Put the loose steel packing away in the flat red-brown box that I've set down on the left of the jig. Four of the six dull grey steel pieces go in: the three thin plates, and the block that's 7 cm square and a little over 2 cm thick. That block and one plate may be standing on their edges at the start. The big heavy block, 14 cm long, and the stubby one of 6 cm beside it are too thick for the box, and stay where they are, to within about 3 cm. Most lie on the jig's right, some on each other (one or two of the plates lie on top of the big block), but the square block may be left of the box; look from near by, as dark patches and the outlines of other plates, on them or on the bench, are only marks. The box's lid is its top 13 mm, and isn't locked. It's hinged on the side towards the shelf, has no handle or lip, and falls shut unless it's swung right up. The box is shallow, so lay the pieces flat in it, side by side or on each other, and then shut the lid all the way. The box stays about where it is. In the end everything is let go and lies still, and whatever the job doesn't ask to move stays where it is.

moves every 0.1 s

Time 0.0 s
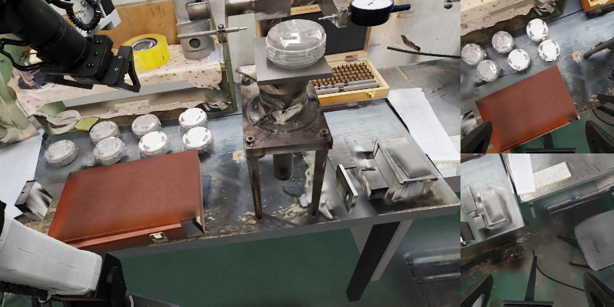C546 R610568315510589544598499479094 L441570364511588546596503471094

R494508506502498500500 L496503497499496497460
R488516513503496500500 L492507493498491494460
R477529524507493499500 L486513487497484488462
R469532533512491498500 L483514482498478484481
R466534540516491497500 L482511480499474480490
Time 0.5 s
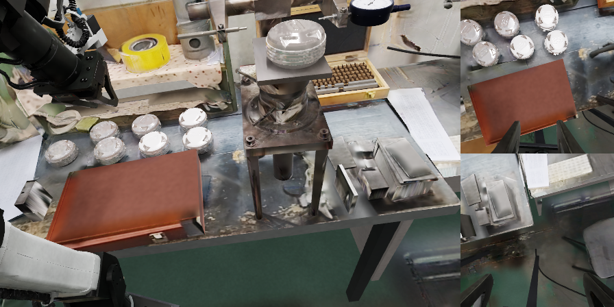C546 R601583320504590543599501489094 L435577360510590542599494488037

R468532547519491497500 L484510480500473479500
R469531552521492497500 L485511482500472477500
R469531555522492497500 L486513482499472477500
R468529556523492498500 L486513482499472477500
R468529558523491498500 L487512483499473477500
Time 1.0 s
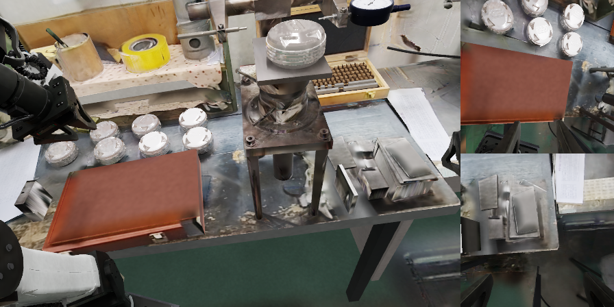C546 R585604334496583556600501506094 L424584352515590542592472528036

R473530558520493499500 L487513483500473477500
R478530557518495499500 L487513483500473477500
R487521551515498499500 L488513482500474477500
R493514545514500499500 L488512482500474477500
R497502532511501500500 L489513482499474477500
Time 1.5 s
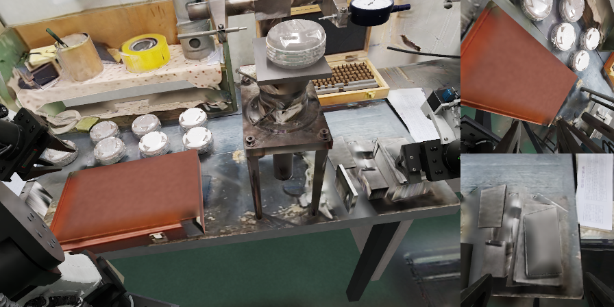C546 R578619349492577563599499514094 L413592344519587545564454562036

R499496520509502500500 L490514481499474477500
R499493512507502500500 L491515481498474476500
R499495508505501500500 L490516481498474475500
R498497505503501500500 L491517482497474474500
R498499503 L492518481497474473500
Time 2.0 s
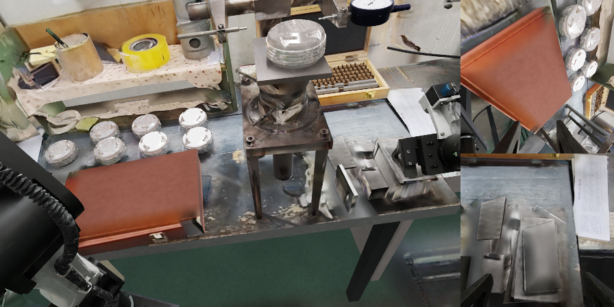C546 R578617353493573568599498513094 L401600336520585549526447581036

R499500502 L493517482497473473500
L493516482497472473500
L492516483498472473500
L491516483498472473500
L489516484498471474500
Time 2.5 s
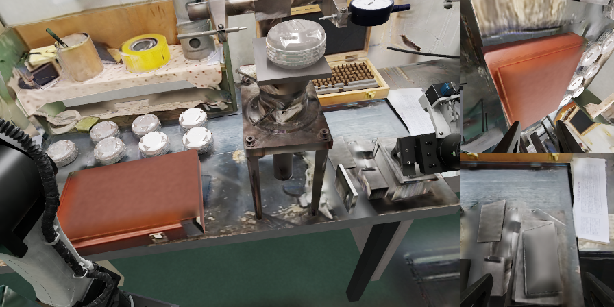C546 R578617353493572569599498512094 L393609327523582552481452585036

L488516485498471475500
L486515485499471476500
L485516486499471476500
L489513489499475479500
L492509493500479482500
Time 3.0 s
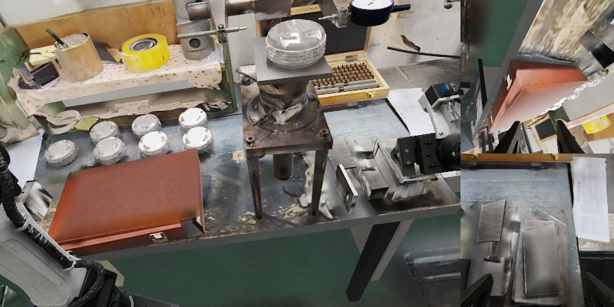C546 R578617353493572569599498512094 L384617320524580555443465575036

L499503498501486487500
L503499501502491490500
L505497503503494492500
L506496504503495493500
L507496504503496493500
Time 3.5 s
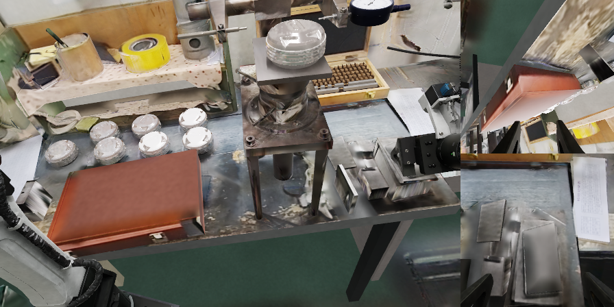C546 R578617353493572569599498512094 L382618319523580556436469570036

L507496504504497493500
L508496503503497494500
L508497502502498494500
L508497502501499495500
L508498501501500496500
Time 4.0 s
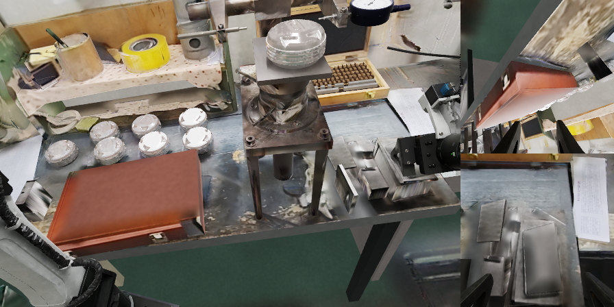C546 R578617353493572569599498512094 L383617319524577559433469567036

L506498500500500497500
L504499500
L502500500
hold
hold
hold
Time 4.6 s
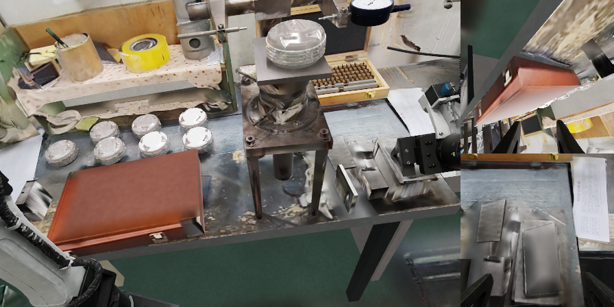C546 R578617353493572569599498512094 L384617320526577559432471567036

R499507508500500500480 L501509500
R499514516499500500480 L502518501
R498519521500500500489 L502529502500501502500
R498514526503500499500 L496535502500502505500
R498502526507500499500 L491537502500502506500
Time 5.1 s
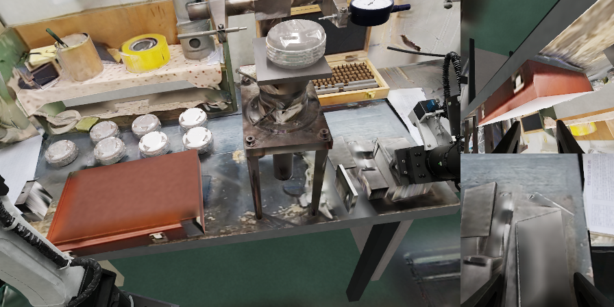C546 R578628356493577564599499512074 L389625320531575559430476567036

R498498523508500499500 L488535502500502508500
R499498515506500499500 L486524502500502509500
R499498510503500499500 L486514502500502509500
R500499506 L486507502500502509500
R499499504 L489506502500502507500
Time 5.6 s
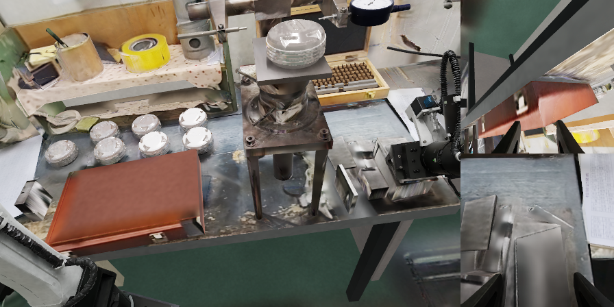C546 R578628359493573568599498512074 L389631320529575559430474567036

R499499504 L490505502500502506500
R500499504 L491505502500502506500
R500499504 L493504501500501505500
R500499503 L495503501500501504500
L498502500
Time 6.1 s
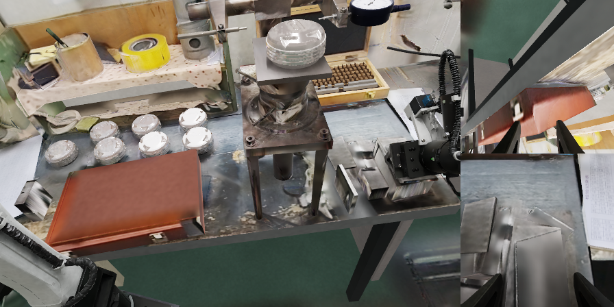C546 R578628360493573568599498512074 L386632320526577559433471568036

L499500500
hold
hold
R500499500500500500460 L504503503
R500499499500499500460 L507507506500500499500
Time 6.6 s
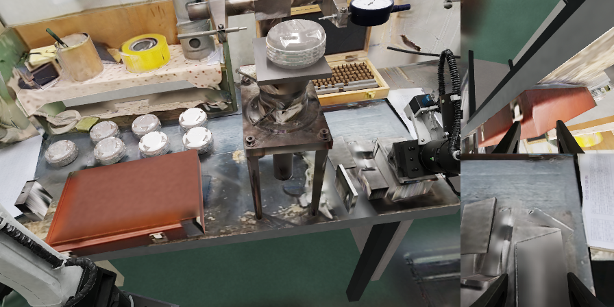C546 R578628360494573568599497512061 L387633320526577558433471568036

R500499499500499500460 L508506508
R500499499500499500460 L505502508
R500499499500499500460 L503499507
L505497506500497502500
R500486501 L509496506
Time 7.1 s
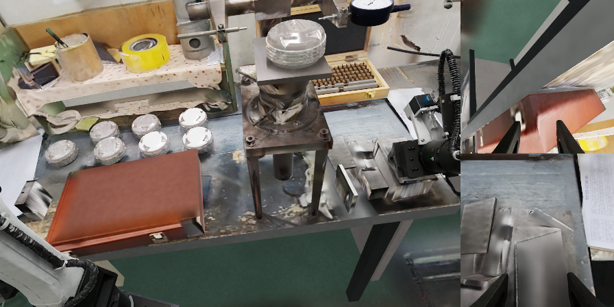C546 R578628360494573568599497512061 L389635323526577558434471569036

R500472504 L512495507
R499459506 L512493506
R499448508 L513492505501500496500
R499450509506500501490 L513490504501500495500
R499454510510500501490 L513487504501500495500
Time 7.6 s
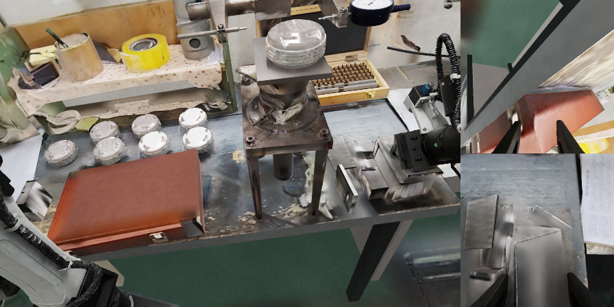C546 R578624360494579561599498513061 L389635324522579558434469568036

R499462510511500501490 L513484504501500495500
R499467511511500501490 L514480505502500495500
R499466512512500501490 L514476506502500494500
R499465514512500501490 L514471507502500493500
R499467514512500501490 L513464510503501495500
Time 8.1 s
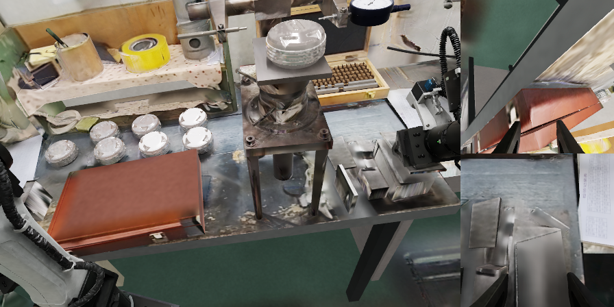C546 R578620359494578562599498513061 L389633324521580556435468570036

R499474513510500501490 L512458513505502498500
R499484510507500501490 L511451518508504504500
R500493507504501501490 L510448520510506508500
R500497504 L510444526511508513500
R500498503 L511440530512510516500
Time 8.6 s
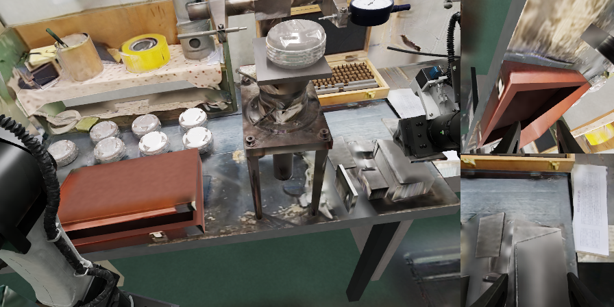C546 R578615362494573568599497513061 L389619328514582556448458574036

R500499502 L511438535511512519500
L510438537510511520500
L508441542507511522500
L504443544505511525500
L498449545502508525500
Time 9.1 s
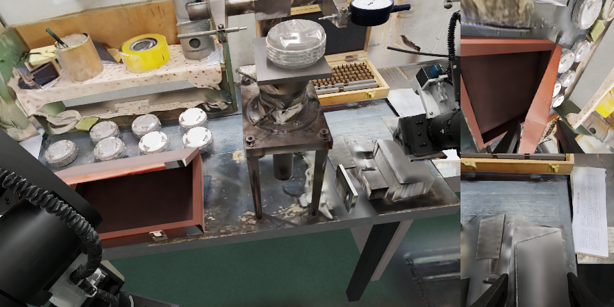C546 R578614362494573568599497512061 L397601344507581559479444580036

L489453544501504526500
L483458545501499520500
L478461547502495514500
L475467549502492510500
L474469551502492509500
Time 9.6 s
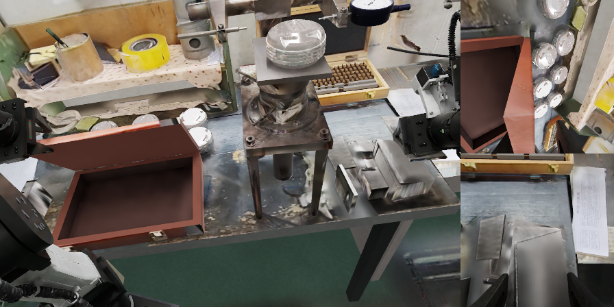C546 R578614362494573568599497512061 L398591360503584554493446584036

L474471553503492509500
L473473555504492509500
L474478552505492509500
L475482550505493509500
L477484545505493509500
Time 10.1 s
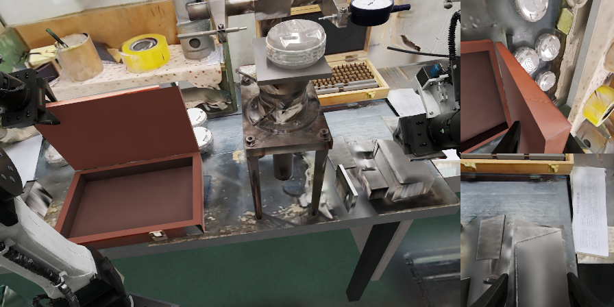C546 R578614362494573568599497512061 L396589378502586551493449586036

L478485542505494508500
L479485533506494508500
L480485525506494508500
L481477519507494508500
L481469518507495508500
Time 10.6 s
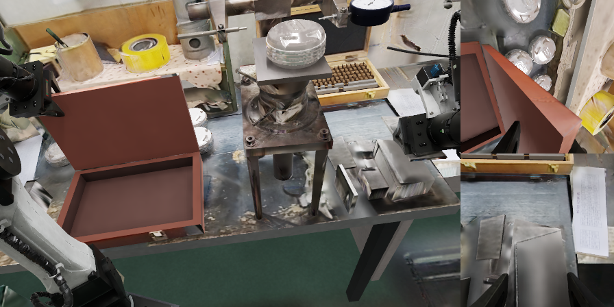C546 R578614362494573568599497512061 L395590385501588548492452587037

L482459513508495508500
L482449508509495508500
L487453494506495507500
L491463482502495505500
L493477482500496503500
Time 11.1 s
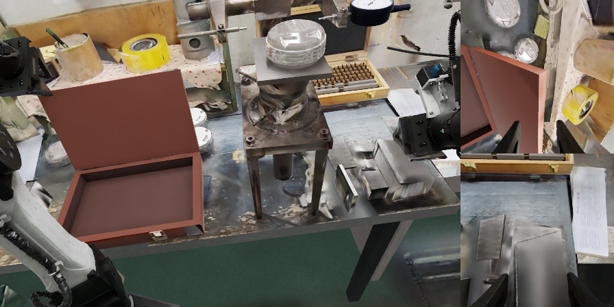C546 R578614362494573568599497512061 L394578387498585553493447584036

L491481486501496504500
L490481490503496505500
L490480493504496506500
L489479494504496506500
L489479494504496506500
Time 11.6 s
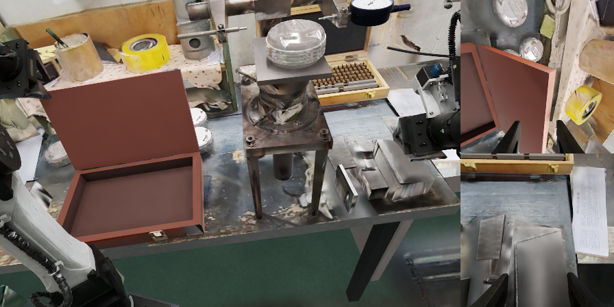C546 R578614362494573568599497512061 L393578385498586552492448585036

L491480495504497506500
L494485496503498505500
L496493498501499503500
L497500500
L498503501
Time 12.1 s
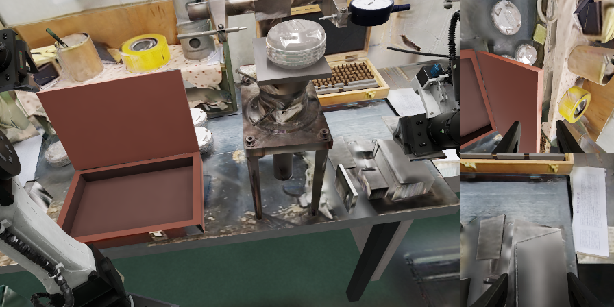C546 R578614362494573568599497512061 L391573384493583555492445583036

L499503501
L499503502
L499503502
L500503502
L500503502
L499503502
L499503502
L500503502
R501498486 L503505495498505502540
R502496473 L505507489497509504540
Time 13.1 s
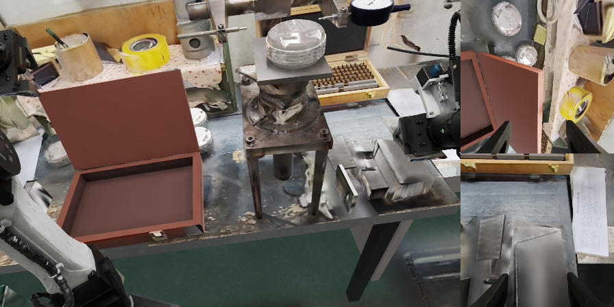C546 R578614362494573568599497512061 L391573384493584554495445583065

R503492449500501499490 L511511477495517508538
R503487429500502499490 L516515466493523511519
R493485420500498500490 L522514457492528513509
R484489420499495500490 L524510455493532515500
R466500426496488500490 L525510455492533516500
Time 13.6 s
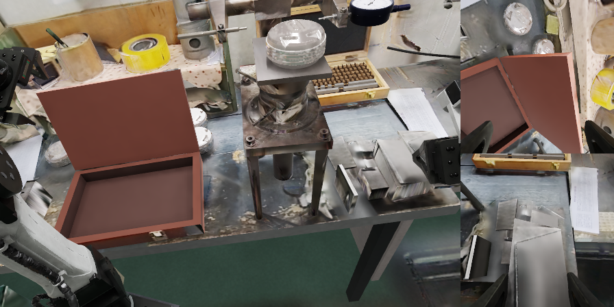C546 R574605338491568572599497516061 L395578372494587548526454585093

R453510430494482499490 L525514455491534516500
R445516437492478499490 L524516455491534515500
R443519441492477498490 L523517454490534515500
R442518447493478498490 L522517453490534516500
R442517452494479497490 L522518453490534516500
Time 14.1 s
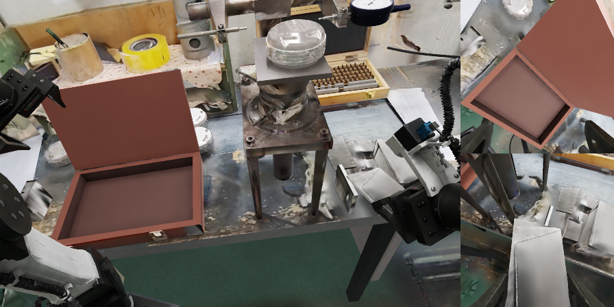C546 R547605318466570563587497550061 L403583357496591542566471570093

R442516460495481497490 L522518452489534516500
R442515468496484497490 L522518453489534516500
R440513481497487497490 L522519454489533516500
R435505492500489499490 L522520454489533516500
R429492506504492503490 L520517461490529513500
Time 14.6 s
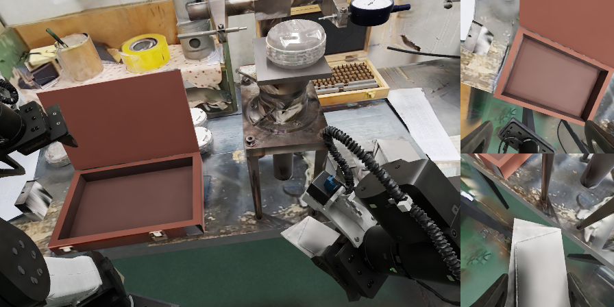C546 R519612305455577545568498573061 L410588341491593535591493541093

R425487513506493505490 L516515467491524511500
R424488517505494505490 L511512478493516506500
R425491518504494505490 L509510485495510503500
R428494523504496504490 L507508491496506501500
R430497526503497503490 L507508492497504500500
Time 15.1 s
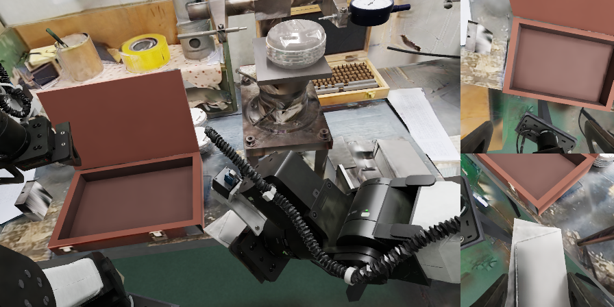C546 R488611312448575541559498580061 L412590336488594533597503526093

R434501534503499503490 L507507493497502499500
R437504539502501502490 L507507493498502499500
R443508545502503501490 L505505495
R448510550501505500490 L504503496
R456514551500507499490 L502501498
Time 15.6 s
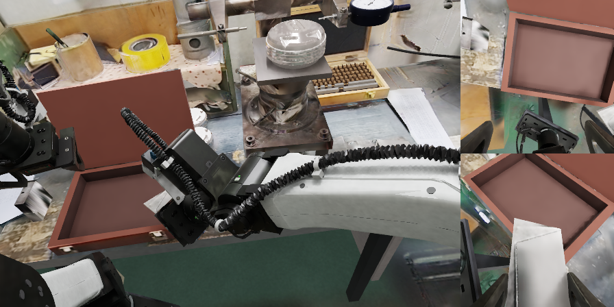C546 R459613329444571543559498581061 L413591334489594532597503524093

R462518552499508497490
R472521549498509496490
R478522545498509495490
R488522534497507494490
R493521526497506493490
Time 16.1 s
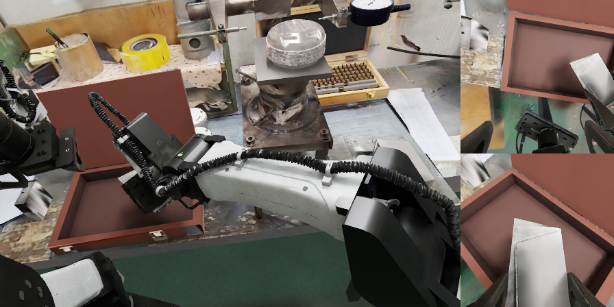C546 R441617347444569547564499577061 L413591334489594531597503524093

R498521520498505495490
R499521519500504497490
R506520513499504496490
R509516511499504496490
R511510509499504496490
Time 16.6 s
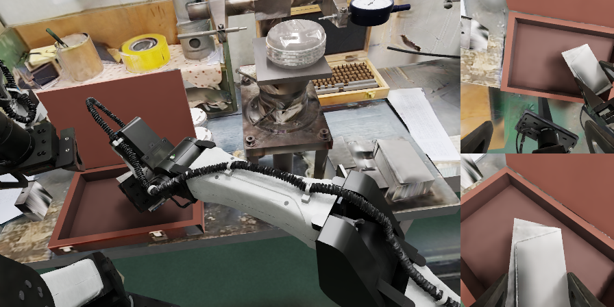C546 R437621350445569547564499577061 L413591334489594531597503524093

R510505508500504498490
R509504509500504498490
R510505508500504498490
R509504507500503498490
R507505505
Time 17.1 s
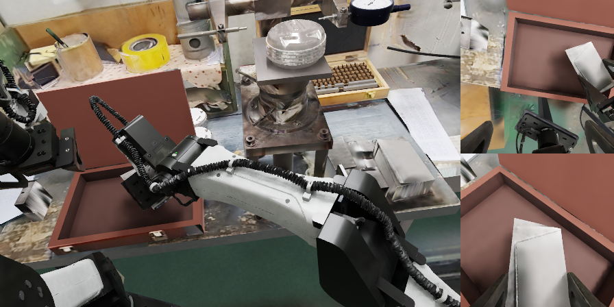C546 R439622353447570549566498575061 L413591334489594531597503524093

R504503502
R502503499
R500502497
R500502497
R499497498
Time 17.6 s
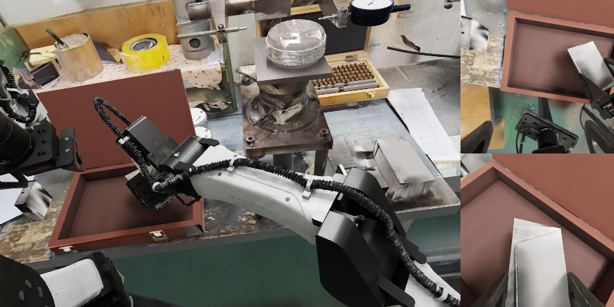C546 R440623353449571549567497574061 L413591334489594531597503524093

R498497498
R498495498
R498495498
R498495498
R498494499
R498493499
R498494499
R497500499502498502490 L493503503499495498500
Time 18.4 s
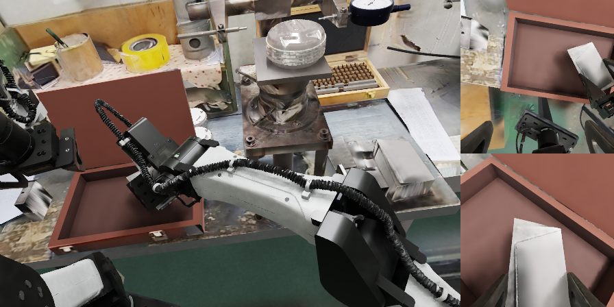C546 R441625353449571548567497574061 L413591334489594531597503524093

R496506499502496503490 L486506506498490495500
R495512498503494504490 L474511512497481491500
R491507499505492507490 L465515517497475488500
R487496501507492509490 L460514523499470487500
R486489503507494509490 L456510529502468488500
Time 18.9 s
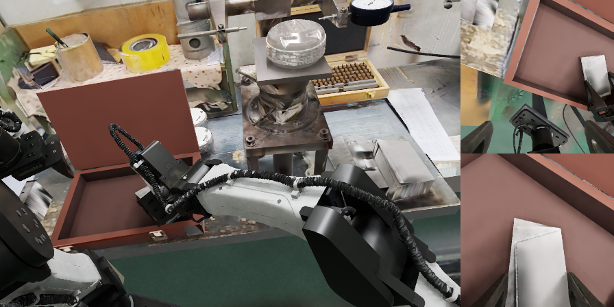C546 R442636351448571547565497576061 L403600335496599515588496548093

R489490503505495506490 L453504533504466490500
R492490501503495504490 L450503534504465490500
R494491500502495503490 L449504533503465489500
R494491500502495503490 L448504532503464488500
R495491500502496502490 L446503531502464487500
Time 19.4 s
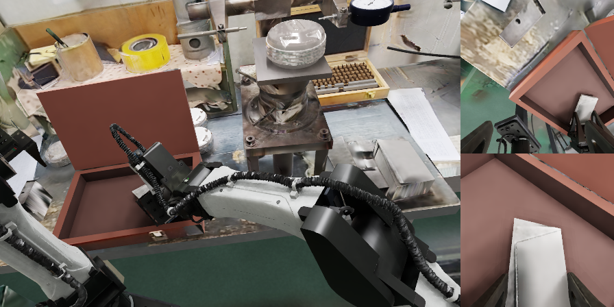C546 R440636352446569548564497577061 L383604344505599511560488579093

R495491500502496502490 L446502530501464487500
R496492501502497502490 L447502527499464485500
R497492501502497502490 L452502522497464482500
R498493502 L460508519498465481500
R500494501 L470514516498465481500
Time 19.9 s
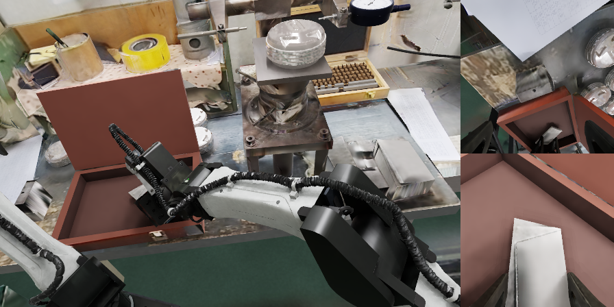C546 R439635351443568547561497579061 L358608355513598513522484596093

R500494502 L495520510497474483500
R501494502 L513523507496482485500
R501494502 L518516505498489489500
R501495502 L512510504499492492500
R501497501 L505502508501495496500
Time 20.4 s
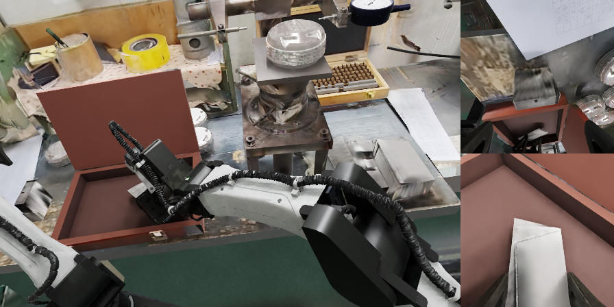C546 R439633352443567547561497579061 L359615354523597511503489599093

R500499501 L502499509502496498500
R500502500 L502499509502497498500
R500503500 L502499509502497498500
R500503500 L502500508502498498500
R500503499 L500500506
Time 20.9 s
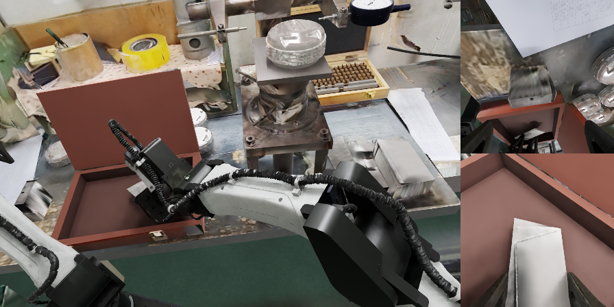C546 R439633352443567547561497579061 L360614356525596512500487599093

R500503499 L499500504
R500503500 L498501502
R500503499 L499502500
R500502500 L500502499
R500502500
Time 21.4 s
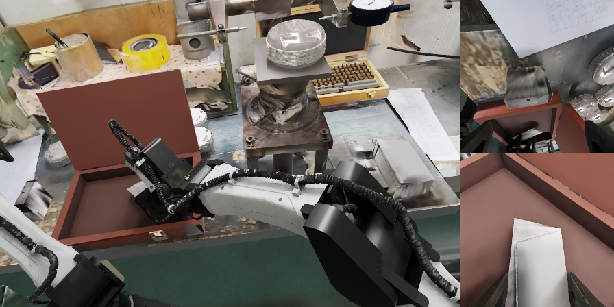C546 R439633352443567547561497579061 L360614357525596513499487599093

R500502500
R500502500
R500502500499501500515 L505509498497500498500
R500502500499501500515 L510518497494500496500
R500502500499501500513 L514527496491500494500
R502506498 L516535495489500493500
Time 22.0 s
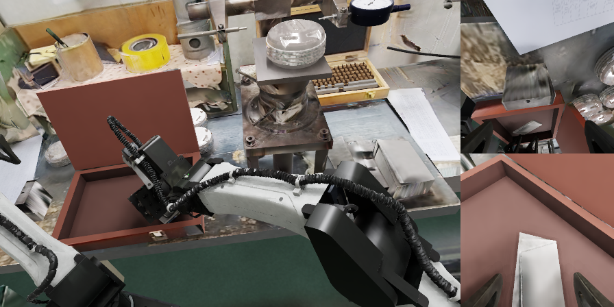C546 R438631353441565549561497579074 L363618357529595510499490599093

R507499493498500497500 L510533494490500494500
R511488489498500497500 L504529493491500496500
R517470475498500497500 L500524493492500497500
R521458462497500497500 L500523493492500498500
R534462451497501496500 L500522493492500498500
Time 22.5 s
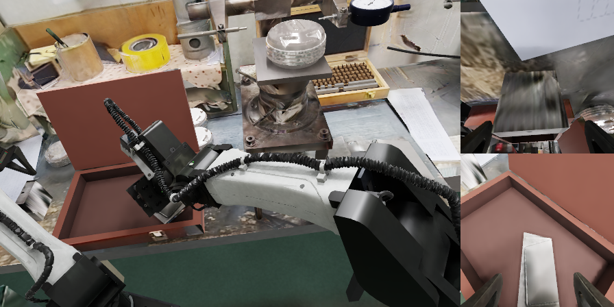C546 R443617348440563549561497579074 L365627357537593503498497600093

R544474443497501496500 L499521494493501498500
R554492440496501494500 L499515494494501499500
R556498445497502495500 L499509494495501500500
R558498451498503496500 L498503495497501502500
R559496452499503497500 L497501495497501503500
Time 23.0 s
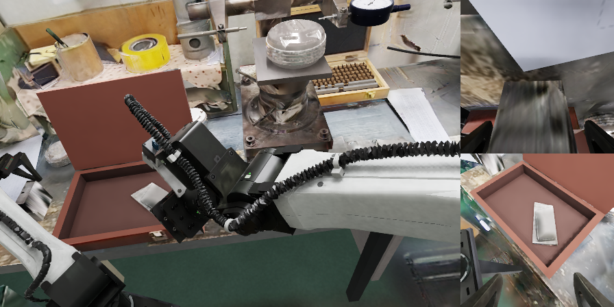C546 R465605326441566547561498579074 L366632356540592500498500600093

R562496456499505497500 L497502495497501503500
R566499460499507497500 L498501495497501502500
R571505468498511496500 L499501496497501502500
R576512474498513495500 L500500497
R580518481497516494500 L500500498
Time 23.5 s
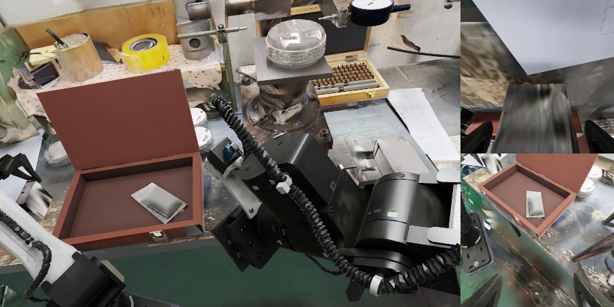C546 R490596311442562553567499574074 L365632355538593498499503600093

R586525486495518492500
R589528492494520490500
R593531497494522490500
R592535505493524489500
R590540512492526489500
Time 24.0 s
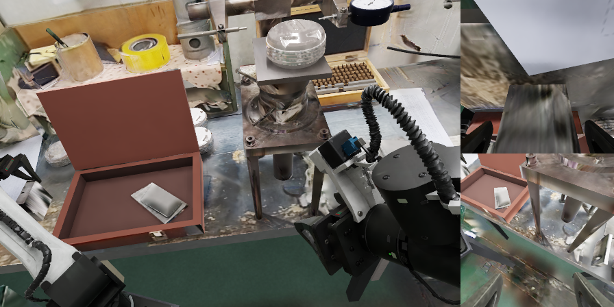C546 R522594311454560566583502556074 L365632355537593497500503600093

R578545529491528489500
R566551541490528489500
R548555547490524490500
R533557550492520492500
R517553540495513495500
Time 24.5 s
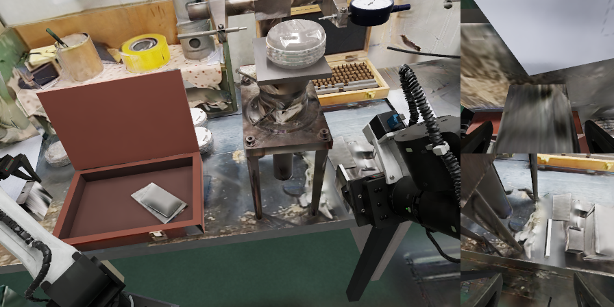C546 R543607329482567572597499526074 L365632355537593497500503600093

R508547532497507496500
R504534517498504497500
R504526507498502497500
R505522499497501497500
R507524496495501496500
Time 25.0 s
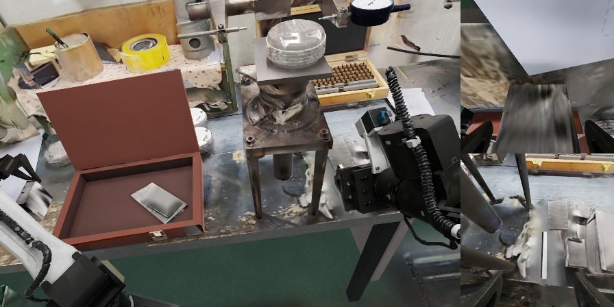C546 R543610337483564575598500522074 L365632355537593497500503600093

R508527494494501495500
R508528493493501494500
R507525493494501495500
R505516495496501496500
R504507498498501497500
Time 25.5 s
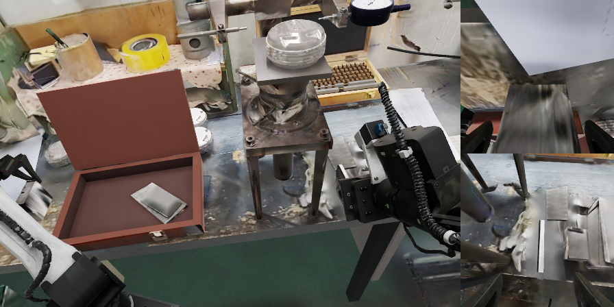C546 R544617335486568572598498521074 L365632355538593497500503600093

R503502500
R502501500
hold
hold
hold
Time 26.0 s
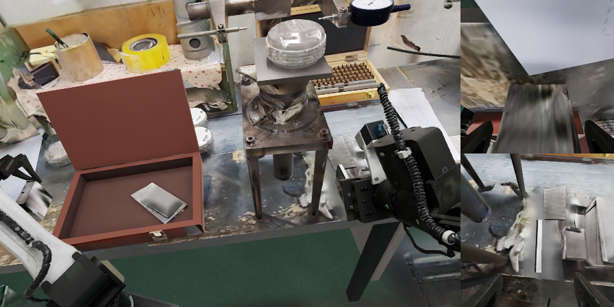C546 R545617335487569572598497520074 L365632355538593497500503600093

hold
hold
hold
hold
hold
R499498501
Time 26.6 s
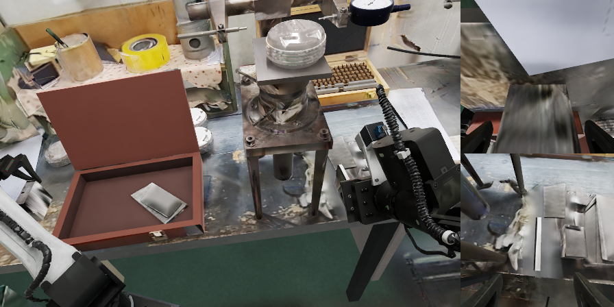C546 R545617335488569571598496520074 L365632355538593497500503600093

R499498501
R499498501501499501460 L500500500500500500460
R499498501501499501460 L500500500500500500460
R499498501501500501473 L500500500500500500460
R498498501501500501492 L500499500501500500460
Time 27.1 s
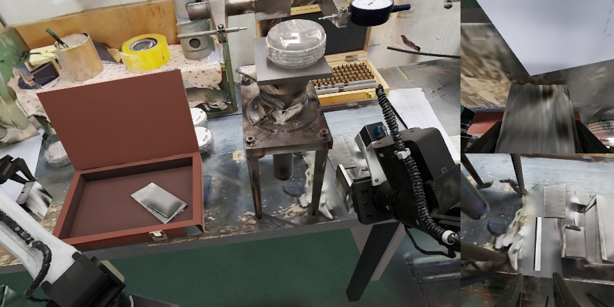C546 R545617334488569571598496521030 L365632355537593497500504600070

R499498501 L500499500501500500460
R499498501 L500500500501500500460
R499498501
R499498501
R497504511501501501500
R496509521501503501500
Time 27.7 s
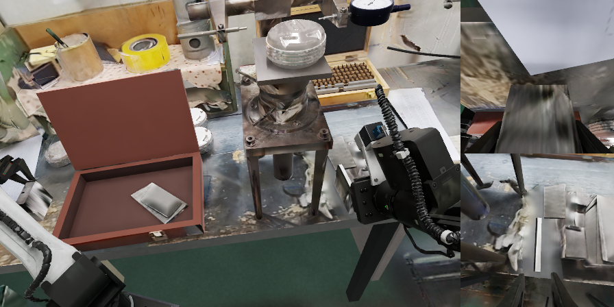C546 R545619335488570571598496520028 L365632355537593497500504600070

R495515528500504501500
R495515530502504501500
R496512523503503502500 L500485502501500501490
R497511515504502503500 L500470502502500502490
R498510509504502503500 L499455502506500505490
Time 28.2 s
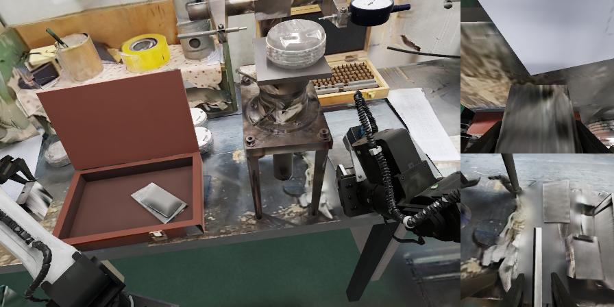C546 R544626343490570570598495518028 L365632355537593497500503600070

R499513505503502502500 L499441501509500509490
R501513501 L501444500508500508490
R503513497 L503453500506500505490
R503509497 L505469499503500501490
R504509496 L506479498
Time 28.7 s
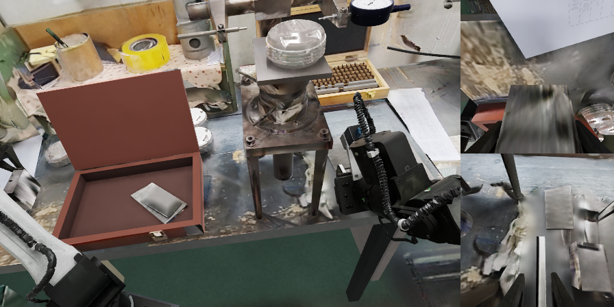C546 R543627345489568573598496518028 L363622356529596503500497600070

R504510495 L506481499
R505510495 L505481499
R504509496 L505482499
R503505498 L504485499
R501502499 L505490499
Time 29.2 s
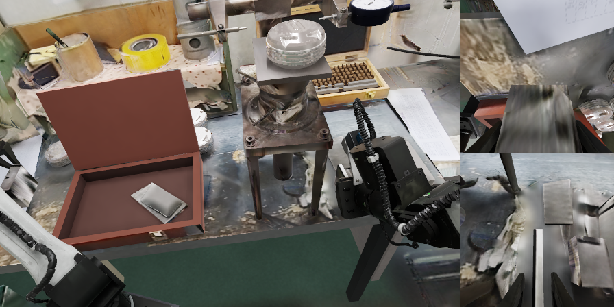C546 R544629344491569572598496517028 L363619356529596503500497600070

L505492498
L505495498
L504496498
L504498498
L503499498
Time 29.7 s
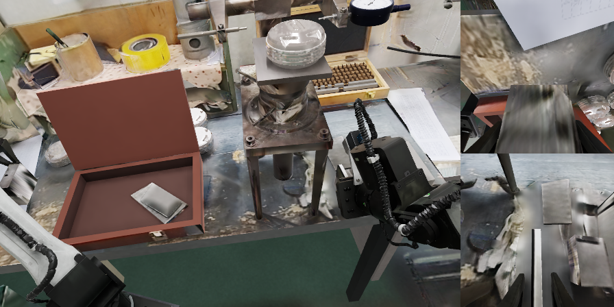C546 R544629344491569572599496516028 L364618356529596505500495600070

L503500498
L503500497
L503500497
L503500497
L503500497
L503500497
L503500497
L503500497
R500500500500500500473 L509499498499501503490
R500500500500500500473 L514497499499501508490
R500500500500500500491 L522496500499502517490
R501500500500500500492 L520497506501502527490
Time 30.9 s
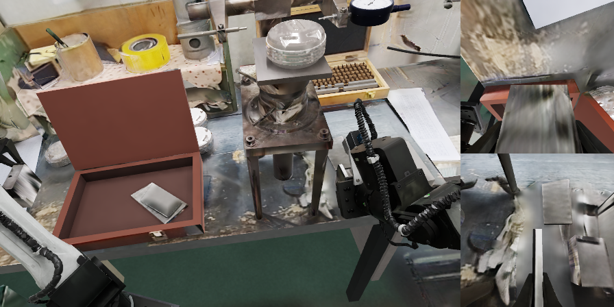C546 R544629344491569572599496516009 L373614352527596501502498600070

R501500500500500500492 L513501515503502535490
R500500500500499500492 L502504521505501539490
R504487494 L492507525506499542490
R507474488 L488508526508498543490
R510462482 L487508528509497544490
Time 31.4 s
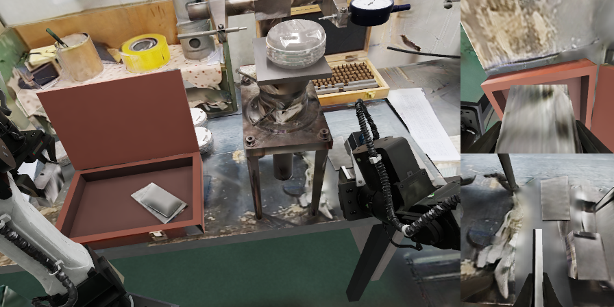C546 R545628341492571570599495516009 L390613349498600498513502599070

R511450481 L486504530511497545490
R505454492504500502492 L485502533512496546490
R501464500505500503492 L485500535514496547490
R498474506505500503492 L486500536516495547490
R496473510507499504492 L487499537518494547490
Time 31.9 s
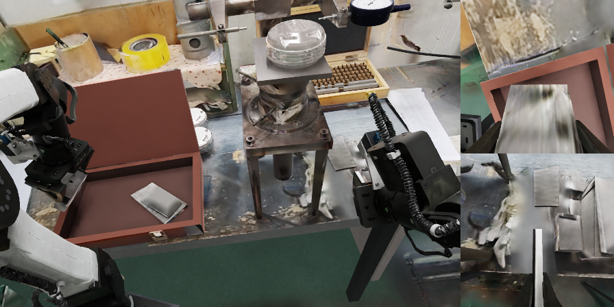C546 R549624334494575566598493517009 L400617348464593498522511597070

R494470513509499505492 L488498538520494547490
R493469515509499505492 L490497538521494547490
R493470514509500505492 L492499538523494546490
R493473513508500505492 L494503537523495545490
R495482508506499503492 L494515535523495541490
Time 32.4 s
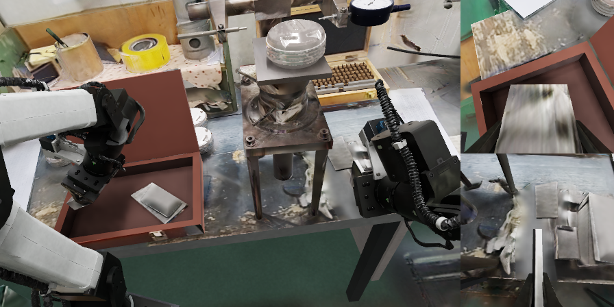C546 R548618337492571570599495516009 L406623351434575503524517596070

R497492505503499502492 L495522532523496538490
R498498503 L491522530523496532490
R498499503 L489521530524497527490
R498499502 L487513529524498522490
R498499502 L488511526522499519490
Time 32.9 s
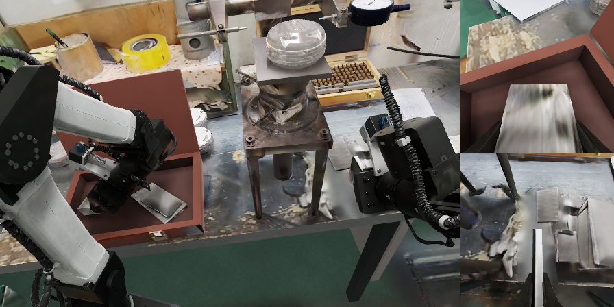C546 R548616338491569571599497516009 L406633353421561505518515597070

L491513522518500515490
L493516519515500513490
L494515517514501511490
L495514514512501509490
R500502500 L497513513511501508490
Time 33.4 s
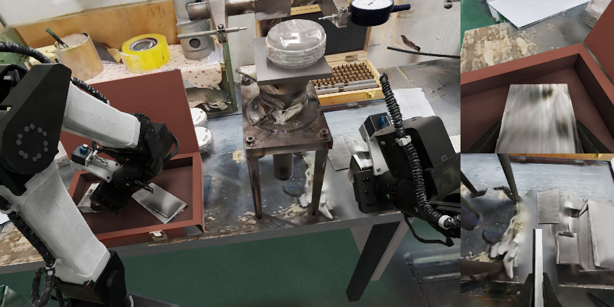C546 R547616338490569572599497517009 L405634355417555508516510598070

R500502500 L497513512510501507490
R500502499 L497512512510501507490
R500502499 L497512512510501507490
R500502499 L498511511509501505490
R500502499 L500510511508501503490
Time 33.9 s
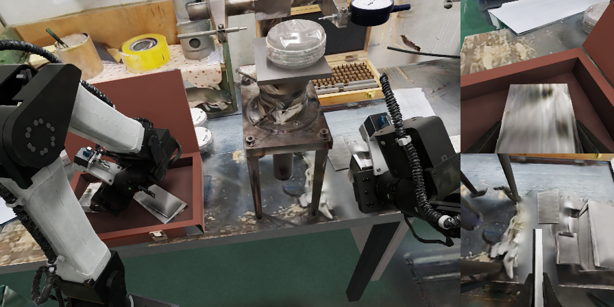C546 R547616338490569572599497517009 L403635356413549510517509598070

R500502499 L502509511507500499490
R500502500 L503508510506500497490
R500502500 L504507509506500496490
R500502500 L505505509506500495490
L505505509505500495490
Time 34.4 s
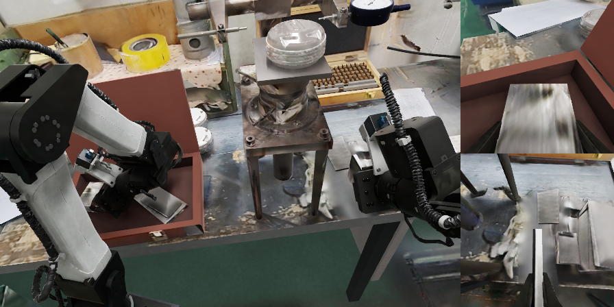C546 R547616338490569572599497517009 L403635357412546512517507598070

R500502499 L505505508504500495490
L504504506503500496490
L504504505502500496490
L503503505502500496490
L504503505502500496490
L504503505502500496490
L504503505502500496490
L503503504502500496490
L504503504502500496490
L504503505502500496490
L504503504502500497490
L503503504502500497490
L503503504502500497490
R499498493502496498492 L503503504502500497525
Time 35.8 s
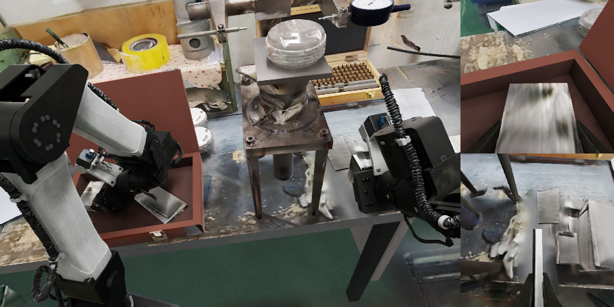C546 R547616338490569572599497517009 L403636357413547513517505598071

R497495486504492497492 L503503504502500497525
R494489474509485494492 L502501503502500498522
R490482464512478492492 L496492499501499505500
R486474461516473491492 L500479498501499505500
R485472463517471491492 L504466497501499504500
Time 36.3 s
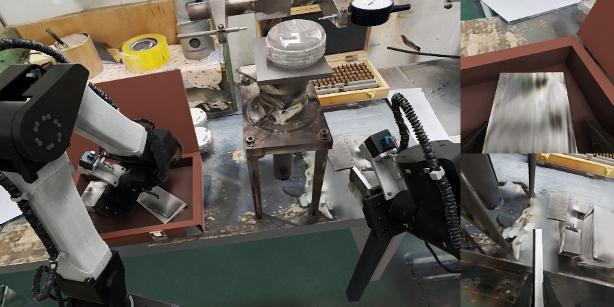C546 R545612327481563576593486535009 L406638359417553513518503598093

R484476463517471490492 L504441497501499504500
R483480462516471489492 L499416495501499507500
R480484464516471487492 L501403488497503505500
R479488466516472486492 L507402480492507503500
R477492470517473485492 L517427466484514498500
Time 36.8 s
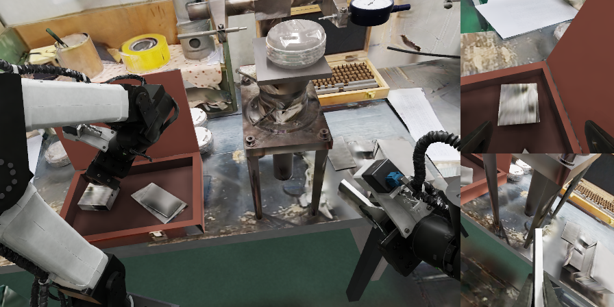C546 R537603315461548578573465558009 L413613363424561521521493597093

R476495472517474485492 L522450458478519495500
R472494479520475486492 L525472454474522492500
R468489484523476489492 L526481457475524491500
R463485491526477491492 L526483461479526490500
R459483497528478492492 L525482463482527490500
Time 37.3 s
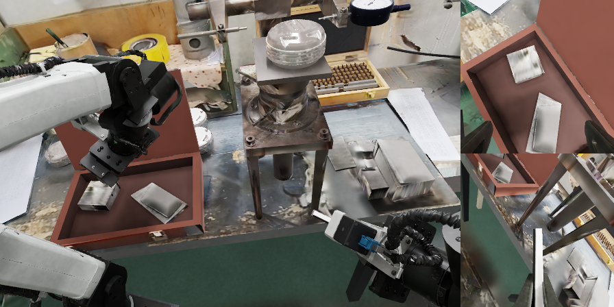C546 R526604307446542573544441567009 L429607353448581525549505587093

R454484503529479493492 L524480466485528490500
R452483507531480494492 L523479468487529491500
R448481509533480497492 L521479469488529491500
R446476510535479499492 L520479470489530492500
R444472511536479500492 L518478471491530492500
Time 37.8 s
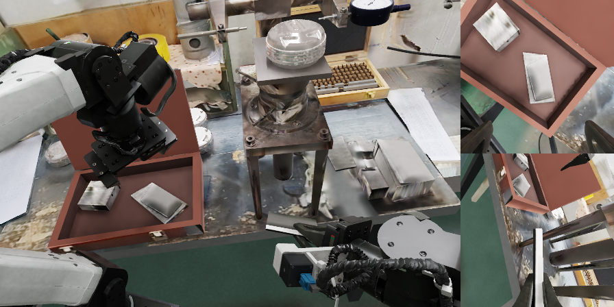C546 R509610311436535569516419556009 L445603346478594527578500563093

R443466511537479502492 L518478472493531491500
R439457512538478503492 L517478472494530491500
R437451512539477505492 L517479473495530491500
R435453512538477505492 L513481475496527493500
R436461513536478503492 L509484477497523495500
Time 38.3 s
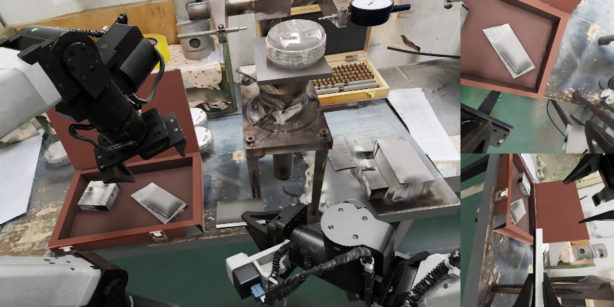C546 R488609318422518560498404527009 L457597339507597523593486533093

R437469515532481502492 L500487482499515499500
R439474516528484502492 L493490486500509503500
R443477517521487502492 L489491489501504505500
R448480518516490503492 L487492490502502506500
R455484517511493503492 L486492491502501506500
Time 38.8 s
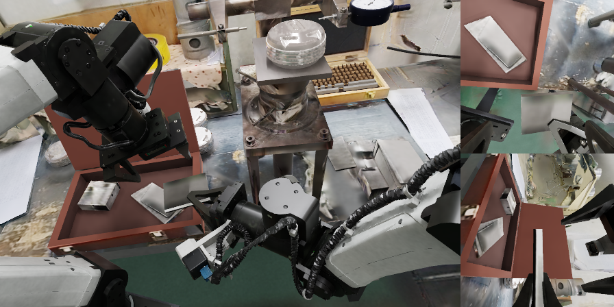C546 R466605328415505552495400502009 L460596337513597520596482523093

R460491515507495502492 L485493492502500506500
R475497506503496500492 L486494493502500506500
R485499499501496499492 L488496496502499505500
R492498494501496499492 L491499499501499505500
R492494494502496500492 L494500501501499504500
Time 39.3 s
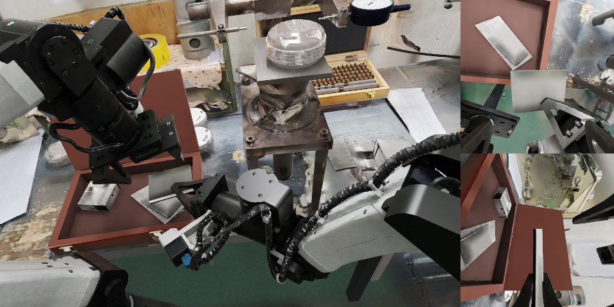C546 R460606333414504551495400500009 L457594335510597521596485522093

R492493494502496501492 L497500502
R492492494502496502492
R493492494502496502492
R496495496501497501492
R498497498
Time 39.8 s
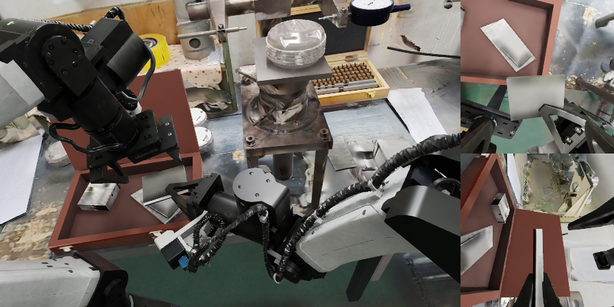C546 R458604331412503548496400498009 L456594335508597522597487522093

hold
R500498501
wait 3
L502509507496500502500
L502518514492500504500
L501524513489500506500
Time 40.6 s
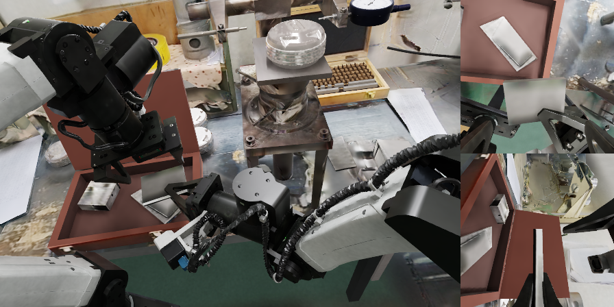C546 R457604331412503548496400498009 L456597336504599516597492523093

L500526509488501506500
L499521506491501504500
L498519503492500503500
L498519502493500503500
L498519501493500503500
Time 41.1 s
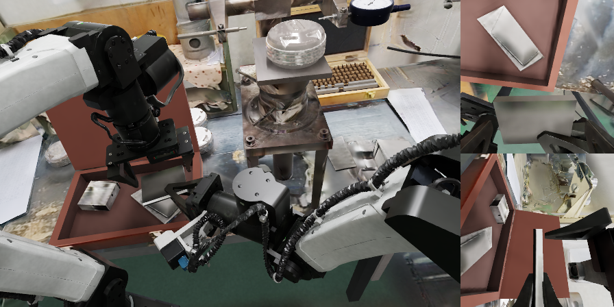C546 R457604331412503548496400498009 L457604338498600505597501523093

L498515500495500502500
L497512499496500501500
L497510499497500501500
L497510499
L497510499
L497509499
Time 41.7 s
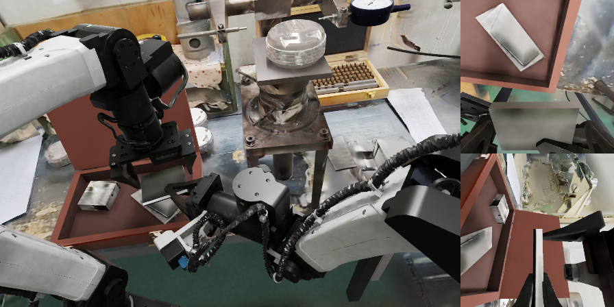C546 R457604331412503548496400498009 L457606338496600502597503522093

L497508499
L499505499
L500502500
hold
L500500500500500499460
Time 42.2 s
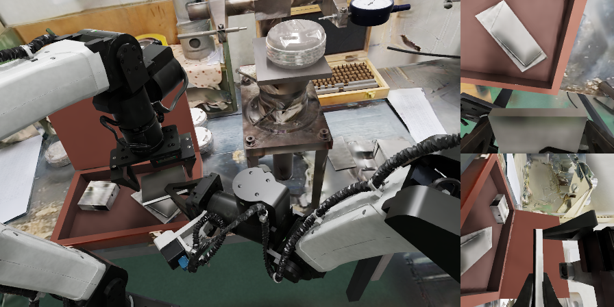C546 R457604331412503548496400498009 L456608338496600501597504522087

L500500499500500499460
L501500499500500499460
L501499499500500499460
L501499499500500499460
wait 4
R501500500501500500516
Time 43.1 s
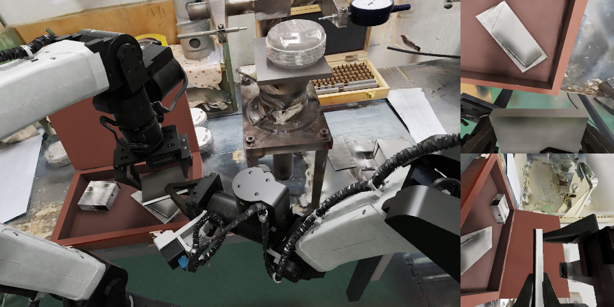C546 R457604331412503548496400498010 L456608338496600501597504522081

R501500500501500500516
R501500499500500500513
R501506499
R501506499
R501506499
R501506499
R501506499
R513506493
R525506487
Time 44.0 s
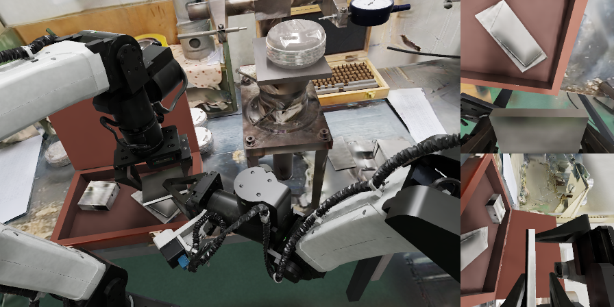C546 R458603330412501548497400496024 L456608338496600500597504522081

R544506477497501499500
R556503472496502500500
R567500474489506502500 L494502505501494501490
R573499478482510504500 L489504509500489501490
R575500481474514506500 L482509516500482501490
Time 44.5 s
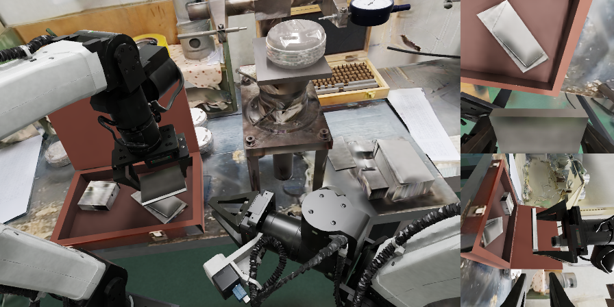C546 R481600317414503551499400504024 L454608339497600500596503527081

R576504484468517507500 L478513522500476501490
R574513486464519506500 L477517525500472501490
R573525488461519503500 L477520526500471501490
R570535490460519501500 L478524526500471501490
R568542491459519499500 L478526526500472501490
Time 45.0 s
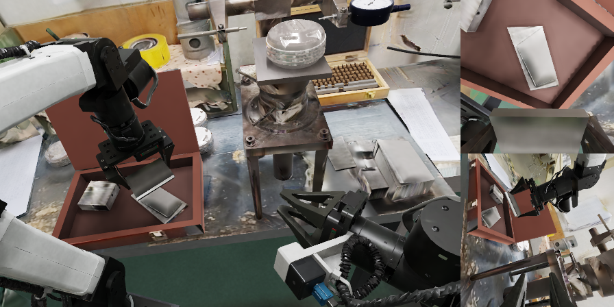C546 R508588310423503564520406529024 L444613347497600499582503557081

R568549494458520498500 L481534525500475501490
R569554496456521498500 L483541523500477501490
R567559503455523499500 L489545518500483501490
R564562506455524500500 L493546514501488501490
R558559511457525502500 L497543512502492501490
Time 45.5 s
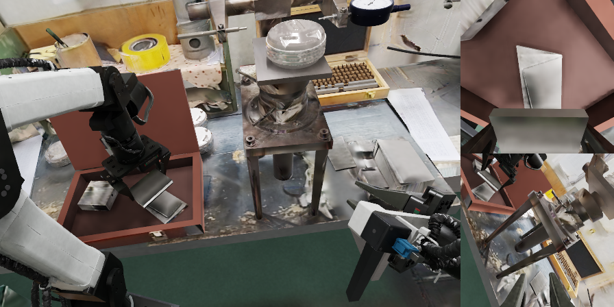C546 R533591313442520579542424549024 L439627351497600496569505572081

R554548514460526505500 L498541510502494501490
R548534519466527509500 L498533510502495501490
R545527522469528511500 L498527509502496501490
R540528526471528512500 L498522509502496501490
R538531530471529512500 L498521507501496501490
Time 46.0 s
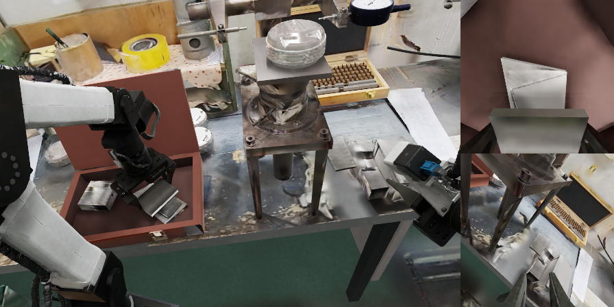C546 R551595325466538586568447550024 L439637353497600498568503573081

R533533535472530513500 L497518504500496501490
R530532538474531514500 L497513502499496501490
R518537545474530515500 L497509502499496501490
R509541550475530516500 L497508501499496501490
R496547555476528517500 L498508500499496501490
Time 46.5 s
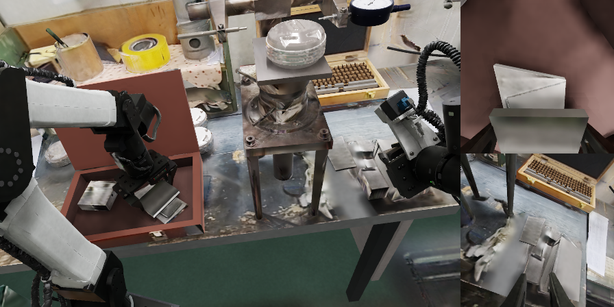C546 R556605346484558580589473537024 L439639354497600500568502573081

R488550555477526517500 L498508500498496501490
R485551552481523515500 L498507499498497501490
R483552547483519513500 L498505499
R489552533486514509500 L498504499
R495550524489510505500 L498504499
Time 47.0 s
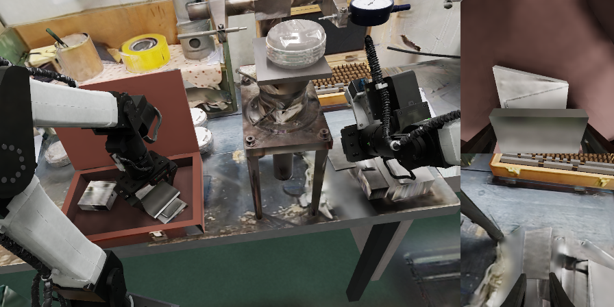C546 R550620369489569572598494520024 L439640354497600499566503575081

R501538509492507502500 L499504499
R503526502494505501500 L499504499
R504517497495504500500 L499504499
R504516496495504499500 L499503499
R504517495494503499500 L499503499
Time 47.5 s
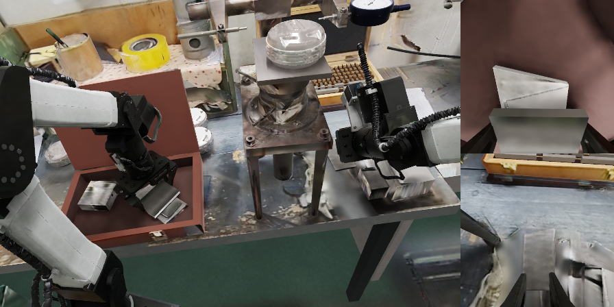C546 R549624371489569572598497517024 L439640354497600499566503575081

R505517495494503499500 L499503499
R505517495494503498500 L499503499
R504515494494502498500 L499503499
R503510495495501498500 L499503499
R503506496497501499500 L499503499
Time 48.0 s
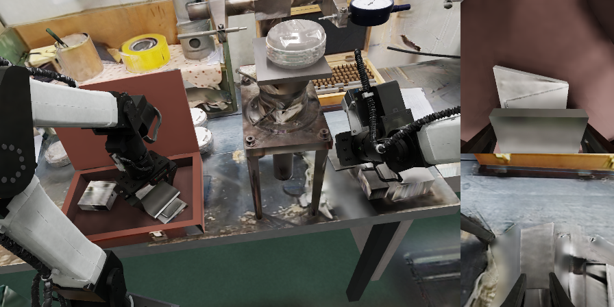C546 R550627371492572569599497515024 L439640354497600499566503575081

R502503497 L499503499
R501503498 L499503499
R500502498 L499503499
R500502498 L499503499
R500502499 L499503499
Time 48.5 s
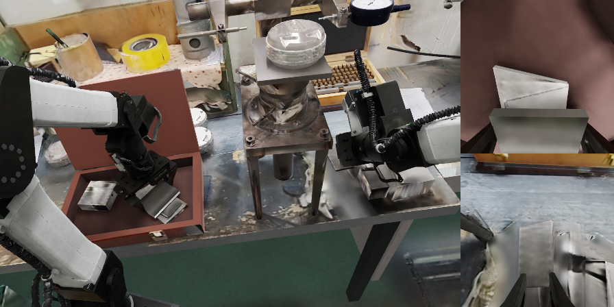C546 R551628370492573568599497515024 L439640354497600499566503575081

L499503499
L499503499
L499503499
R500501499500500500540 L499503499499500501514
R500501499500500500540 L499503499499500501514
R500501499500500500527 L499503499499500501513
R500501499500500500508
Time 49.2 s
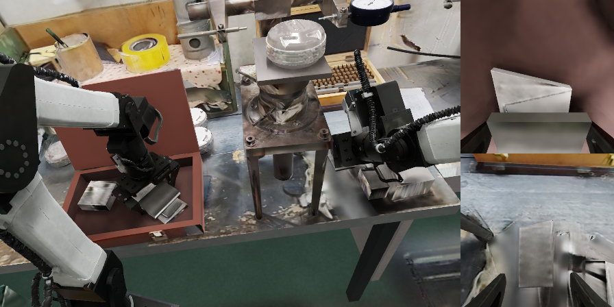C546 R551628370492573568599497515069 L439641354497600498565504576093

hold
hold
hold
hold
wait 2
R498506506499500500500 L499486499
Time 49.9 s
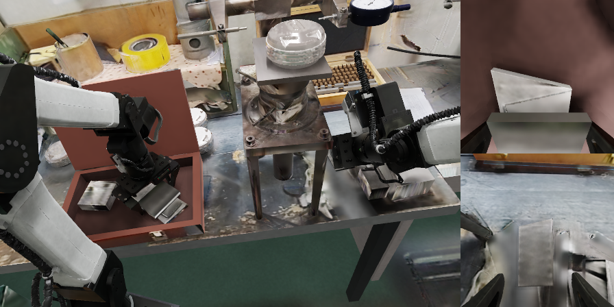C546 R551629370492573568599497514070 L439641354497600498565504576093

R497511513498500500500 L499473499
R495515521497500500500 L495449496502504501500
R494510528498500500500 L490430493503507502500
R494506526 L477425481505516505500
R495508520 L465431465505524508500
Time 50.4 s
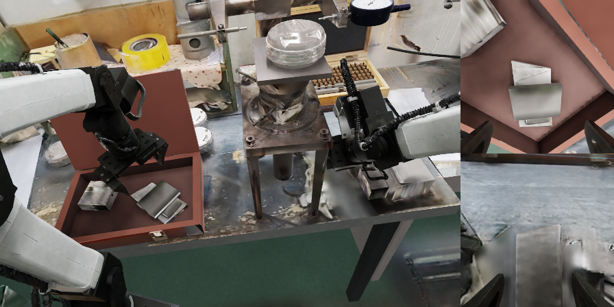C546 R549637376493576565599496515070 L435621355496600509569496572093

R497510511499500501500 L457440454504530511500
R498509509 L456443453505535512500
R498501509 L458444457506538512500
R499501507 L461444460507540512500
R499501506 L470453467505537510500
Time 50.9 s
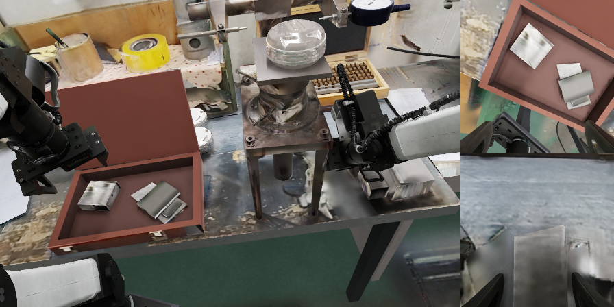C546 R549640377493576564599497514070 L415599340485596525587501550093

R499500505 L481462473504535507500
R499501505 L497477485501529503500
R499500505 L506487494501522500500
R500501504 L511491501501516499500
L510491503503511498500
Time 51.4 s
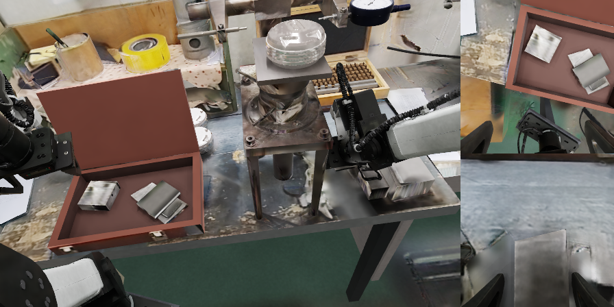C546 R548640378493576565599497514070 L410594334485595527595506530093

L508491503503508498500
L508490504504506498500
L506492503503504498500
L504495502502503499500
L503498501
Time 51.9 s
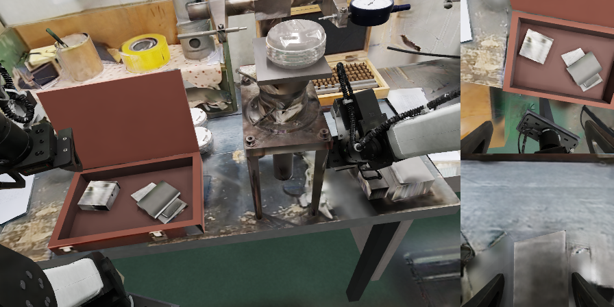C546 R548640379493576565599497514070 L412592335489595530597504525093

hold
hold
hold
hold
R500500499499499499460
R500500499500499499460
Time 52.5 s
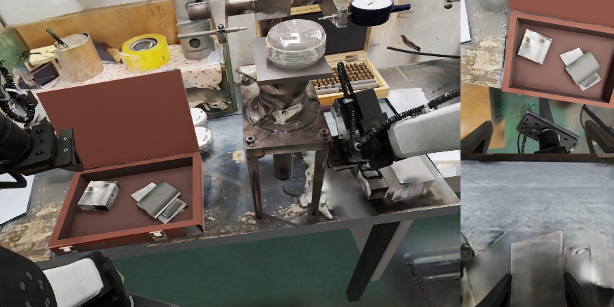C546 R549640379493576565599498514054 L412592335489595531597503524093

R500500499500499499460
R500500499500500500460
R500500499500500500460
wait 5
R500489499
R500477499
R499462499
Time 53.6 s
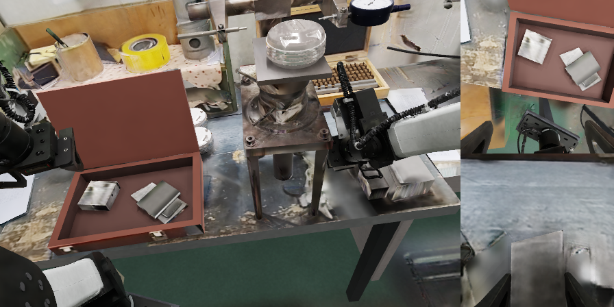C546 R549639378493577564599497515055 L412592335489595531597503524093

R499447499
R499437500
R497427506506500502490
R495429513510500503490
R493431520514500504490
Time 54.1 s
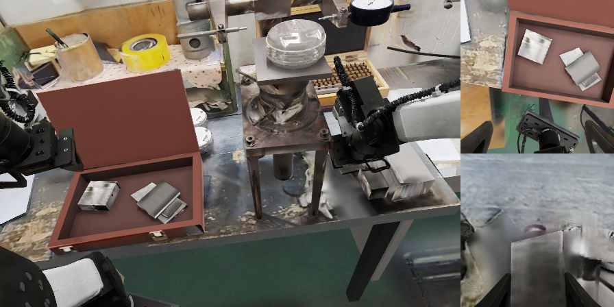C546 R550637372496586551599495515055 L412592335489595531597503524093

R492434523517500505490
R491436525518500506490
R491436526519500506490
R491435528520500506490
R491438527519500506490
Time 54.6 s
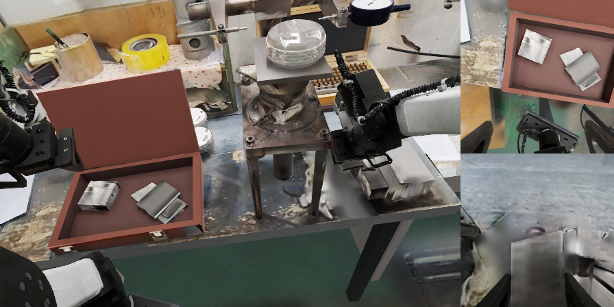C546 R550632373496584554599495515055 L412592335489595531597503524093

R492448523516500505490
R494466516512500504490
R497485509507500502490
R498500503
R499505500
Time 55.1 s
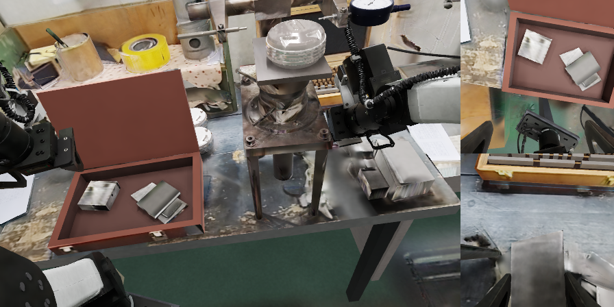C546 R548619379493576564599497515055 L412592335489595531597503524093

R500506499
R500506499
R500507498
R500507498
R500508497
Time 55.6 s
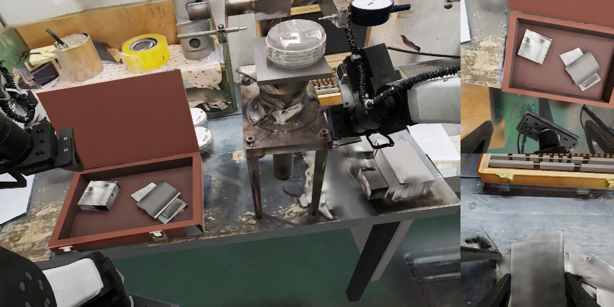C546 R548619379492575565599497515055 L412592335489595531597503524093

R501508497
R501507497
R501506498
R500504499
R500504499
R500504499
R501504499
R501503499
R501503499
R500503499
R500503500
R500503500
R501502500
R501502500
R500502500
R500502500
R500502500
hold
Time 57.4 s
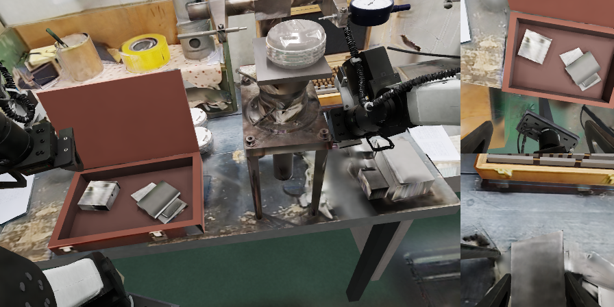C546 R549620379493576564599497515055 L412592335489595531597503524093

hold
hold
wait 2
R505496487
R510493475
R517487453501501500490
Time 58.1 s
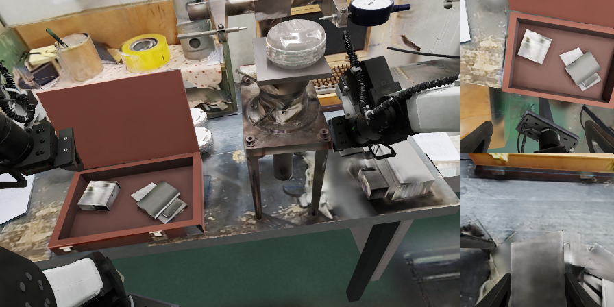C546 R550626373494580560599496515055 L412592335489595531597503524093

R522469441504502501490
R525451439509503503490
R525445442512503503490
R523454439511502503490
R522468434507501502490
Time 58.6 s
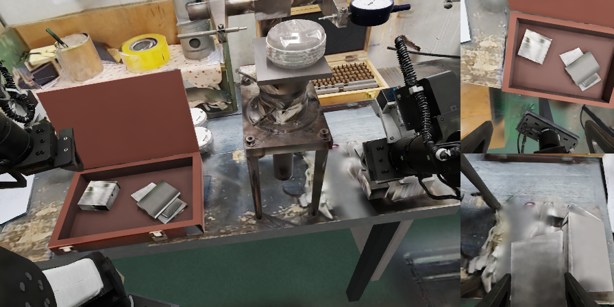C546 R558614346492575566599497515055 L412592335489595531597503524093

R508480430503495501490
R493486427501489500490
R471492431501481500490
R455496435500475500490
R445501444500473500490
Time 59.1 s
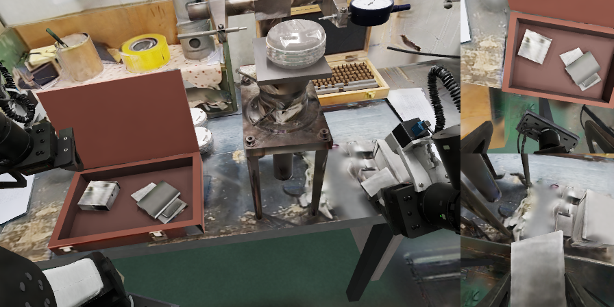C546 R549608321478572566594498534055 L412592335489595531597503524093

R442503451500473499490
R438503461500475500490
R436500472501478500490
R433499487502483501490
R426491500504486504490
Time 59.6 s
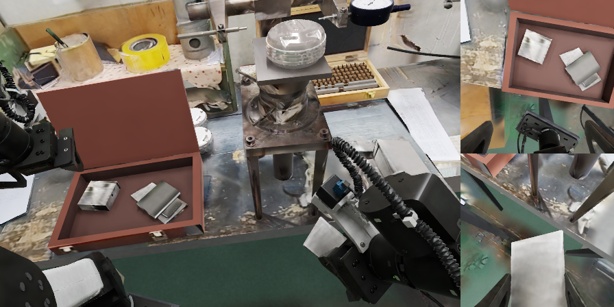C546 R523615304460578548574496567055 L412592335489595531597503524093

R419478512507489508490
R414470519509489512490
R413471523509490512490
R415476524508490511490
R418482528506491509490
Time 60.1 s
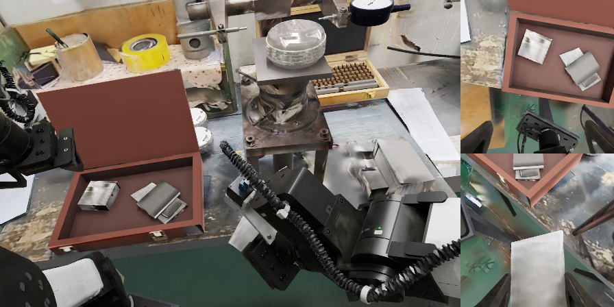C546 R492615311451575544564497577055 L412592335489595531597503524093

R419485531506491509490
R423488538506493509490
R427490542506494508490
R431492547505496508490
R435493550505498508490
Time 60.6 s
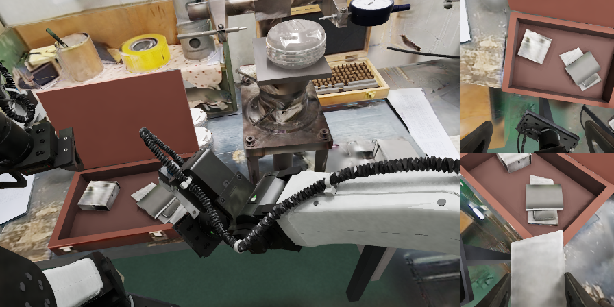C546 R464619327446572544561496579055 L412592335489595531597503524093

R440494553504499507490
R446496555503500505490
R455499548502500503490
R463501538
R475502525
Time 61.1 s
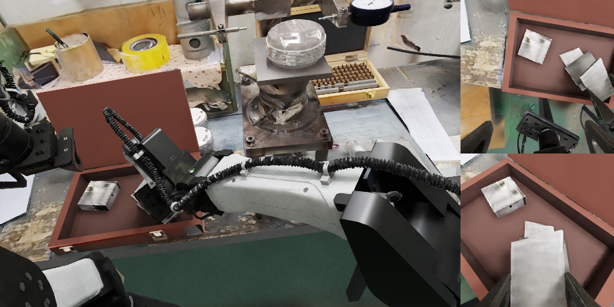C546 R443623347444567549563497578055 L412592335489595531597503524093

R481502517
R491498509
R497493506
R500489503
R499485504501498503490
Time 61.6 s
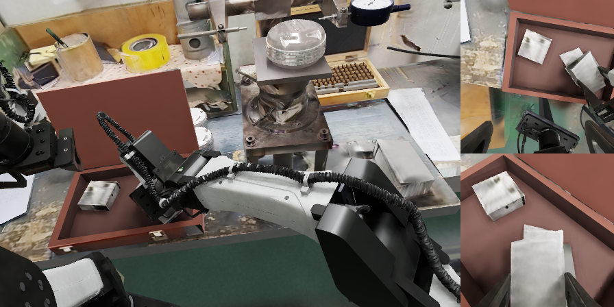C546 R440627349446570547563496578055 L412592335489595531597503524093

R497484505502498503490
R497483505502498504490
R497483505502498504490
R497486504502499503490
R497486503502499503490
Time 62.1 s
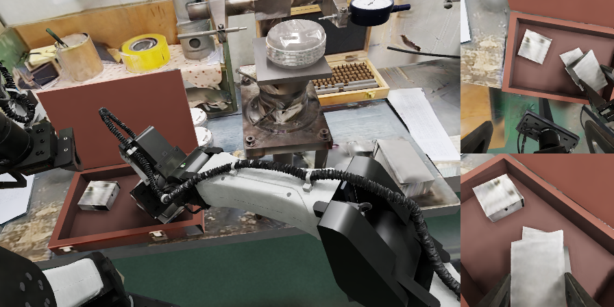C546 R440625350444569547562497579055 L412592335489595531597503524093

R496488501502500503490
R497492499
R498494500
R498494500
R498494500
R498494499
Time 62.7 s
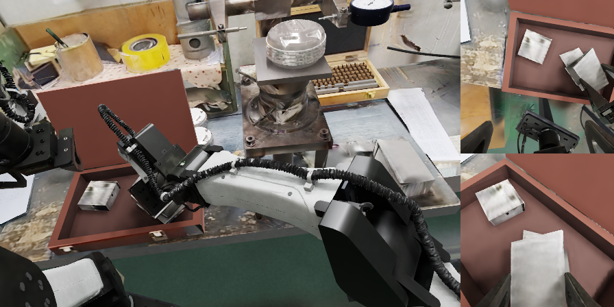C546 R440624350443568547562497579055 L412592335489595531597503524093

R499495499
R500496499
R500497499
R501498498
R501498498
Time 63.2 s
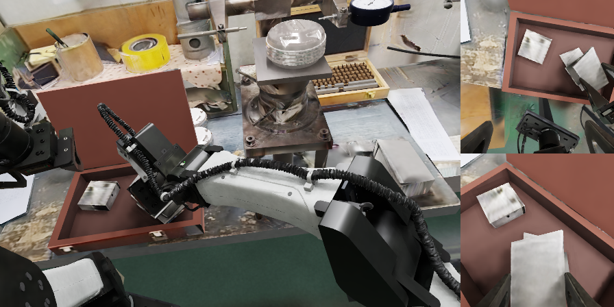C546 R439624351443567547562497579055 L412592335489595531597503524093

R501498498
R501496499
R501496499
R501496500
R501496500
R500496500
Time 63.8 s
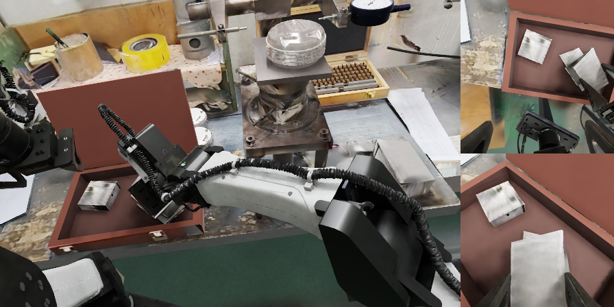C546 R440624350443567547562497579055 L412592335489595531597503524093

R500497500
hold
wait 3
R500509500
R499516499
R500522499
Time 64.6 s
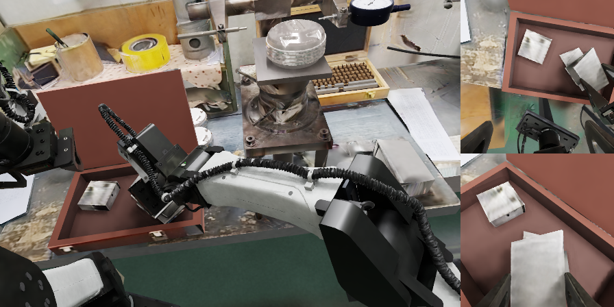C546 R440625350443567547562497579055 L412592335489595531597503524093

R499525500
R499522501
R497518502
R497515503
R497514502
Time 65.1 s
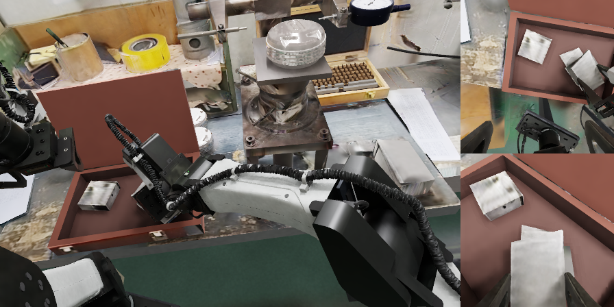C546 R440629350443567547562497579055 L412592335489595531597503524093

R498513502
R498514501
R499515501
R499515500
R500516501
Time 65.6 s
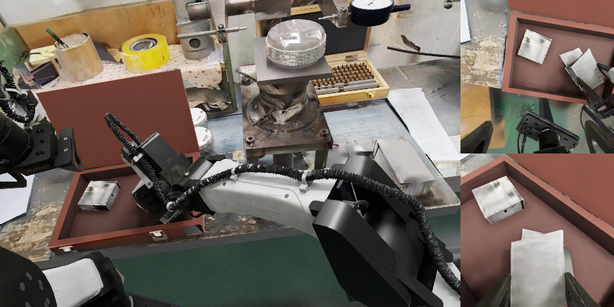C546 R440628351442566548562497579055 L412592335489595531597503524093

R500516500
R501515500
R501515499
R501516499498500497490
R501516499498500497490
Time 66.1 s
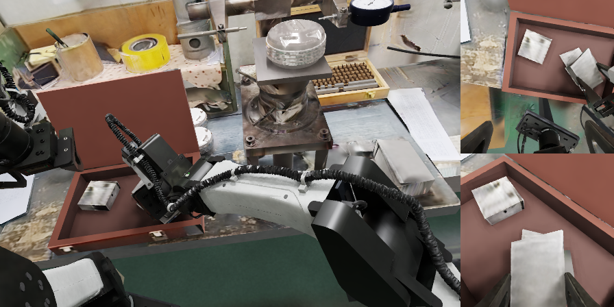C546 R439629351442566548562497579055 L412592335489595531597503524093

R501513499
R501505500
R500496500
R500493500
R500493500
R500493500
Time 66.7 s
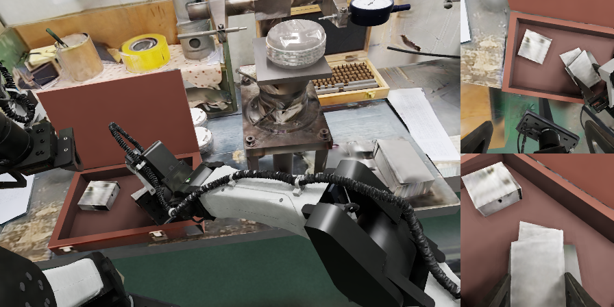C546 R440633350443568547562497579055 L412592335489595531597503524093

R500493500
R499493500
R499494501
R499495501
R499496501
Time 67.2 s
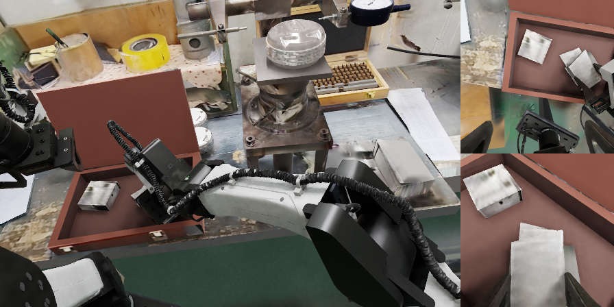C546 R440632350443568547562497579055 L412592335489595531597503524093

R500498500
R500498500
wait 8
R500499500500500501515 L497498507501494498491
R500498500500500501515 L495496513501489496491
R500498500500500501513 L490492526502480493494
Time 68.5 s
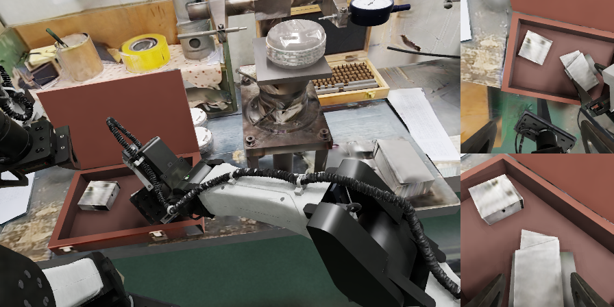C546 R438629351441564549562497579068 L412591336489595531596501529085

R504506497498500497500 L487490536503473490500
R510503491497500495500 L484490543503468488500
R514495487496500494500 L483489547505465488500
R522478471496500494500 L482486549507463489500
R526465457496499494500 L482485551508462489500
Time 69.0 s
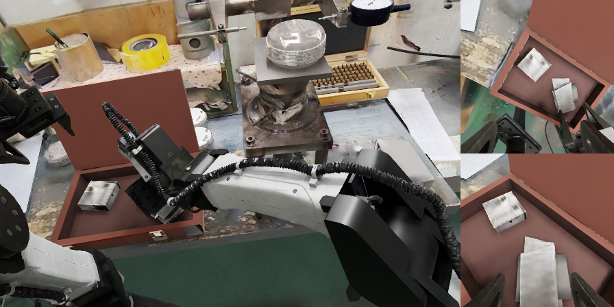C546 R441619349439562550562498579068 L406587350491596526578490562084

R538473444496498493500 L482487551507462488500
R546487440496497493500 L483488551507462487500
R555506441496497492500 L484488551507462486500
R557514447497497493500 L486488551507462486500
R556513449498497495500 L487489550506462485500
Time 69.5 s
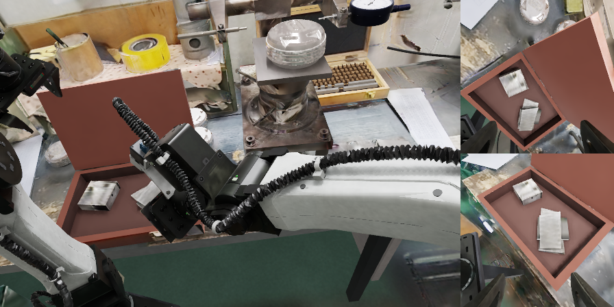C546 R459606325438565545557498582068 L398580369491595529541477588084

R554508448499496496500 L489491547504463484500
R544505455499496497500 L491496545503464483500
R536506463499496497500 L493501543501465482500
R522513478499498496500 L497515536499474485500
R513523487498498494500 L500526530498483489500
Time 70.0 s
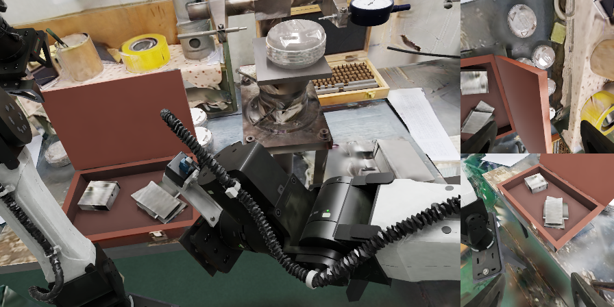C546 R473599311434561544554498584068 L393578387492594532501468595084

R507528493497499493500 L503525517497491492500
R506529494497499492500 L502518511498495495500
R506529494497499492500 L500513509499497496500
R506529494497499492500 L499513508500498497500
R506527494497499492500 L499513508499499497500
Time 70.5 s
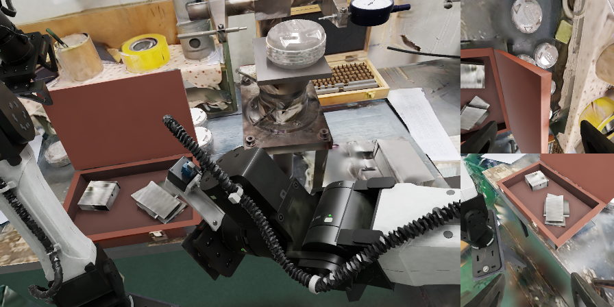C546 R474601310435562543554498584068 L394580388494595530494470595084

R504522496497499493500 L499513508
R503518498498500494500 L499509508
R503515499498500495500 L499506506
R503510499499500496500 L500502504
R503505499 L500500502
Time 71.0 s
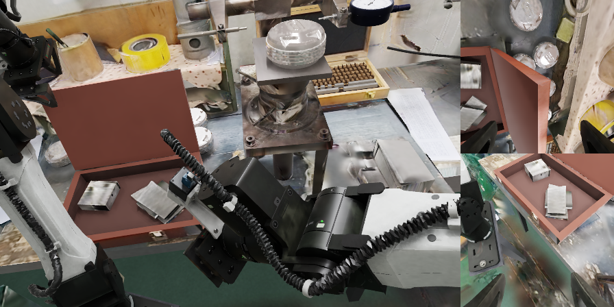C546 R475606310437566541553498585068 L394583390496596529493470595084

R502502500
hold
hold
hold
hold
hold
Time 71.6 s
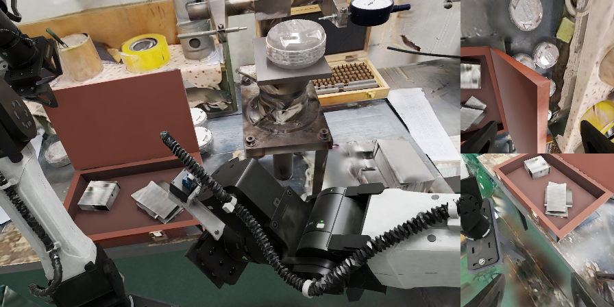C546 R475606309438567541553497585068 L394583391496596529493471595084

L500505499501500500466
L500511499501500500466
L500516499500500500483
L500510499503500501500
L499499497505500503500
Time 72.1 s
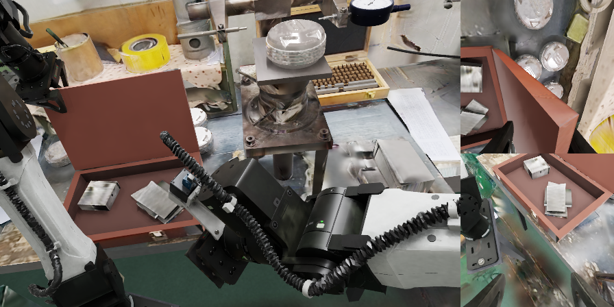C546 R475606310438567541553497585068 L394593390498597524493476597051

L500492492506500503500
L501482484508500503500
L501478476509500503500
L502479467510500503500
L501481460509500503500
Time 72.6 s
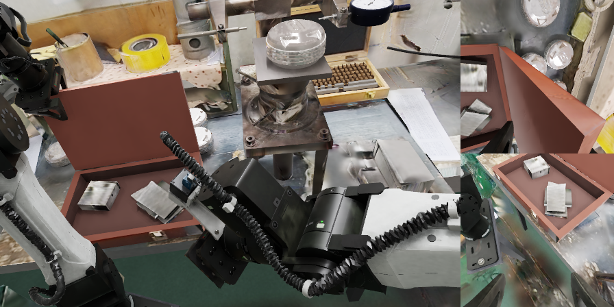C546 R475606310438567541553497585068 L396592384497596529492471595051

L501486456509501503500
L501490455509502503500
L501496455509502503500
L501499455509503504500
L501497469508503504500
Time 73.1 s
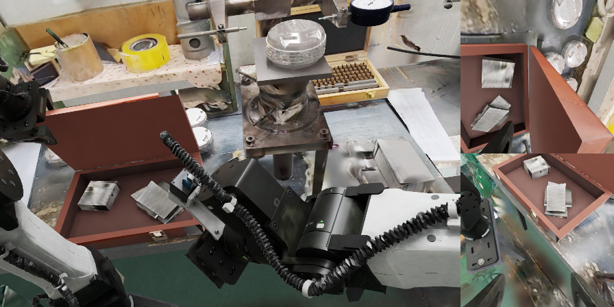C546 R475606310438567541553497585068 L397593365497594535489465593051

L501500471508504504500
L501503470509504504500
L501506470508503504500
L502507470509504505500
L502509472510505505500
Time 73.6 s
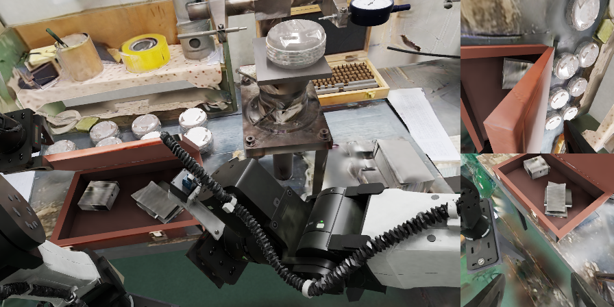C546 R475606310438567541553497585068 L397599352497592540489460591051

L501509477510504505500
L501512479510505505500
L501516482511505506500
L501515484510505506500
L501518486510505506500
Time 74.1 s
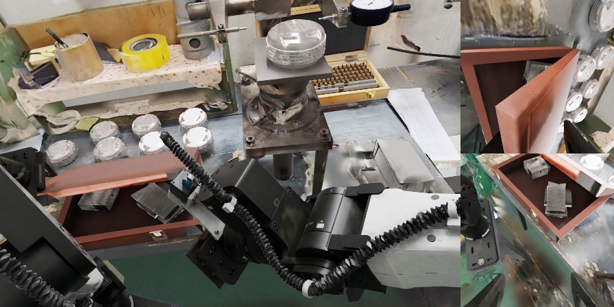C546 R475606310438567541553497585068 L399609341497589545487455589051

L500520488511506507500
L499515492510505507500
L499517494511506507500
L498518496512506508500
L497522497512505507500
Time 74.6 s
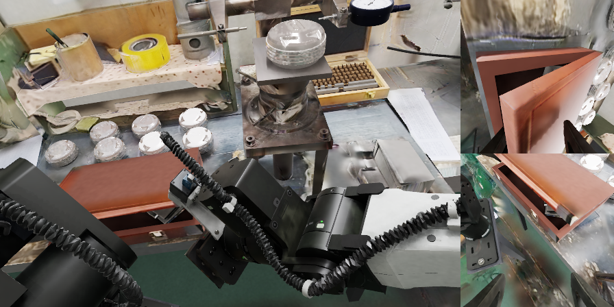C546 R475606310438567541553497585068 L400621335497587550486450586051

L497518499511505508500
L495510504510506508500
L495506505509505508500
L495500503508505508500
L495496500507504508500
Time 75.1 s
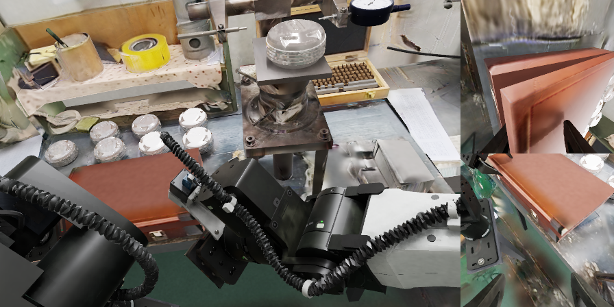C546 R475606310438567541553497585068 L400628333497584554488446583051

L496494495506504507500
L497494492505504507500
L500494488504504506500
L505494486503505504500
L508489485503505503500
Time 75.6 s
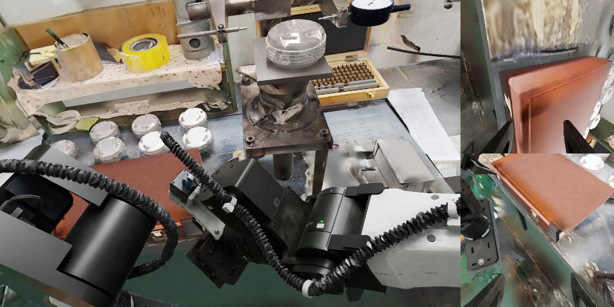C546 R475606310438567541553497585068 L397627328492582556490443582051

L510483486503505502500
L511469488503506502500
L510456491503506502500
L511454494503506502500
L514459495502505500500
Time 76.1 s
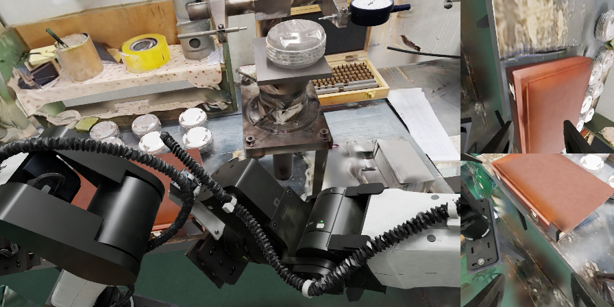C546 R475606310438567541553497585068 L395616324490582557493443582051

L517474497502505498500
L517485499502504497500
L515492501502503498500
L512493501502503499500
L509492501502502500500
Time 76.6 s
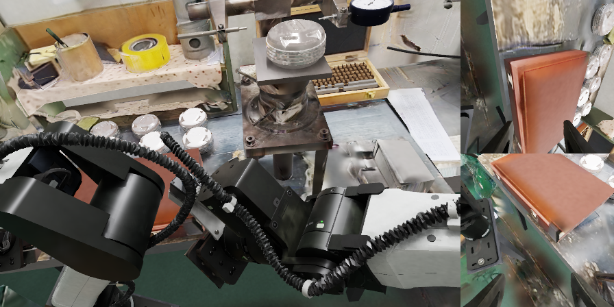C546 R475606310438567541553497585068 L397613323493582557493443582051

L509492501502502500500
L506492501
L504494501
L502497501
hold
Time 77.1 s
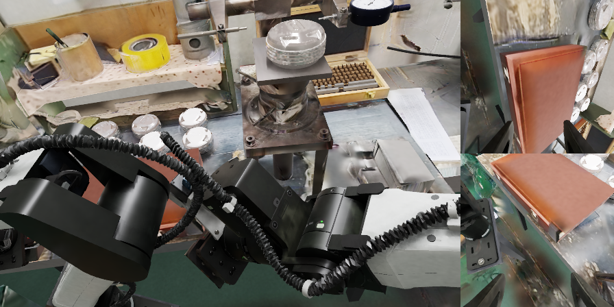C546 R475606310438567541553497585068 L400611323494581558494442581051

hold
hold
hold
hold
hold
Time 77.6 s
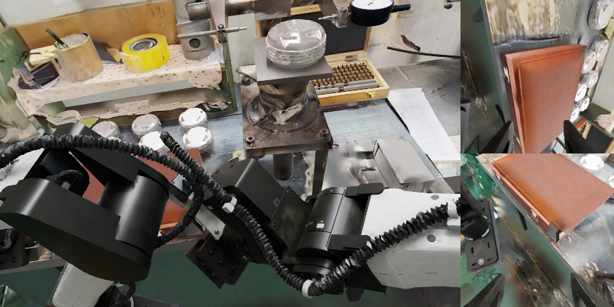C546 R475606310438567541553497585068 L400611323494581558494442581051

hold
hold
hold
hold
hold
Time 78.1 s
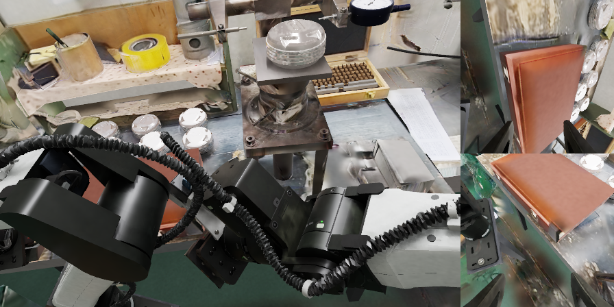C546 R475606310438567541553497585068 L400611323494581558494442581051

hold
hold
hold
hold
hold
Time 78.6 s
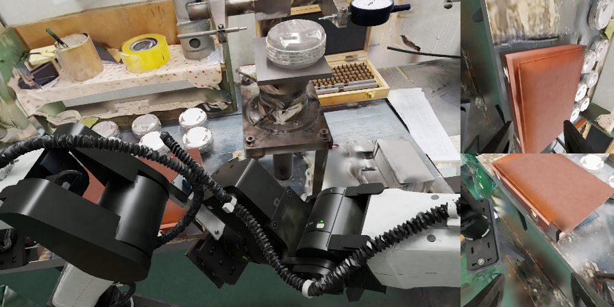C546 R475606310438567541553497585068 L400611323494581558494442581051

done
